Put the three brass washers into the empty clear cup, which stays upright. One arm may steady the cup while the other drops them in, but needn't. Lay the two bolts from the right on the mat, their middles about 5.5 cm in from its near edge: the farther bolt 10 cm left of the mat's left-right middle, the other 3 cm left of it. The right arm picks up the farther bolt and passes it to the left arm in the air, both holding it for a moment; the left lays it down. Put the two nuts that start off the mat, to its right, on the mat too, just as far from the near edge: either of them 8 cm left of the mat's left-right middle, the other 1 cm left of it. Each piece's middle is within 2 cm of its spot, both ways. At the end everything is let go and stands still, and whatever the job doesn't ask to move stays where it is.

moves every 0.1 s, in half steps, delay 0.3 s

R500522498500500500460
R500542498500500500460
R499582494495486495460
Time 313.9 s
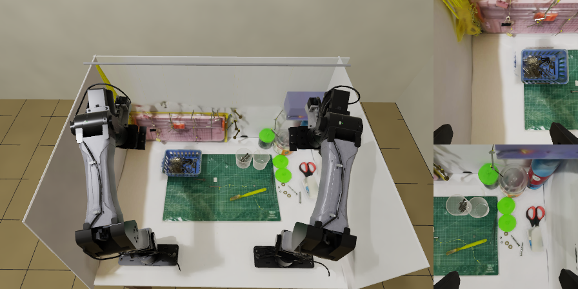C555 R568670371496588547600503503092 L433673372500589546600501497092

R501596494496470490475
R499606496491448483485
R502608502488430480500
R501606506486418478500
R501610506482412477500
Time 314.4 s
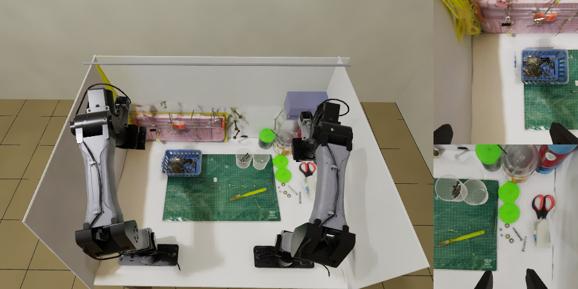C555 R567690367493594535599503513029 L433673372500589546600501497092

R501616504478410477500
R502620500476410476500
R504626497476412476500
R503632495475412474500
R504624497482432481500
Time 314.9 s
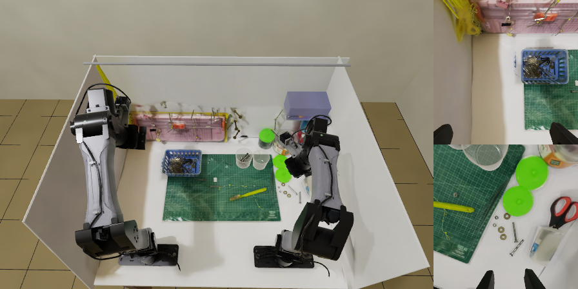C555 R567714364491598515581499558029 L433673372500589546600501497092

R506610499489452486500
R507582503498472490500
R505564505501482494500
R503544506501488496500
R500536502501492496500
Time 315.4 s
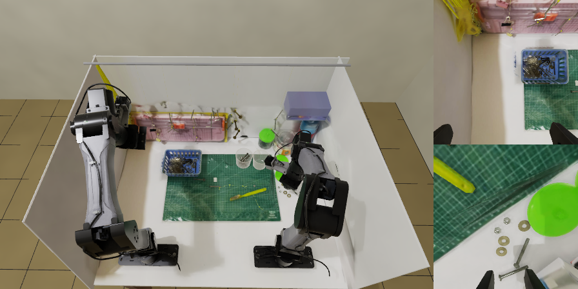C555 R568738362497600500555502584029 L433673372500589546600501497092

R499524496498494498500
R496516490496494499500
R496510490494496499500
R496508487494496499500
R495508485494496499500
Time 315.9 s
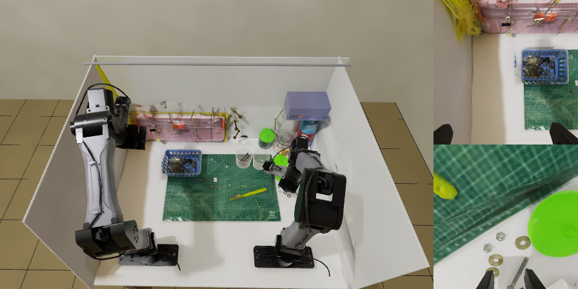C555 R569743364499600503552498585029 L433673372500589546600501497092

R495508485492496499500
R495508485492496501500
R496506489494498501500
R498504488
R498502490
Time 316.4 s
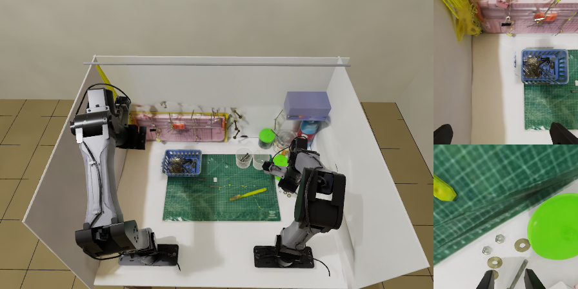C555 R568744364499600503551498586029 L433673372500589546600501497092

R498502490
R499500492
R499500494
R499500496
hold
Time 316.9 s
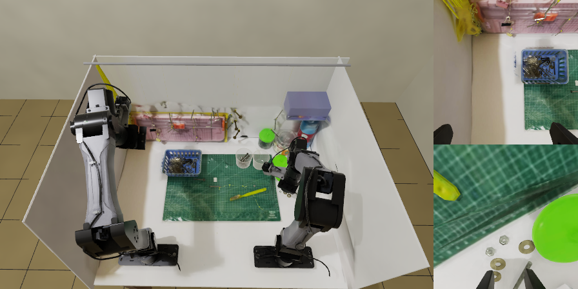C555 R568745363499600502551499586029 L433673372500589546600501497092

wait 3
R500504498498500500500
R499510496496500501500
R499518492492500501500
R498522488488500502500
R498524488488500502500
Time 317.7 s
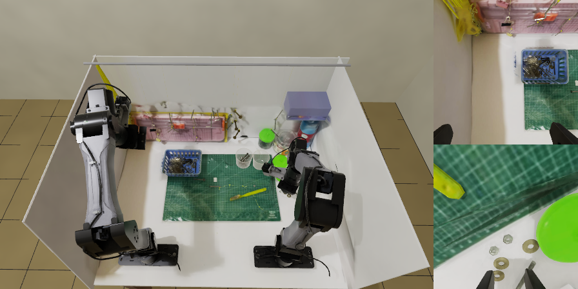C555 R568745362499600500550500586029 L433673372500589546600501497092

R498522488488500502500
R499518492492500501500
R499514492492500501500
R499514494494500501500
R499512494
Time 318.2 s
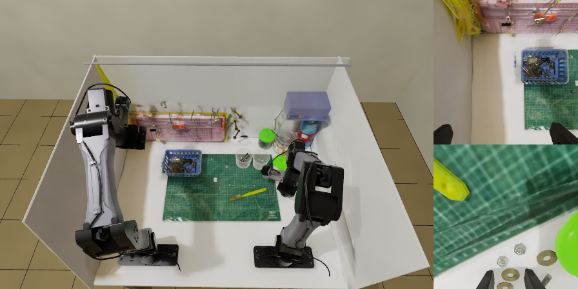C555 R568748360498600494550507586029 L433673372500589546600501497092

R499512494494500501482
R499512494494500501482
R499512492494500501491
R496512490494500501500
R496512490494500501500
R496512490494500501500
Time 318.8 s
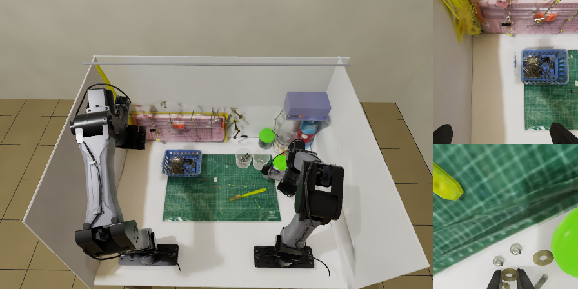C555 R568749361499600494550506586015 L433673372500589546600501497092

R496512490494500503506
R498512490494500503500
R496512490494500503500
R496512490494500503500
R496512489494500503500
R496512490494500503500
R499502496498500500500
R501492504504500499500
R502474512512500498500
R504456522520500497500
R499426527520498497500
R491398532520494497500
R463386565518480497500
R439384596520466497500
R418406614518458499500
R412438613512454500500
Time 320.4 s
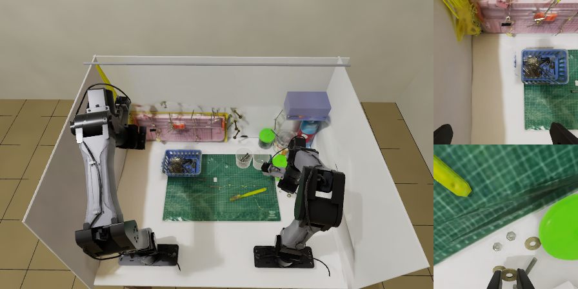C555 R566739364500600499547501588015 L433673372500589546600501497092

R423470597506464499500
R432478587506472499500
R449482570508486501500
R462486561508494501500
R479496542506500501500
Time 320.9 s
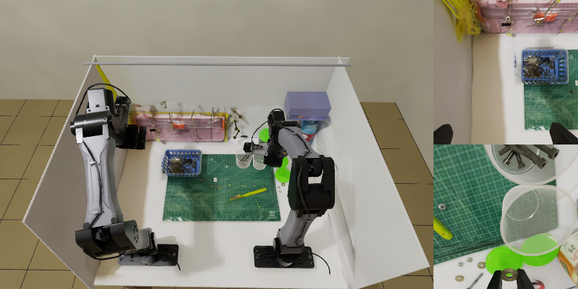C555 R550729385500600506520494598015 L433673372500589546600501497092

R489502530506502501500
R496496523508504501500
R496488523511504502500
R496486523511504502500
R496488523511504502500
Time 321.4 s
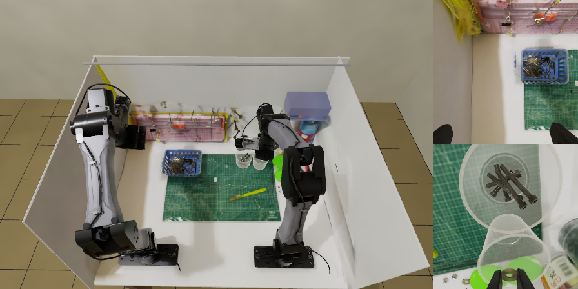C555 R545731390500600505516495599015 L433673372500589546600501497092

R496488523511504502500
R496486523511504502500
R496488523511504502500
R498488521511504502500
R497488519508502501500
R498490513506502501500
R499490508
R500496502
hold
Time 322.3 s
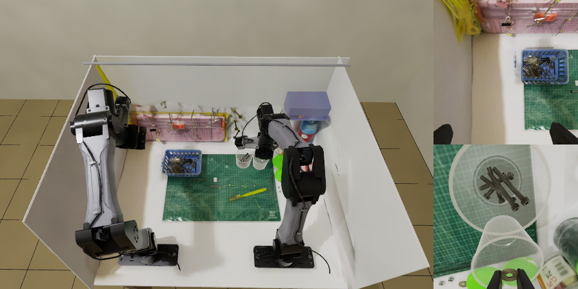C555 R545730392500600508517492598015 L433673372500589546600501497092

hold
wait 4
R500508500496498499490
R500520502494500499490
R500532500489500498490
R501546494486500498490
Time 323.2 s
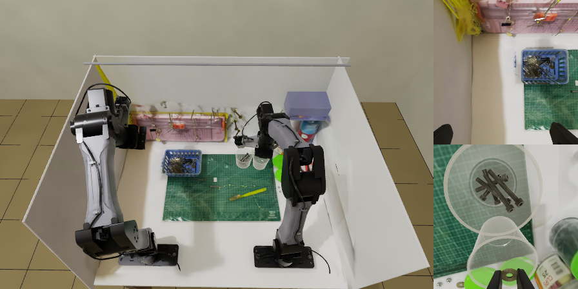C555 R545730393499600509518491598015 L433673372500589546600501497092

R500546490484500499490
R501536492487498498490
R501524494492500499514
R501518496494500499508
R501514496496498499505
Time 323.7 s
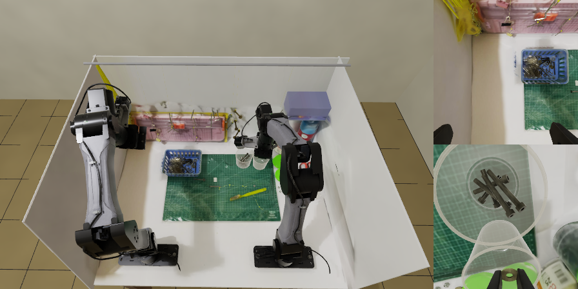C555 R545733393500600505518495598015 L433673372500589546600501497092

R501512496
R500496498500500500500
R500482502504500501500
R499460504513500502500
R499438506519498503500
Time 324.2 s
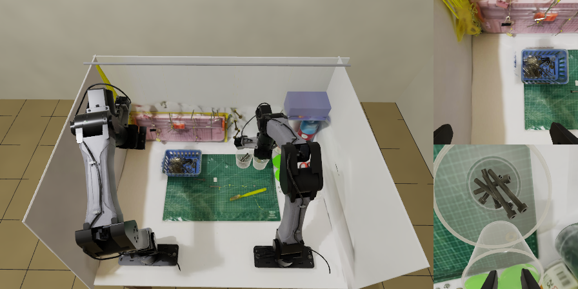C555 R545734393500600505518495598023 L433673372500589546600501497092

R514426487516498501500
R529426467512498500500
R556468425498492498505
R582512386485486495505
R598554361474478492500
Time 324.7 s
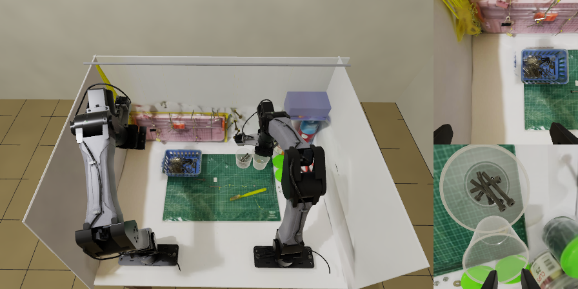C555 R545724394499599516518485597023 L433673372500589546600501497092

R591566360472472493500
R578568377477468494500
R569568393483468497500
R555566419491472497500
R542564438496478499500
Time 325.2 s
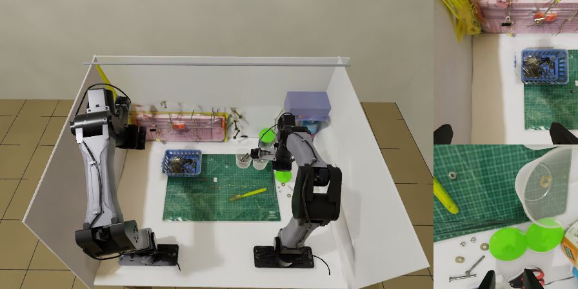C555 R563730372502600504512496599027 L433673372500589546600501497092

R528554461500482500500
R520546474502486500500
R513536483502488500500
R507532484502490502500
R504524485498494502500
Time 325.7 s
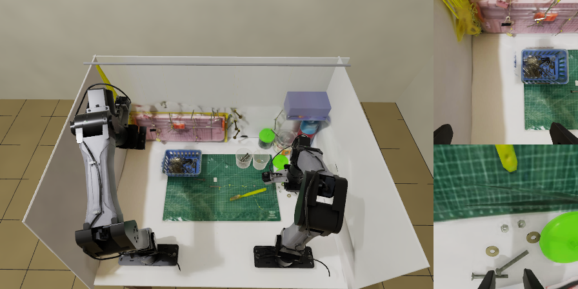C555 R571741360503600500504500600027 L433673372500589546600501497092

R501518482496494503500
R499514482496496503500
R499514480494496503500
R498514478492496503500
R498516476492496503500
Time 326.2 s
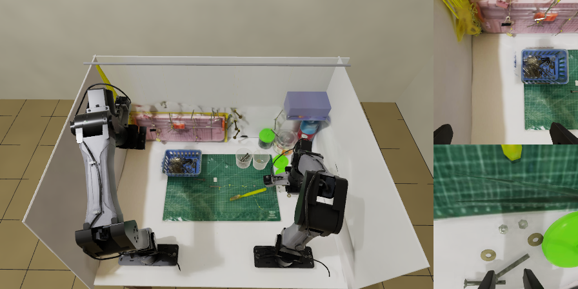C555 R573743361504600503502497600027 L433673372500589546600501497092

R496514478492496503500
R497510484494498503500
R497504492
R497502494
R495502495
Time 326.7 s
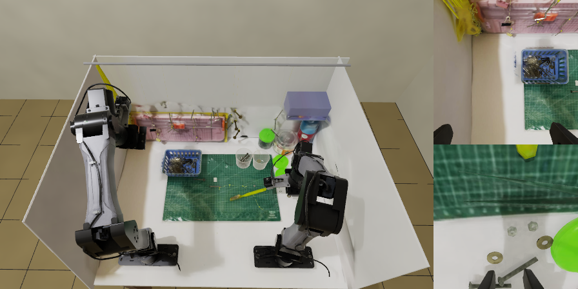C555 R573745359504600501500499600027 L433673372500589546600501497092

R495502497
R497502496
R497502496
R497502496
hold
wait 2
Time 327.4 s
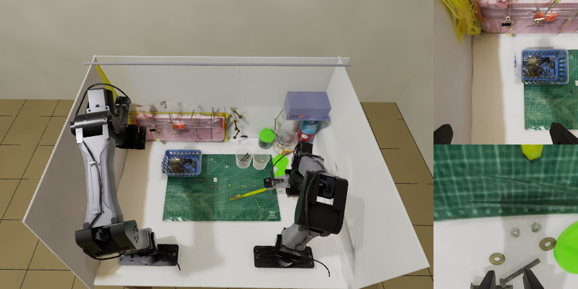C555 R573745359503600501500499600027 L433673372500589546600501497092

R499506492496500501500
R498512486494500501500
R497520484490500504500
R497524484487500504500
R498524486487500504500
R498522486488500502500
R498516490490500502500
R498518490490500502500
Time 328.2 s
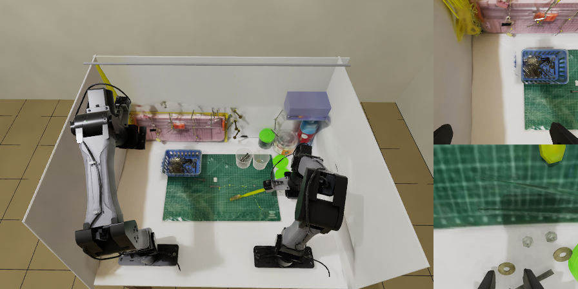C555 R572748356501600495500505600027 L433673372500589546600501497092

R498516490490500502500
R498514490492500501500
R498516490494500501484
R498516490494500501484
R498516486492500501491
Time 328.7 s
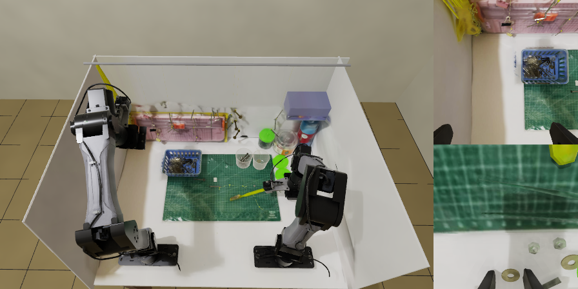C555 R572748356501600493500507600027 L433673372500589546600501497092

R499516482490500502500
R499516482490500502500
R497516482490498502500
R499516482490498500500
R499516482490498500500
R499516482490498500500
R499516482490498500500
R499516482490498500500
R499516482490498500500
R499504494496500501495
R501492504504500499506
R504474513513500496500
R506456521521500494500
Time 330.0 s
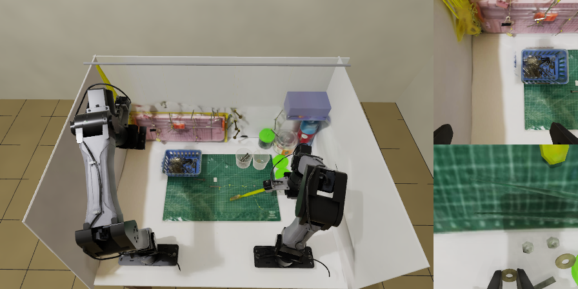C555 R572749357501600495500505600015 L433673372500589546600501497092

R501430526521500494500
R495410529515500495500
R470402552510504500500
R447398580510506500500
R420414601511510502500
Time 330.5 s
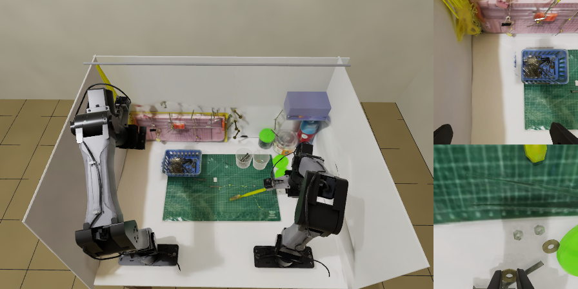C555 R572743358502600502500498600014 L433673372500589546600501497092

R408440603505516505500
R411468597501520506500
R415476596503522506500
R430480585505520503500
R438482578504518501500
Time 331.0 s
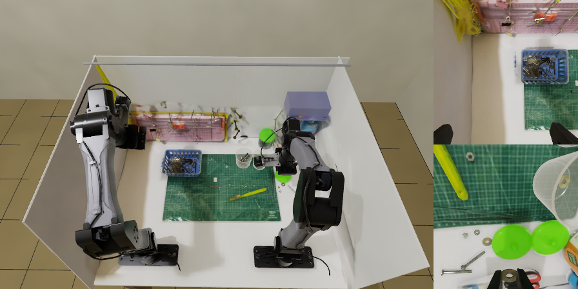C555 R558729378501600508500492600014 L433673372500589546600501497092

R455492558504514499500
R465498547504510499500
R479506530504508497500
R486506527504506497500
R490500524506506497500
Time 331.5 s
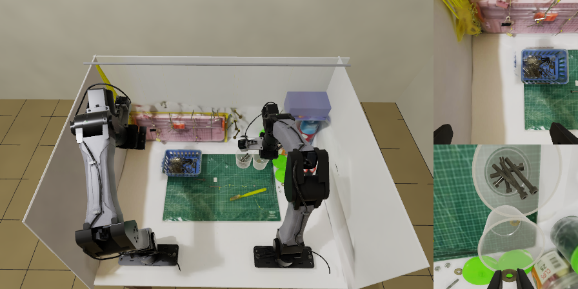C555 R547728391499600508506492600015 L433673372500589546600501497092

R490494524508504497500
R490490526510504496500
R490490526510502496500
R492488526510502496500
R492488526510502496500
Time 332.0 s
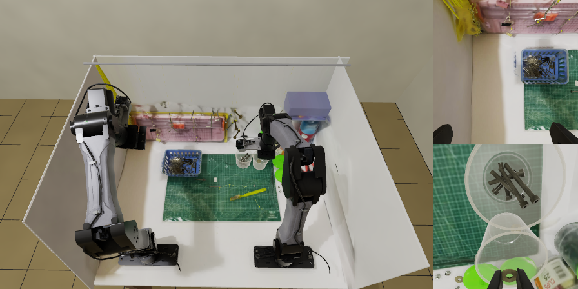C555 R546730391499600506508495600015 L433673372500589546600501497092

R494490523510502496500
R499494518508502499500
R502498512
R503500508
R503500506
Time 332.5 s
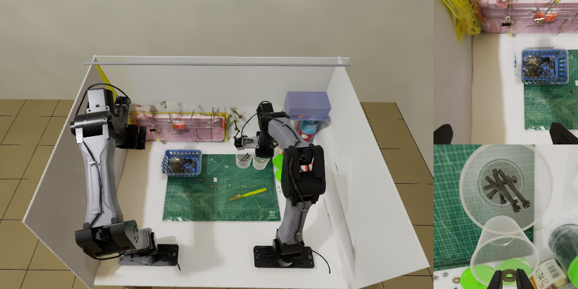C555 R545729392499600508508492599015 L433673372500589546600501497092

hold
hold
hold
hold
R502514498494500499490
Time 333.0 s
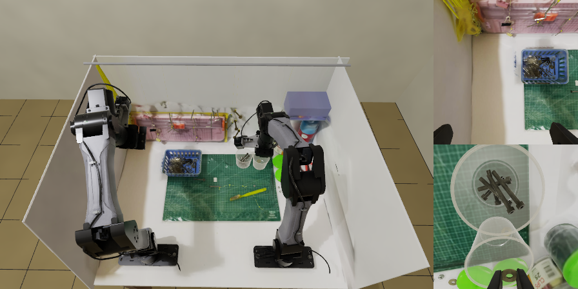C555 R545729393499600510508491599015 L433673372500589546600501497092

R503526495489500498490
R503536493487500498490
R502540489487500498490
R503528491492500499490
R503518491494500499490
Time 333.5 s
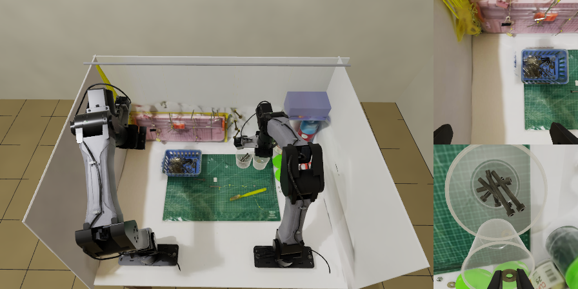C555 R545733394500600506508494599014 L433673372500589546600501497092

R503510491496500499514
R503506491496500499512
R503504491496500499509
R501500494498500500500
R501486496502500500500
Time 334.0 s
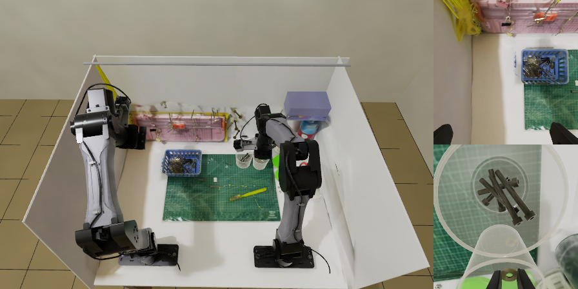C555 R545736393500600504508496600025 L433673372500589546600501497092

R500470498506500501500
R500448502514500502500
R501426504521500502500
R520412484519506503500
R538410463515512504500
R571448429503538504495
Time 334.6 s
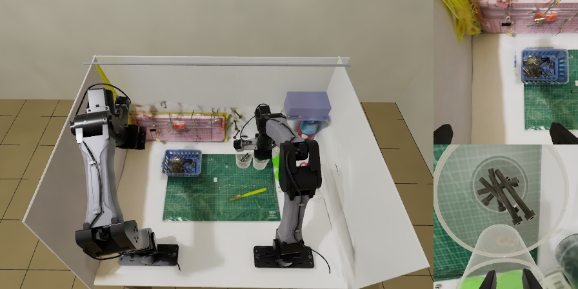C555 R545734394500600505508495600025 L433673372500589546600501497092

R593492394491562506495
R597528380481578509500
R590536387481586509500
R582538400487588508500
R577540407491588508500
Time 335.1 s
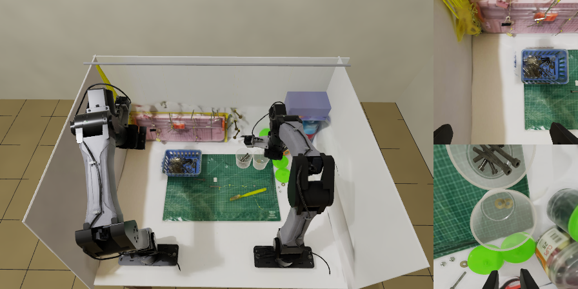C555 R557727384501600509533491594021 L433673372500589546600501497092

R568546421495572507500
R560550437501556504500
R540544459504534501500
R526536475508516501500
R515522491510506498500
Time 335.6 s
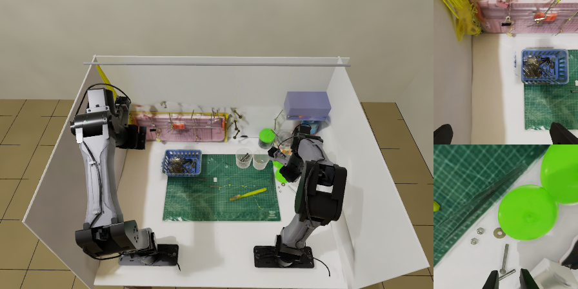C555 R573738367498600497575503566021 L433673372500589546600501497092

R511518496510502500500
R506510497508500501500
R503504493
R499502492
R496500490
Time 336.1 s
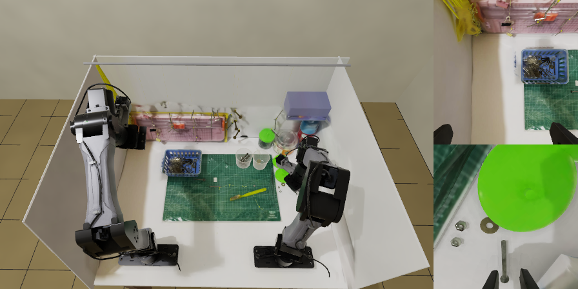C555 R576745364499600500580501560021 L433673372500589546600501497092

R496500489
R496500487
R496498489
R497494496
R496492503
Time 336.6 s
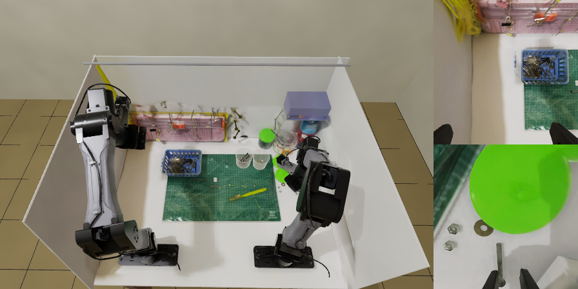C555 R577746364499600500580501560021 L433673372500589546600501497092

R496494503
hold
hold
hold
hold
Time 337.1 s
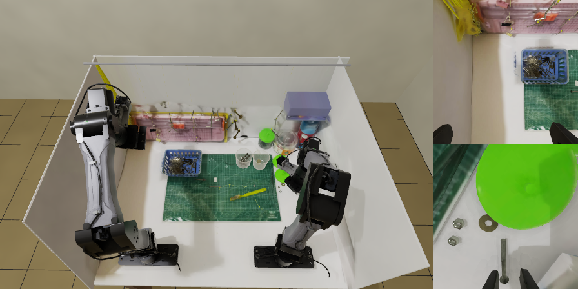C555 R576745364498600501580501561021 L433673372500589546600501497092

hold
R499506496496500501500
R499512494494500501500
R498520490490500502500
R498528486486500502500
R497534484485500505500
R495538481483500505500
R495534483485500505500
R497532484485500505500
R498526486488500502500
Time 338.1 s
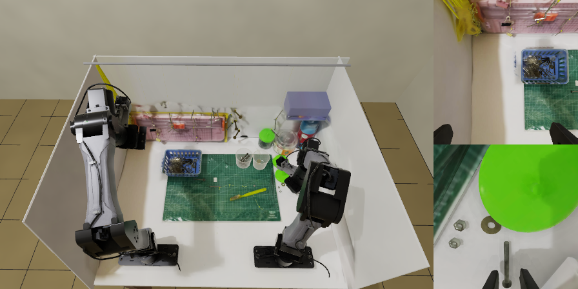C555 R576747363497600498579504561021 L433673372500589546600501497092

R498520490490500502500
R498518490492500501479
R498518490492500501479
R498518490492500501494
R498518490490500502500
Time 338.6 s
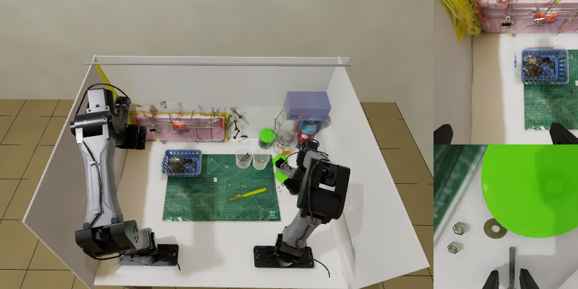C555 R576749362496600496579506561006 L433673372500589546600501497092

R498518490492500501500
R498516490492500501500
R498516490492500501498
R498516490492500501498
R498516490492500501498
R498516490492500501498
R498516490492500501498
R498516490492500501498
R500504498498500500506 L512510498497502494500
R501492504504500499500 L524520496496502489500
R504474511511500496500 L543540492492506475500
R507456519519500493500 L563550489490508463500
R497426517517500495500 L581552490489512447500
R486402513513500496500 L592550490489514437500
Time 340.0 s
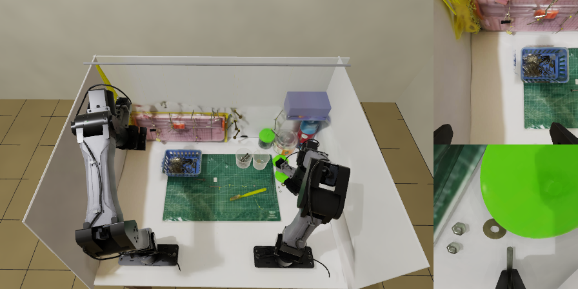C555 R576748362496600496579506561004 L434677371503591542600498497092

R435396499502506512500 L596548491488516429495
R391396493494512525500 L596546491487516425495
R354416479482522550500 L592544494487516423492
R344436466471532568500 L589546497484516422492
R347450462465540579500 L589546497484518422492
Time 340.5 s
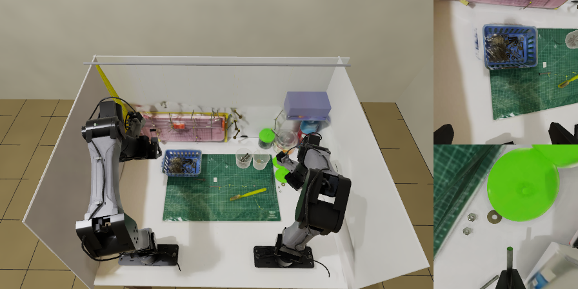C555 R570735365495600504579501562004 L449690367536589528593465492088

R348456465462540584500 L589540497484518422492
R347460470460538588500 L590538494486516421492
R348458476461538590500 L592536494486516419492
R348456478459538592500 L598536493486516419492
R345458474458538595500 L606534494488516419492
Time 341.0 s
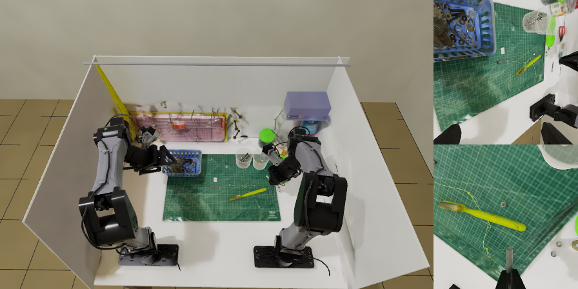C555 R544726361454589493578544544004 L464703365572569511570428495074

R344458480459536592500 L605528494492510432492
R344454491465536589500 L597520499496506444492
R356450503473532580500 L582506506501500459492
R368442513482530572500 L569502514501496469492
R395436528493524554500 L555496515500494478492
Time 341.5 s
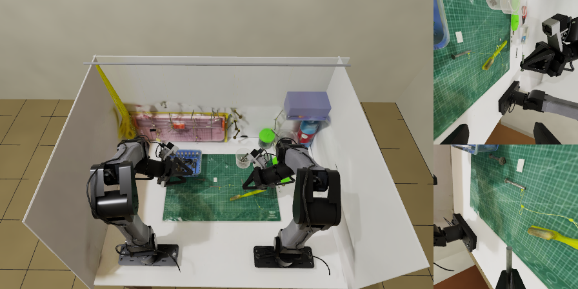C555 R518723355415552490551585513004 L483715360592538495538408500059

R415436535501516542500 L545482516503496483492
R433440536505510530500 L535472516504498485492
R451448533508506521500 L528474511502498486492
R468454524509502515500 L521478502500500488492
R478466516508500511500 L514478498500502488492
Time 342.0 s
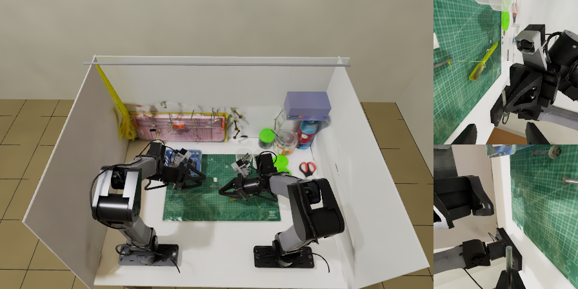C555 R500721353404528498528596495004 L493719361595532497532405501044

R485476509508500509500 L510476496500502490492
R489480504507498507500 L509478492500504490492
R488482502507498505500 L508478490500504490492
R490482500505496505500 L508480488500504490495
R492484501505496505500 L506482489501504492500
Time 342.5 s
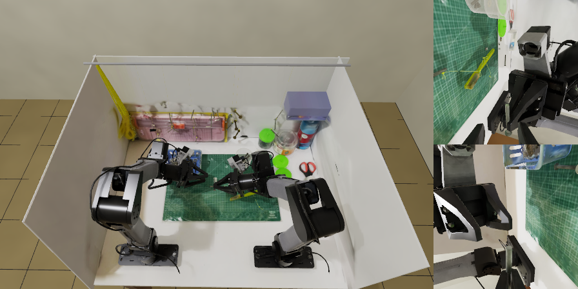C555 R497718356403524501524597496004 L494719363595530499530405501030

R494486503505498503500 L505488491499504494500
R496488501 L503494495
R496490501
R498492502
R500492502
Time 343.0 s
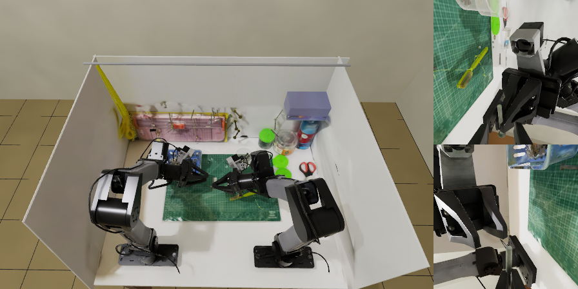C555 R496717356403523500523597497004 L495716362596526498526404501025

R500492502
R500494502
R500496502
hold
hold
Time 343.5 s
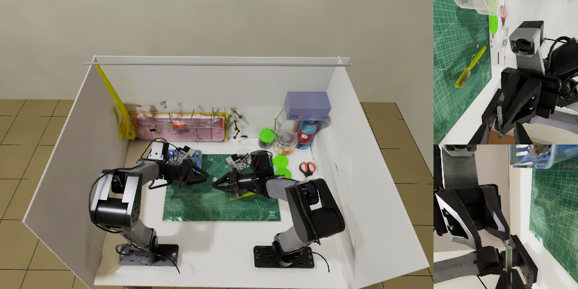C555 R496716356402522500522598498004 L495716362597526497526403501025

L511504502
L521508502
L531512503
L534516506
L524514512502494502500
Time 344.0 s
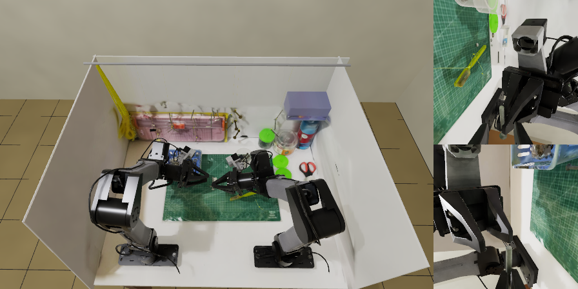C555 R496715356402522500522598499004 L497716361597526495526403501025

L515512518505492503500
L503510520505490503500
L499512516503490504500
L496514513503492506500
L496514513503492506500
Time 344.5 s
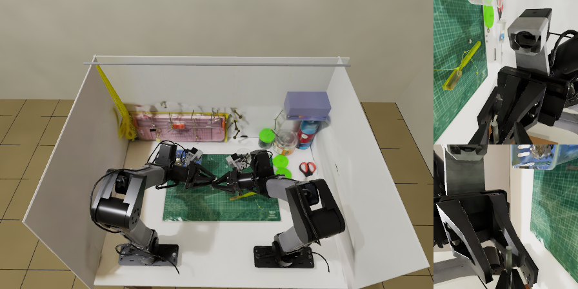C555 R496715356402522500522598498004 L502716360597524493524403501025

L496514511503492506500
L496514511503492506500
L496516511503492506475
L496514511503494504475
L497508509502496502492
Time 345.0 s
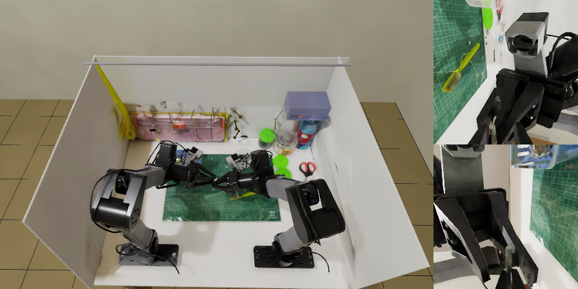C555 R496716356402522500522598498004 L502717360597524494524403501025

L499504508
L499504506
L499504506
L499502506
L499502504
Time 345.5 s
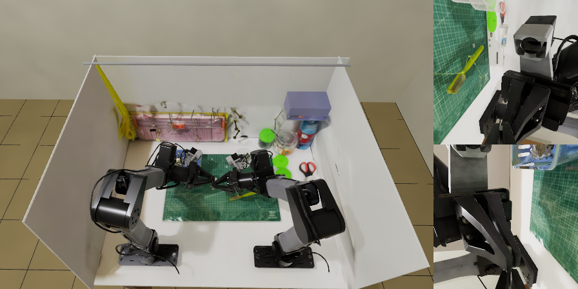C555 R496715356402522500522598499004 L502718361597525496525403501004

L501502504
hold
hold
hold
hold
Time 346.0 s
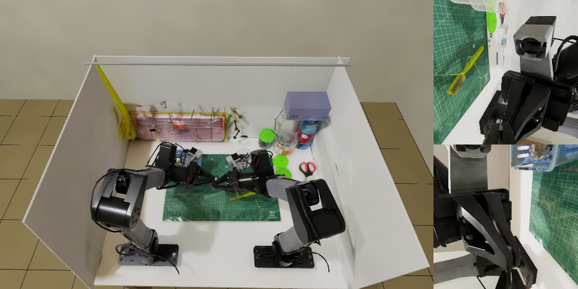C555 R496716357403522501522597499004 L502718361597525496525403501004

hold
R500500498498498502525
R500498498498498502525
R520496499498500500515
R541494503 L501492494
R581496510501504482500 L494498487497504507497
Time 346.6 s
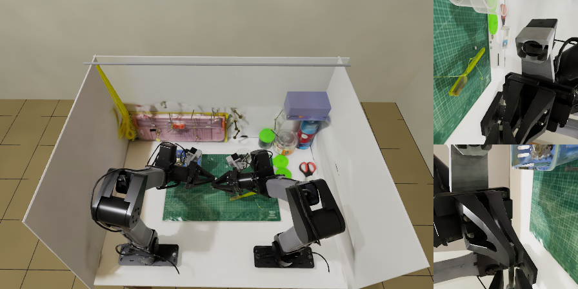C555 R496715356402521499521598499027 L502719362596527498527404500004

R610496513504504467500 L485506482497502517497
R627512506502500443500 L473516474497502539497
R634540489493498422500 L466522467497502555497
R634566477484498405500 L457528461498502571497
R631582473476498399500 L451538454496502584497
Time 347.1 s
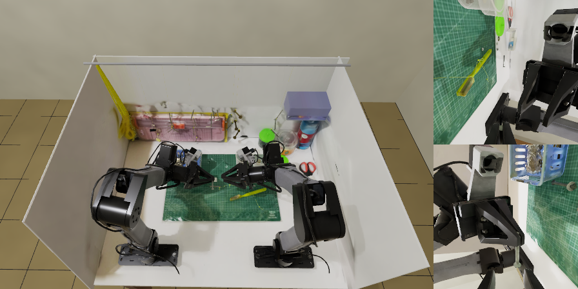C555 R510710364404529507529596502027 L500721362594534498534406501004

R630586475474498397500 L450546446491504591497
R634582487476502395500 L446548446490502595497
R642580498480504394500 L441548451493500599497
R649578505481506392500 L437548454493498601497
R656582509482508394500 L434546461494494596497
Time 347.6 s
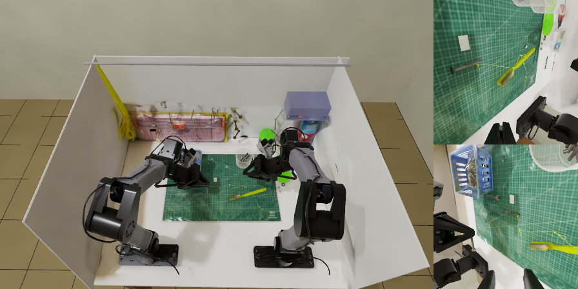C555 R530718368432573510573568500027 L494728358569573499573431499004

R663584512482510398500 L431548465494490594497
R646584513486508419500 L430556470494488584497
R631580518492504441500 L434556473495488574497
R606572514493502461500 L444548479497490551497
R584568502493500471500 L453542484498492533497
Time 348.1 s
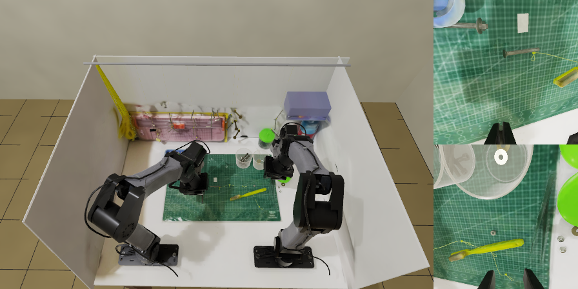C555 R552732371478597506597522493027 L488739353523597498597477496004

R557560492490496479500 L463534484498494521497
R542554485491496483500 L471534483496496515497
R536542484491496483500 L477524484496496511497
R531534480489496484500 L481516485495498509497
R529528479487496486500 L481508485495498509497
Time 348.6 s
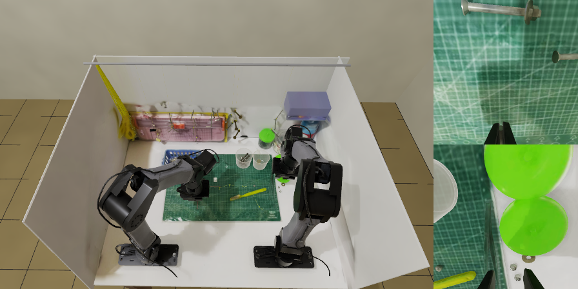C555 R562740376488599508599512491027 L482746352504600499600496500004

R528526477487498486500 L479508481493498509497
R526526475487498486500 L479508481494498511497
R526524475487498486500 L479508481494498511497
R524522476488500488500 L479508481493500509497
R519514482490500490500 L482506481493500509497
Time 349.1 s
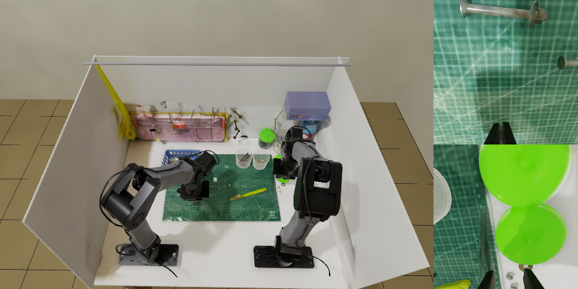C555 R563742376490599509599511492027 L483747352505600500600495500004

R512506490495500493500 L487504484495500507497
R505502495 L490500488495500505497
L494500491
L497500492
hold
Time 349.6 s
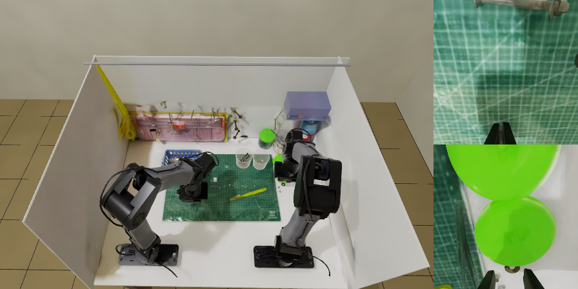C555 R567745374495600505600505492027 L481748351501600499600499501004

hold
hold
hold
hold
hold
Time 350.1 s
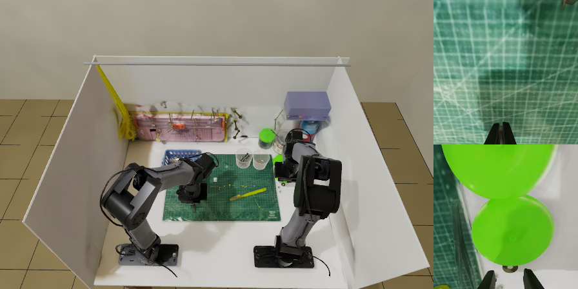C555 R567745373496600504600505492027 L480748350500600497600500501004

R497504496498500502500 L502498502502500498519
R496510490494500503500 L502498502500500498519
R496518489492500503500 L500478502502500498514
R498524486490500504500 L500460502
R498526486489500504500 L485424505
R496524489490500504500 L476388514505500495500
R499518492492500503500 L441370522511502494540
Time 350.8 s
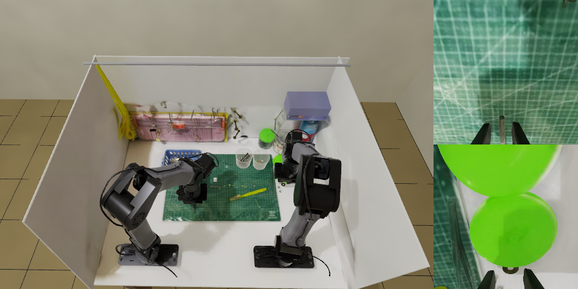C555 R567747372495600501600505492027 L479748349499600495600501501021

R499516492492500503500 L402374521511502496540
R497516492494500503500 L366396511514506502540
R497514494494500503500 L355412509521512504532
R497516494494500503484 L354424513527516505522
R497516494494500503484 L353430517531518505507
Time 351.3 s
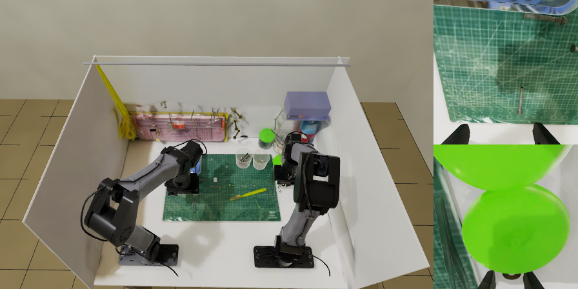C555 R566749371495600498600505492027 L467729353502600501600498506070

R497516492494500503491 L367440517527520505500
R495516493495500505500 L385444518525524504500
R495516493495500505500 L423450522523526502500
R495516493495500505500 L450452527522526500500
R495516493495500505507 L482462523520522499500
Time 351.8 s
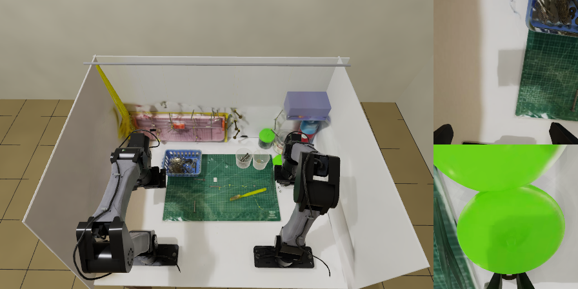C555 R567749371496600498600504491015 L436719354498599513600500509091

R495516493495500505500 L496468523518518497500
R495516493495500505500 L501474520516512497500
R495516493495500505500 L501474520516508497500
R495516493495500505500 L501474520516506497500
R495516493495500505500 L501474520516504497500
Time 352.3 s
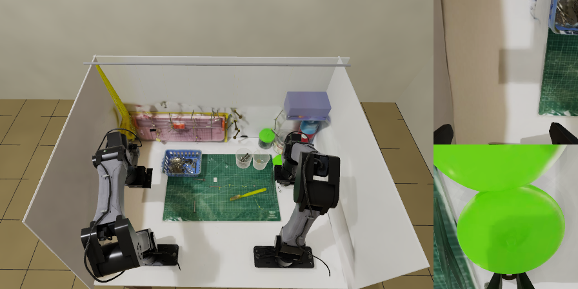C555 R567749371496600498600504491015 L430716354499599517600501500091

R495516493495500505500 L501476518514502498500
R495516493495500505500 L501480516512502500500
R495516493495500505500 L500488510506500499500
R495516493495500505500 L499496506
R495516493495500505500 L499498504
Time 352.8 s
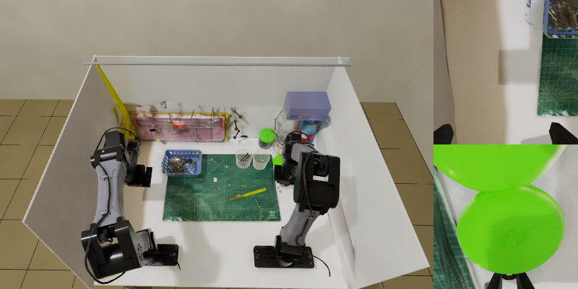C555 R567749371496600498600504491015 L430713356501598521600500498091

R495516493495500505500
R495516493495500505500
R495516493495500505500
R495516493495500505500
R498504498498500502500
R501492504502500500500
R502474512510500498500
R501456518518500497500
R498434523518494499500
R494412523516486497500
R483412529511462496500
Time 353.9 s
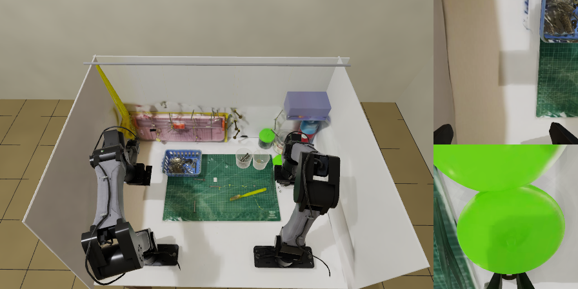C555 R567748371496600499600503491015 L431713357501597522600499498091

R474414537509440494500
R463426535507422493500
R460436529505414493500
R462444529505410491500
R463448533507408491500
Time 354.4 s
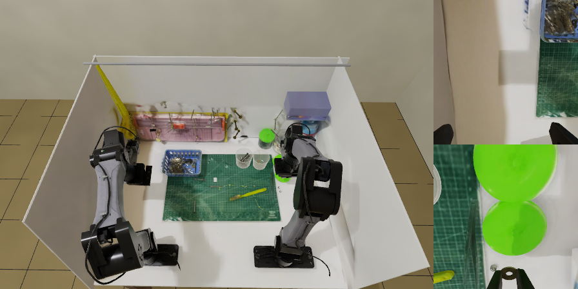C555 R565737377498600505599502513015 L431713357501597522600499498091

R461454535507406491500
R460460537505406491500
R460466537504406489500
R456474538502406489500
R456478536500408490500
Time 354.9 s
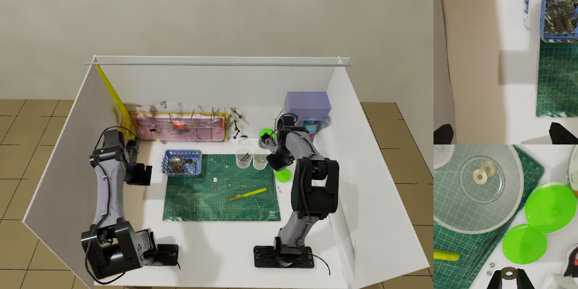C555 R558731382499600508578496562015 L431713357501598522600499498091

R454478538501412492500
R454480538501424494500
R454482536501436494500
R455490532499458496500
R456496530500474498500
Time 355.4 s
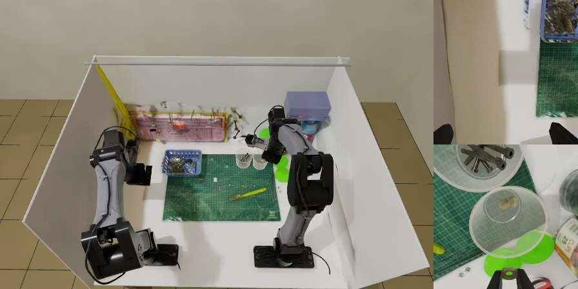C555 R552728389500600510536491593015 L431713357501598522600499498092

R469502520498486500500
R480506512500492500500
R487500508
R488494510
R487494508
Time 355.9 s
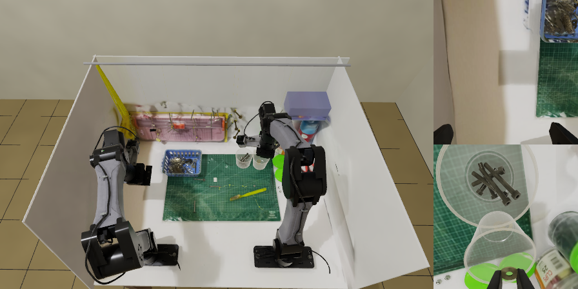C555 R547730393500600509519491598015 L431713357501598522600499498092

R487494508
R487494508
R489494508
R491494508
R493494509
R497494509
R497494507
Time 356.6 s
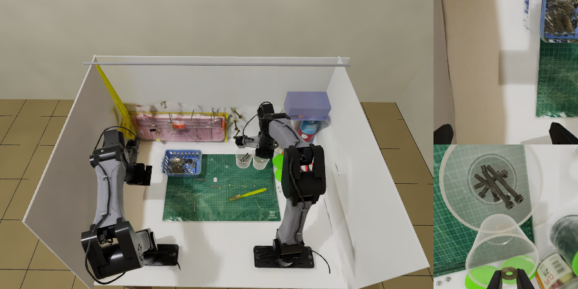C555 R546730393500600509518492598015 L431713357501598522600499498092

hold
hold
hold
hold
R499514494496500501490
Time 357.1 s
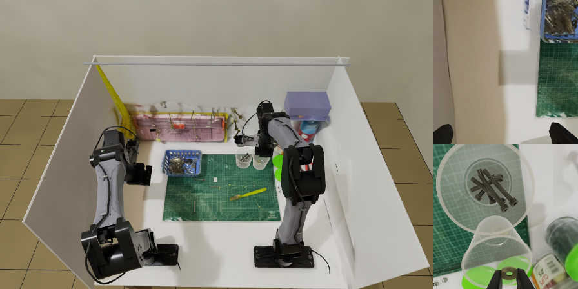C555 R545729394500599510518490598015 L431713357501597522600499498092

R498526490492500499490
R498536488488500500490
R498542486486500498490
R500532488490502500490
R501522492492502499490
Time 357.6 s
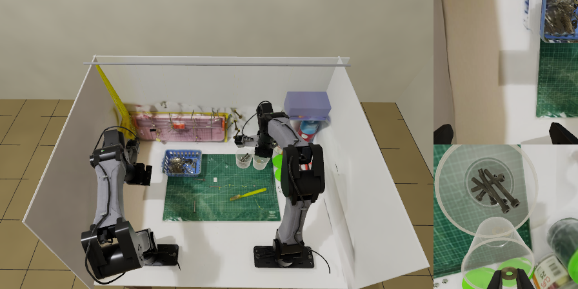C555 R545732394500600507517493598015 L431713357501597522600499498092

R501510494496502501514
R501506494498502500511
R499500496500502500509
R499496496
R500482498504502501500
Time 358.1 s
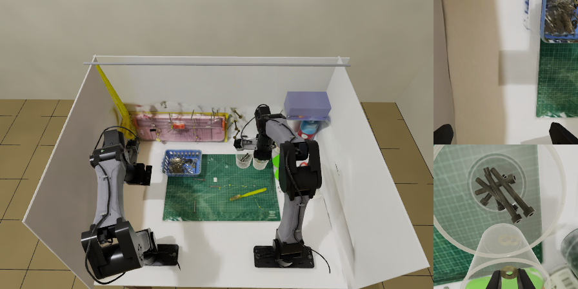C555 R545736393501600503517497598025 L431713357501597522600499498092

R500468502511502502500
R501444504517502503500
R499422508523502504500
R516408485521506504500
R532408462517512503500
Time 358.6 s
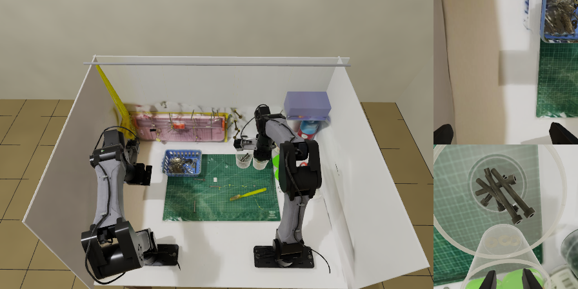C555 R545736393501600503517497599025 L431713357501597522600499498092

R555440430507538505500
R574480400497564509500
R580510391490586512495
R572518400490596512495
R562514414494600511500
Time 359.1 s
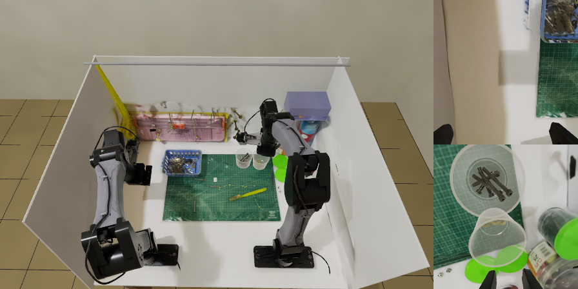C555 R549723389500599515527486595025 L431713357501597522600499498092

R559512419496602511500
R561514420498606511500
R562514422498606511500
R559518421500606510500
R559520421500606510500
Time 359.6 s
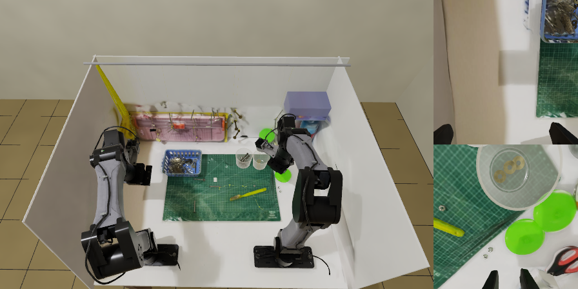C555 R560728374499600508574495567021 L431713357501597522600499498092

R559526419499604508500
R559532421499600508500
R554544428503580506500
R549550433505562503500
R537548453506538501500
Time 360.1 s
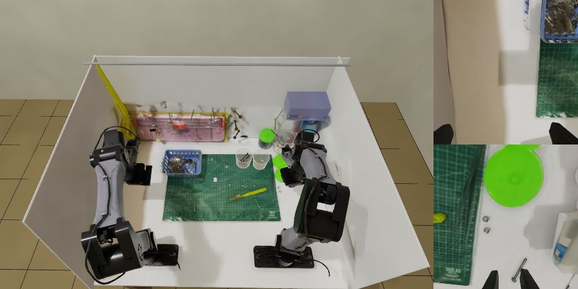C555 R572733360498600503599502512021 L431713357501597522600499498092

R527542471508522501500
R518532487510512498500
R511528492510508498500
R505518493508504501500
R501512494504504501500
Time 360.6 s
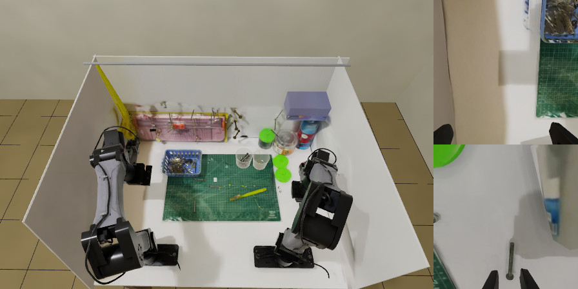C555 R580743351498600503599502487021 L431713357501597522600499498092

R501506492
R499506492
R496506490
R496506489
R496506489
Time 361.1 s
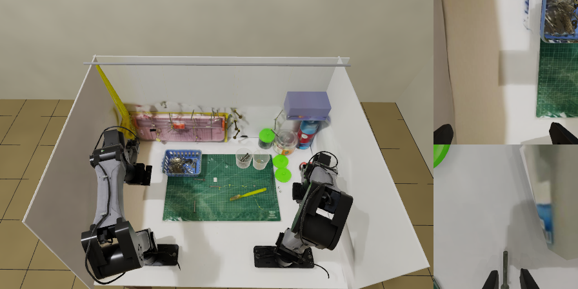C555 R581744351499600505599501486021 L431713357501597522600499498092

R497502492
hold
R500496502
hold
hold
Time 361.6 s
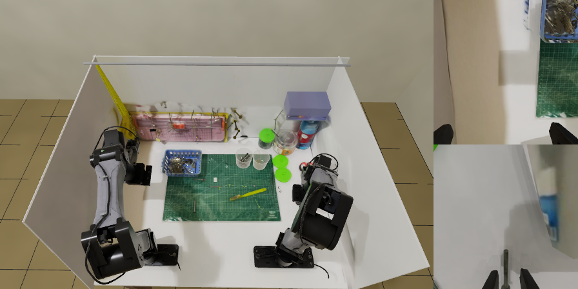C555 R580745350498600504599503485021 L431713357501597522600499498092

hold
hold
hold
R499506494498500500500
R497510492494500503500
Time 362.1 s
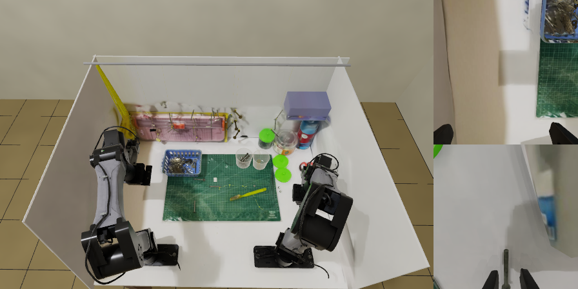C555 R581745350498600505599503485021 L431713357501597522600499498092

R496516489493500505500
R496522489489500506500
R493528485485500507500
R489532482483498509500
R491528483485498507500
R491524485487498506500
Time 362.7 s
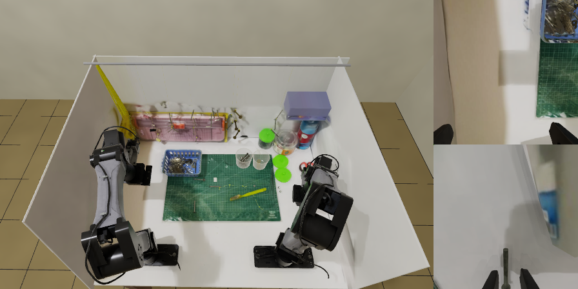C555 R580746349496600503599504484021 L431713357501597522600499498092

R494518489490498504500
R495514493492498503500
R495514493492498503479
R495514493492498503479
R492514491492498503494
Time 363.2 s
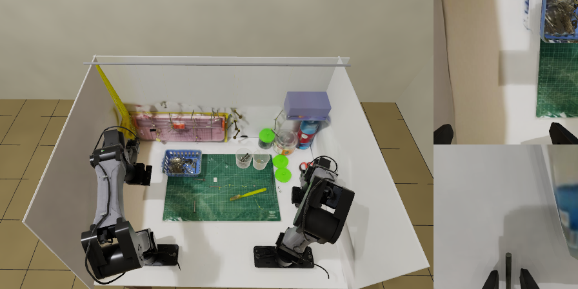C555 R580749348494600499599505484021 L431713357501597522600499498092

R492514491492498503500
R494514491493498505500
R492514491493498505500
R492514491492498503497
R492514491492498503497
R494514491492498503497
R494514491492498503497
R492514491493498505497
R492514491492498503497
R498504498498500500506
R503492506504500497500
R507474515513500494500
R512456524522500488500
R481444520520500488500
R447446509513500494500
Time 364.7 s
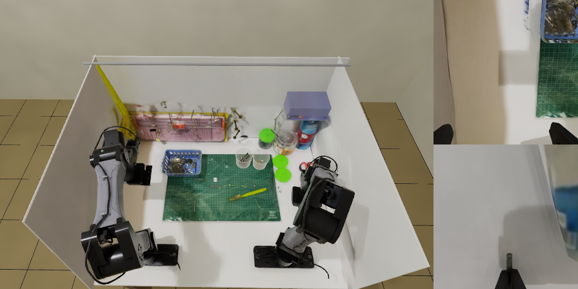C555 R580748348495600500599505484004 L431713357501597522600499498092

R389462495500498500500
R352476479490498504500
R334486470485502505500
R340490465482508501500
R347488470484512499500
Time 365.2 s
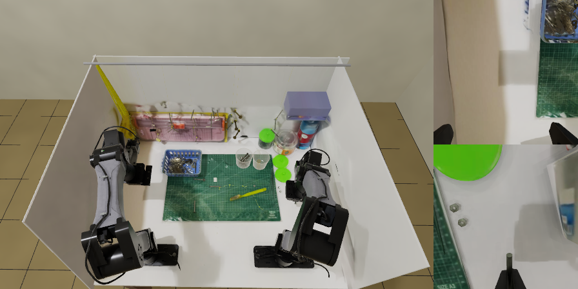C555 R566738353498599513600503494004 L431713357501597522600499498092

R350484479485512496500
R349480494489514496500
R345480496491512495500
R347488494491512497500
R348494492491512497500
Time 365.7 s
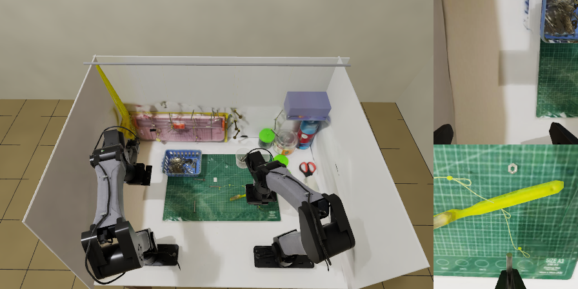C555 R530738347494600502600506506004 L431713357501597522600499498092

R372516490493514497500
R393532490495514495500
R432544494497514496500
R454546502502514498500
R471534507504512501500
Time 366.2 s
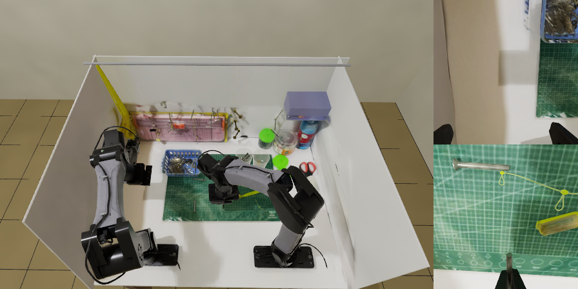C555 R501739346495600497600505508004 L431713357501597522600499498092

R479530508504508501500
R486522502
R493520497
R499516494499504494500
R501514494499502494500
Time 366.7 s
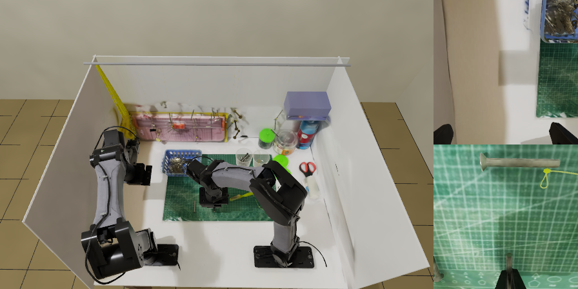C555 R495745347493600498600507504004 L431713357501597522600499498092

R501514492499502494500
R501512492499502494500
R501510494499502494500
R504506497
hold
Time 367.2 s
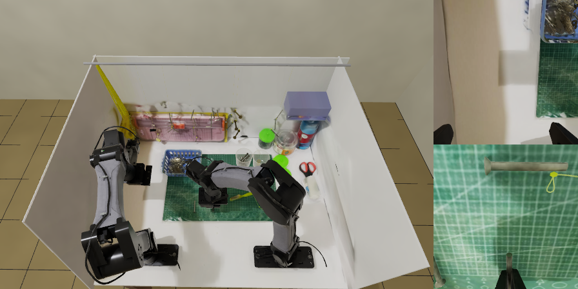C555 R495746346494600498600506503004 L431713357501597522600499498092

hold
hold
hold
hold
hold
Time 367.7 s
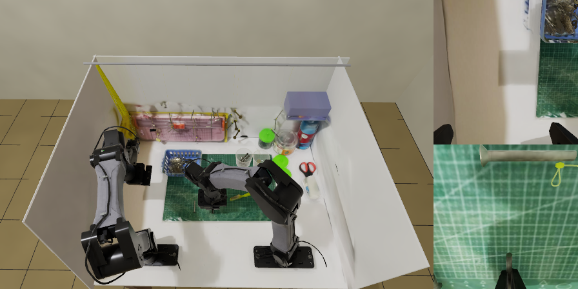C555 R495747346495600497600505502004 L431713357501597522600499498092

hold
hold
hold
R500498500500500500518
R500498500500500500518
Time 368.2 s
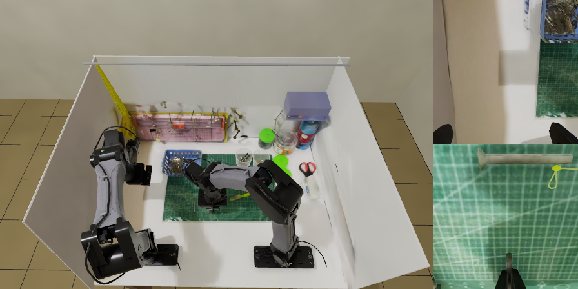C555 R495747346495600498600505502004 L431713357501597522600499498092

R502478500500500500512
R506458501
R537434514
R564412529
R607416546507500505500
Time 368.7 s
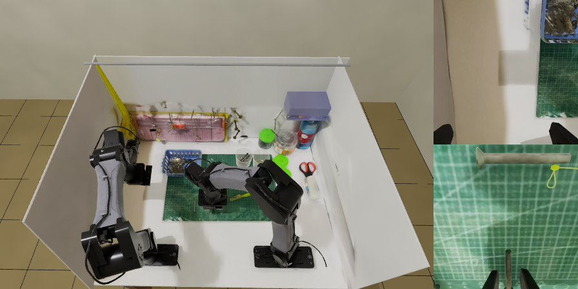C555 R496747345497600497600503502021 L431713357501597522600499498092

R639432555507498505500
R659462550506494501500
R667484540503490495500
R661490541504486497500
R654490546508484499500
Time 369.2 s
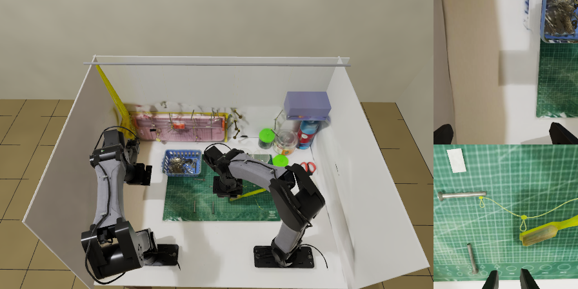C555 R515735355494600501600506495021 L431713357501597522600499498092

R646496546508482501500
R638504545510480500500
R613518543511478502500
R593534543511480502500
R561544534508480501500
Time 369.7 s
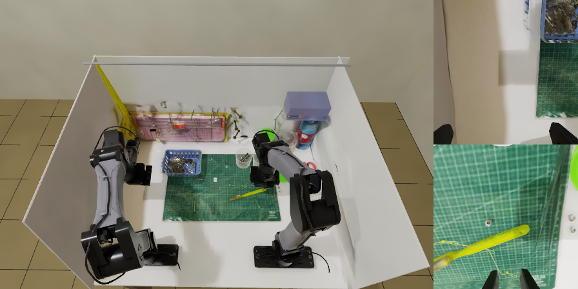C555 R548736364496600500600504491021 L431713357501597522600499498092

R539546526507484503500
R522536523509486503500
R516530522511490502500
R509518519511492502500
R507510515509496503500
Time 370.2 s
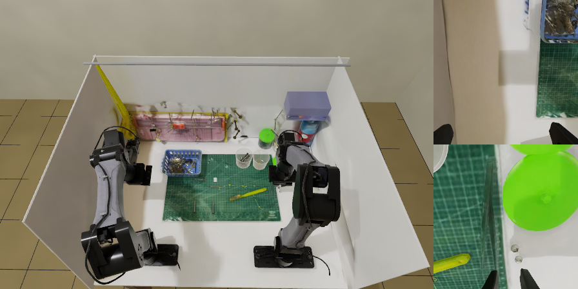C555 R561742367496600500600504497021 L431713357501597522600499498092

R505506515507496503500
R504504511507498503500
R504504511507498503500
R506502511507498503500
R504502510505498503500
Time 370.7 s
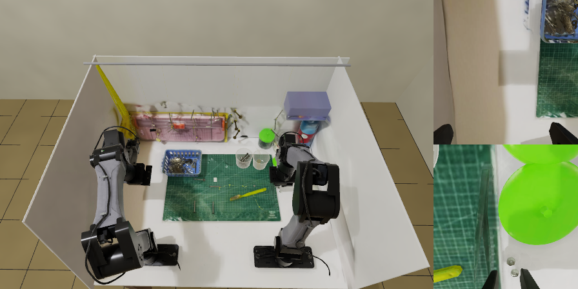C555 R561744368496600501600504500021 L431713357501597522600499498092

R501502504
hold
R496502499
hold
hold
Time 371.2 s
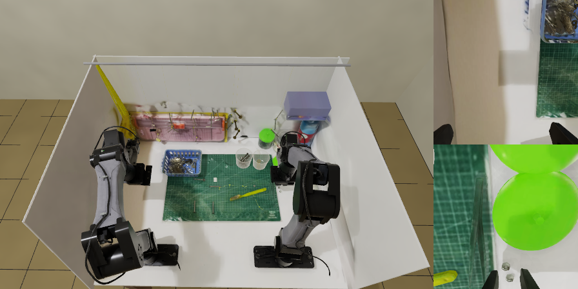C555 R563745369497600503600503501021 L430713357501597522600499498092

hold
R496506499
R493512497496502501500
R495518493492502501500
R494524491488502502500
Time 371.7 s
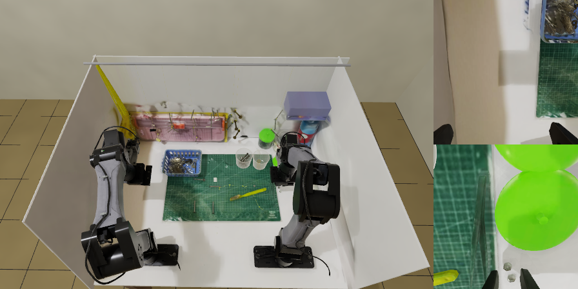C555 R562745369496600503600504501021 L430713357501597522600499498092

R494524491488500502500
R496520490490502500500
R497518492492502499500
R496522490490502500500
R496520490490500500500
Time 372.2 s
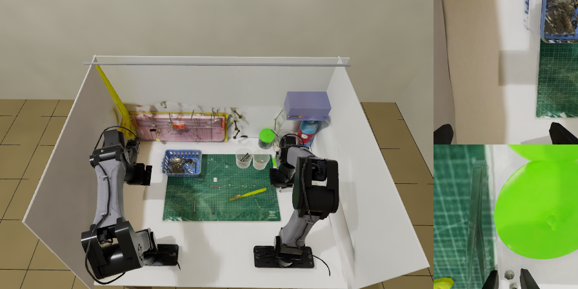C555 R562748368495600499600505501021 L430713357501597522600499498092

R496520490492500499500
R496520489492502499485
R496520489492502499485
R500520488491502497493
R504520489491500495500
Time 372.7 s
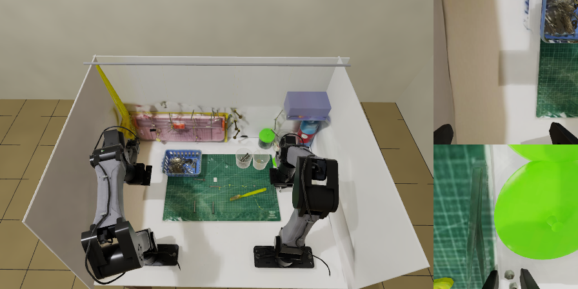C555 R561748368493600498600507501014 L430713357501597522600499498092

R504520489491500495500
R504520489491502495500
R504520489491502495500
R504520489491502495500
R504520489491502495500
R504520489491502495500
R504520489491502495500
R504520489491502495500
R501506496497500496495
R501492504504500499495
R502474512512500498495
R503456520520500497506
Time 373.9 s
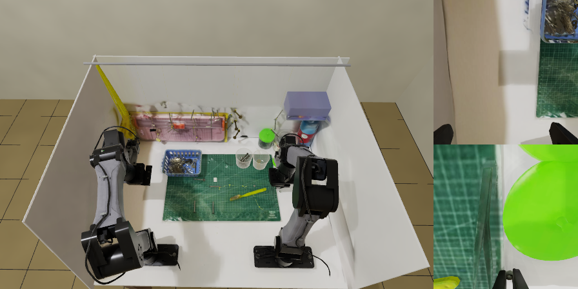C555 R560748368492600498600508501007 L430713357501597522600499498092

R478444512518500497500
R449436501516500497500
R403446476508484497500
R366458454499470496500
R351472439493454493500
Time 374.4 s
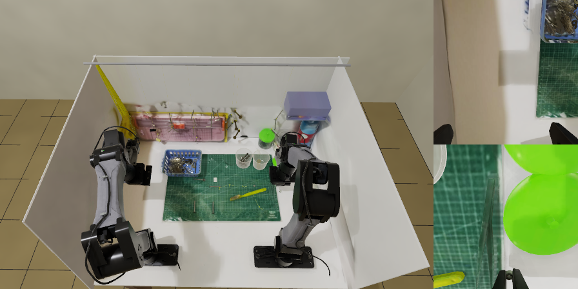C555 R559743371493600506600507502007 L430713357501597522600499498092

R353478434490446492500
R359478435492440491500
R358474443494436489500
R356474454496434489500
R354478456496432489500
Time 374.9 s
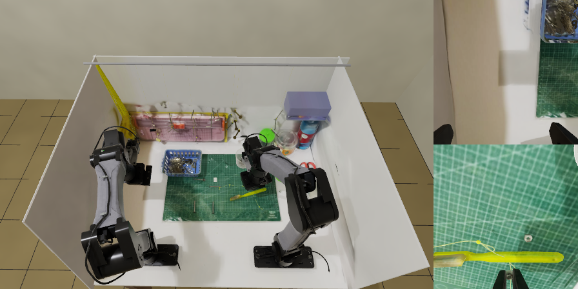C555 R527739359491600501591508540007 L430713357501597522600499498092

R364488455496440489500
R370494454498444488500
R394514462498464490500
R413530468500480490500
R450538480501494492500
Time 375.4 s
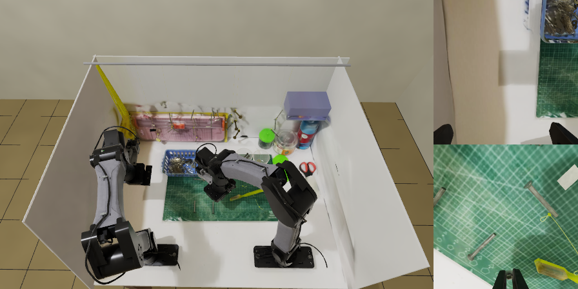C555 R495738349494600495564508576007 L430713357501597522600499498092

R468538493
R478526504506504499500
R481520507508504501500
R489514504506504499500
R492510499506502499500
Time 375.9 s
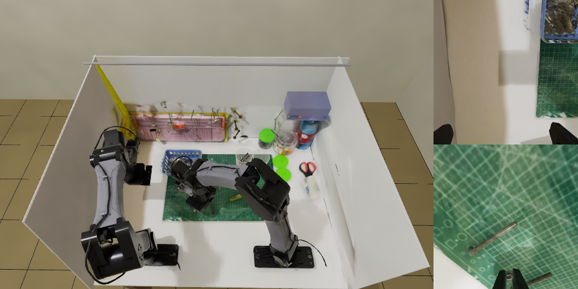C555 R485745344499600491556508582007 L430713357501597522600499498092

R497506496506502497500
R499504496503502495500
R499502496503502495500
R499502496503502495500
R500502498503502495500
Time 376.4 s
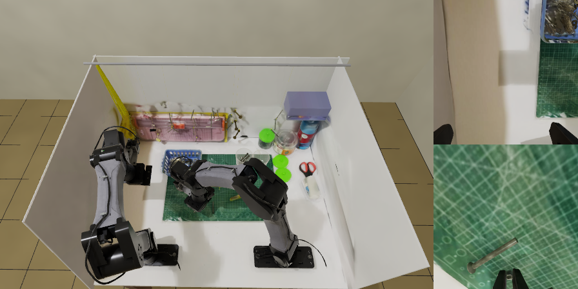C555 R484747345497600492556508582007 L430713357501597522600499498092

hold
hold
hold
hold
hold
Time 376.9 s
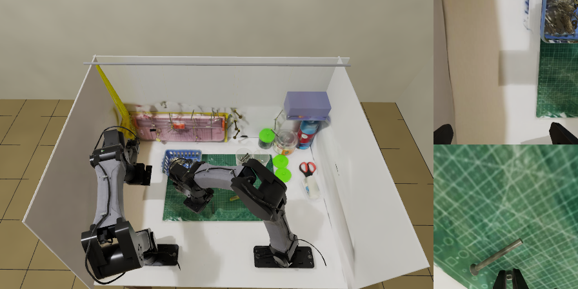C555 R484748344499600494557506582007 L430713357501597522600499498092

hold
R498496500500500500515
R498496500500500500515
R502476500500500500510
R506458501
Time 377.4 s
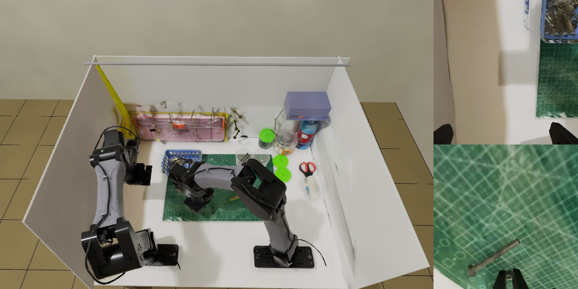C555 R484748344499600494557505582012 L430713357501597522600499498092

R540438507500496500500
R569420514502494500500
R616422525502484502500
R654436532504476499500
R676466530503466493500
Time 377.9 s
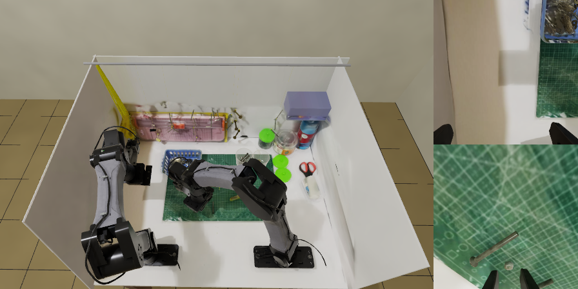C555 R486743345500600493557505582021 L430713357501597522600499498092

R675484526503456491500
R667490526503450493500
R665490528505446495500
R661490529506444497500
R659492529506442497500
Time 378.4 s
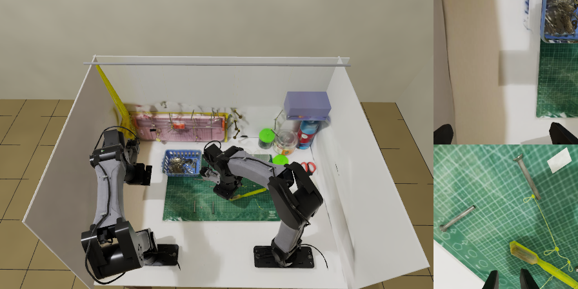C555 R517735353502600495549504587021 L430713357501597522600499498092

R647502529506446499500
R637512529508448499500
R610526526508458501500
R589536523508466501500
R558542518508472501500
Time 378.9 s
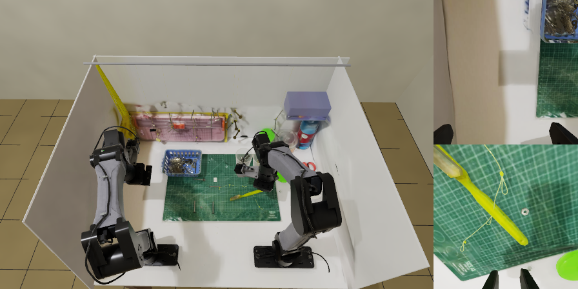C555 R550735359504600495532503595021 L430713357501597522600499498092

R539548512504478501500
R522542508504484501500
R514534508507488503500
R509522505507492503500
R506516501504494501500
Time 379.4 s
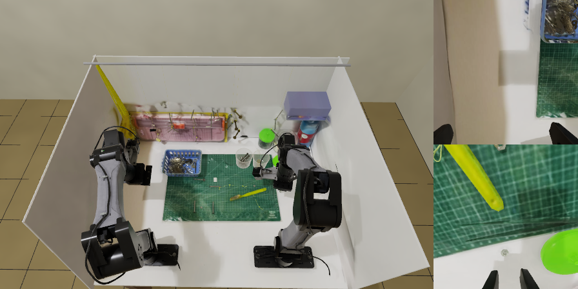C555 R563742362505600497521502598021 L430713357501597522600499498092

R504510499502496502500
R504510497
R503508495
R504508497
R501508496
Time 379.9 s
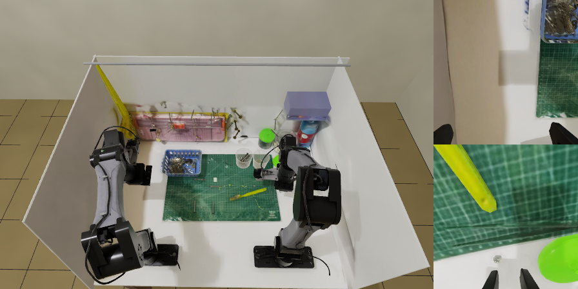C555 R564744363505600498519501598021 L430713357501597522600499498092

R499504496
hold
hold
hold
R495504497
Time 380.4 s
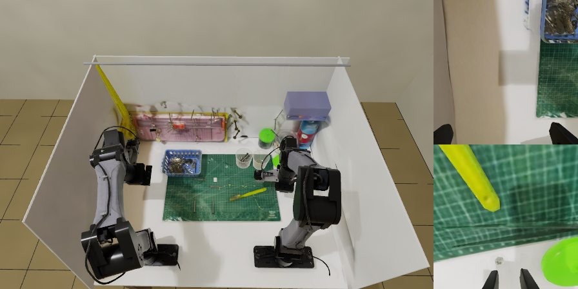C555 R564745363505600499517500598021 L430713357501597522600499498092

R493510493496500503500
R494516491492500503500
R494520491490500504500
R494524487489500504500
R494524489489500504500
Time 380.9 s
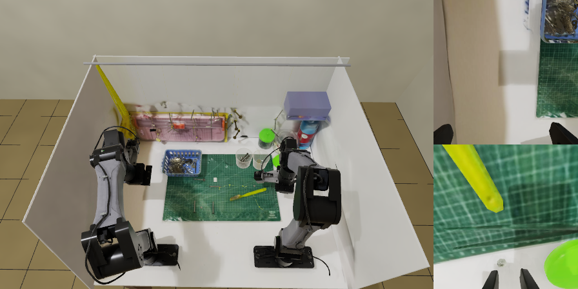C555 R564746362505600498517501598021 L430713357501597522600499498092

R494520489490500504500
R494518489490500502500
R494516491492500501500
R494514491492500503500
R494514491492500503485
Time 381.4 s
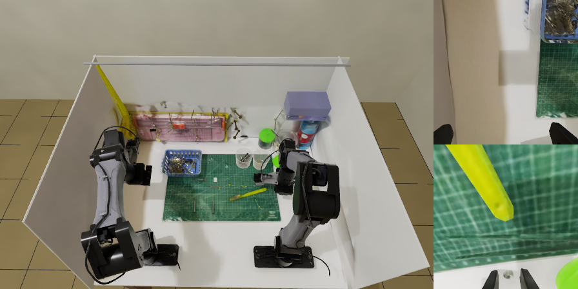C555 R564749361505600494517506598021 L430713357501597522600499498092

R494516491492500503485
R494516487490500502494
R493516481488500502500
R493516481488500502500
R493516481488500502500
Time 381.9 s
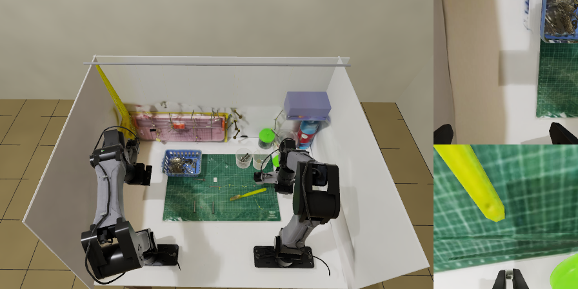C555 R564749362505600495517504598008 L430713357501597522600499498092

R495516481488500502500
R493516481488500502500
R493516481488500502500
R493516481488500502500
R493516481488500502500
R493516481488500502500
R497504492496500501495
R501492504504500499495
R500474512512500498495
R501456520520500499506
R475444510520500499500
R449438499514500498500
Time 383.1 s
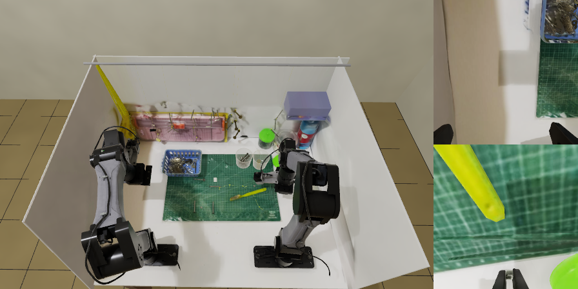C555 R564749362505600496517503598008 L430713357501597522600499498092

R404452472502500500500
R369466450492504501500
R357472437488510500500
R358474433487516498500
R360470439487520498500
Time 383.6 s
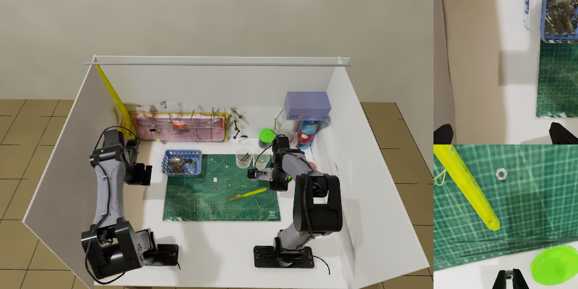C555 R551741362504600505511495599008 L430713357501597522600499498092

R359468447489522498500
R364482451489524498500
R367496446487524496500
R392518450489524496500
R410530461491522497500
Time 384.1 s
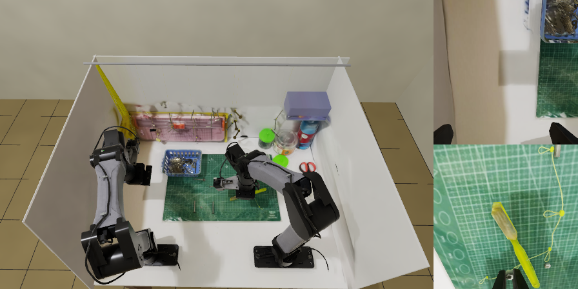C555 R520737351503600499507501600008 L430713357501597522600499498092

R445536475496520499500
R458536491500516502500
R468528503503512506500
R476526502503510506500
R483520497500506502500
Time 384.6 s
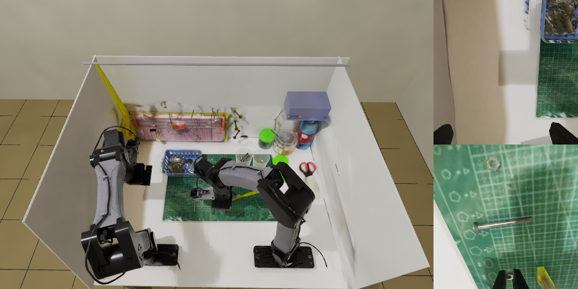C555 R506744343507599493514506599008 L430713357501597522600499498092

R489514494
R489508494
R490504492
R490504492
R490504492
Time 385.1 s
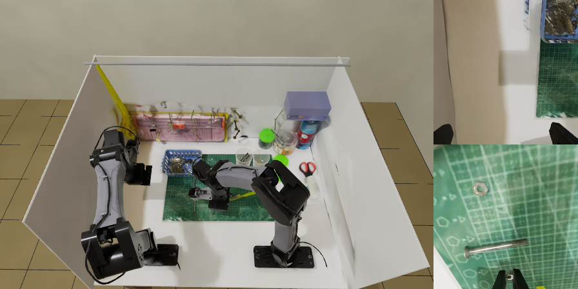C555 R504747345505600494516505599008 L430713357501597522600499498092

R493504493
R493502497
R496498501
R496498503
R496498503
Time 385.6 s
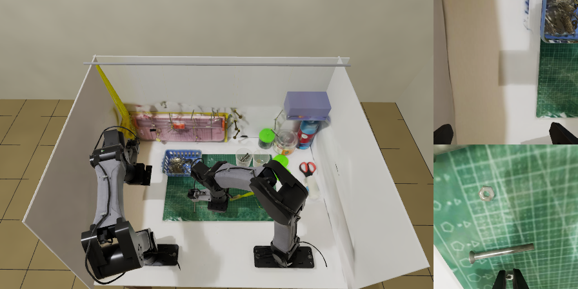C555 R503747343505600493517506598008 L430713357501597522600499498092

R496498503
R496498503
R496498503
R496496503
R496496503
R498498502
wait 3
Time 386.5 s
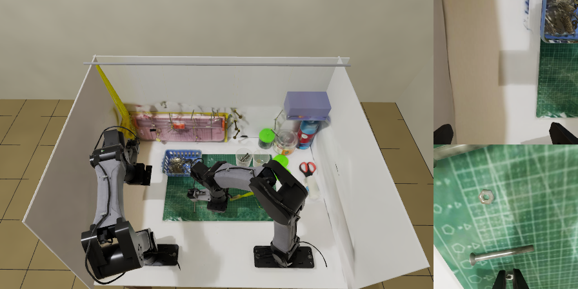C555 R503747344505600493518506598008 L430713357501597522600499498092

R500498500500500500514
R500498500500500500510
R502480500500500500505
R502462500
R514426502
R531396503
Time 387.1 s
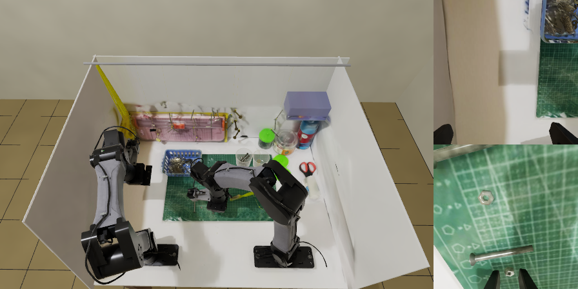C555 R502747344505600493518506598018 L430713357501597522600499498092

R554380505505520507540
R577378509511538514540
R591398509514558520540
R590422505514568522536
R587448497512574522526
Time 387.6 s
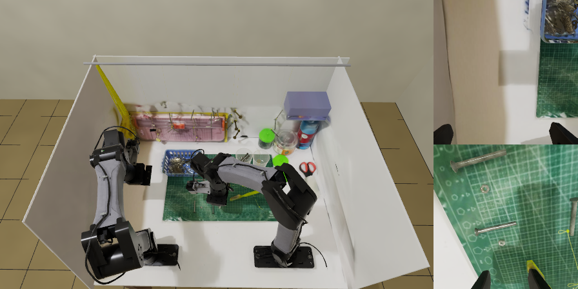C555 R504731347498600498523502597056 L430713357501597522600499498092

R581462498512576524509
R580462504515578526500
R577460511519578529500
R573460514519572527500
R566462515517564526500
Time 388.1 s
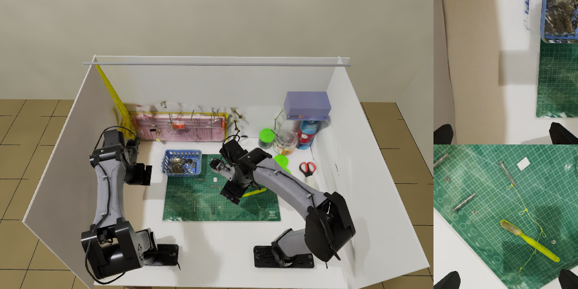C555 R519717351484598514563498578091 L430713357501597522600499498092

R551470515514548520500
R541480511511536516500
R525490504506522511500
R514496502505514507500
R508500499505508503500
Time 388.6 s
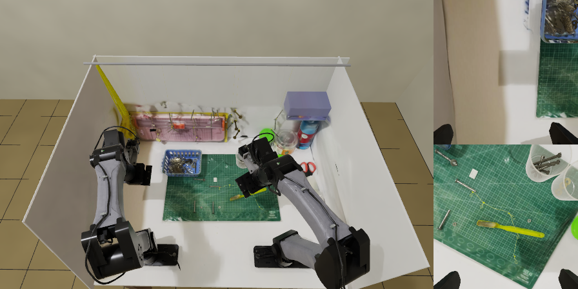C555 R530709355480593531587502550091 L430713357501597522600499498092

R508500499505506503500
R508500499505506503500
R508500499505506503500
R506498501505504503500
R505498505
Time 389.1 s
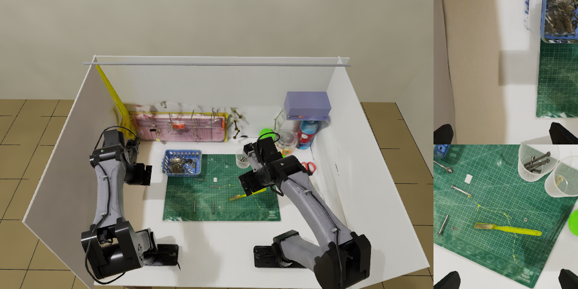C555 R531709355479593532589504546091 L430713357501597522600499498092

R501498506
R499498506
R497498505
hold
hold
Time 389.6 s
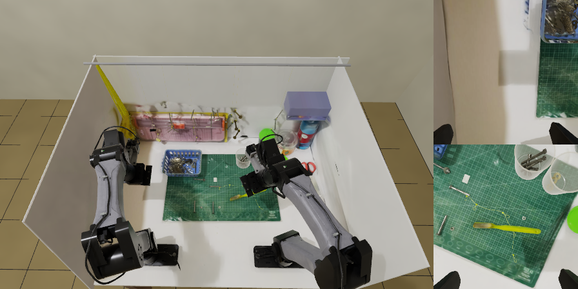C555 R532709355479592533590505544091 L430713357501597522600499498092

hold
hold
hold
hold
hold
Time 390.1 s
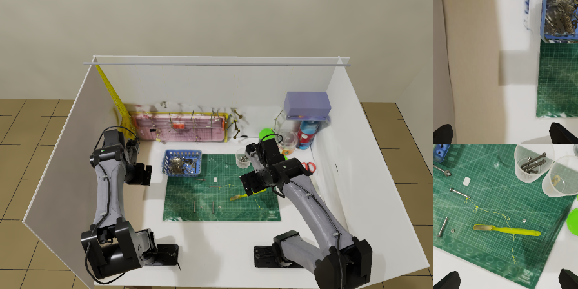C555 R532708356478592534590505544091 L430713357501597522600499498092

hold
hold
hold
hold
hold
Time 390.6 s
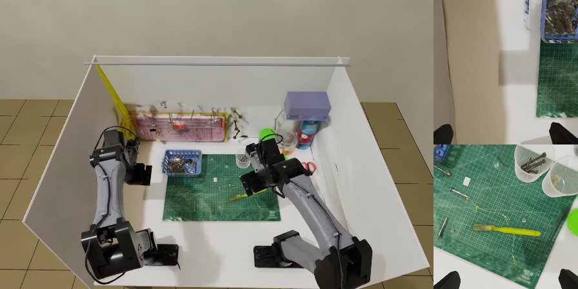C555 R532709356478592534590505544091 L430713357501597522600499498092

hold
hold
hold
hold
hold
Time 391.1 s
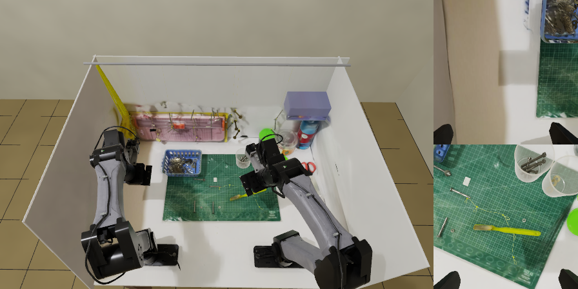C555 R532709356478592534590505544091 L430713357501597522600499498092

done
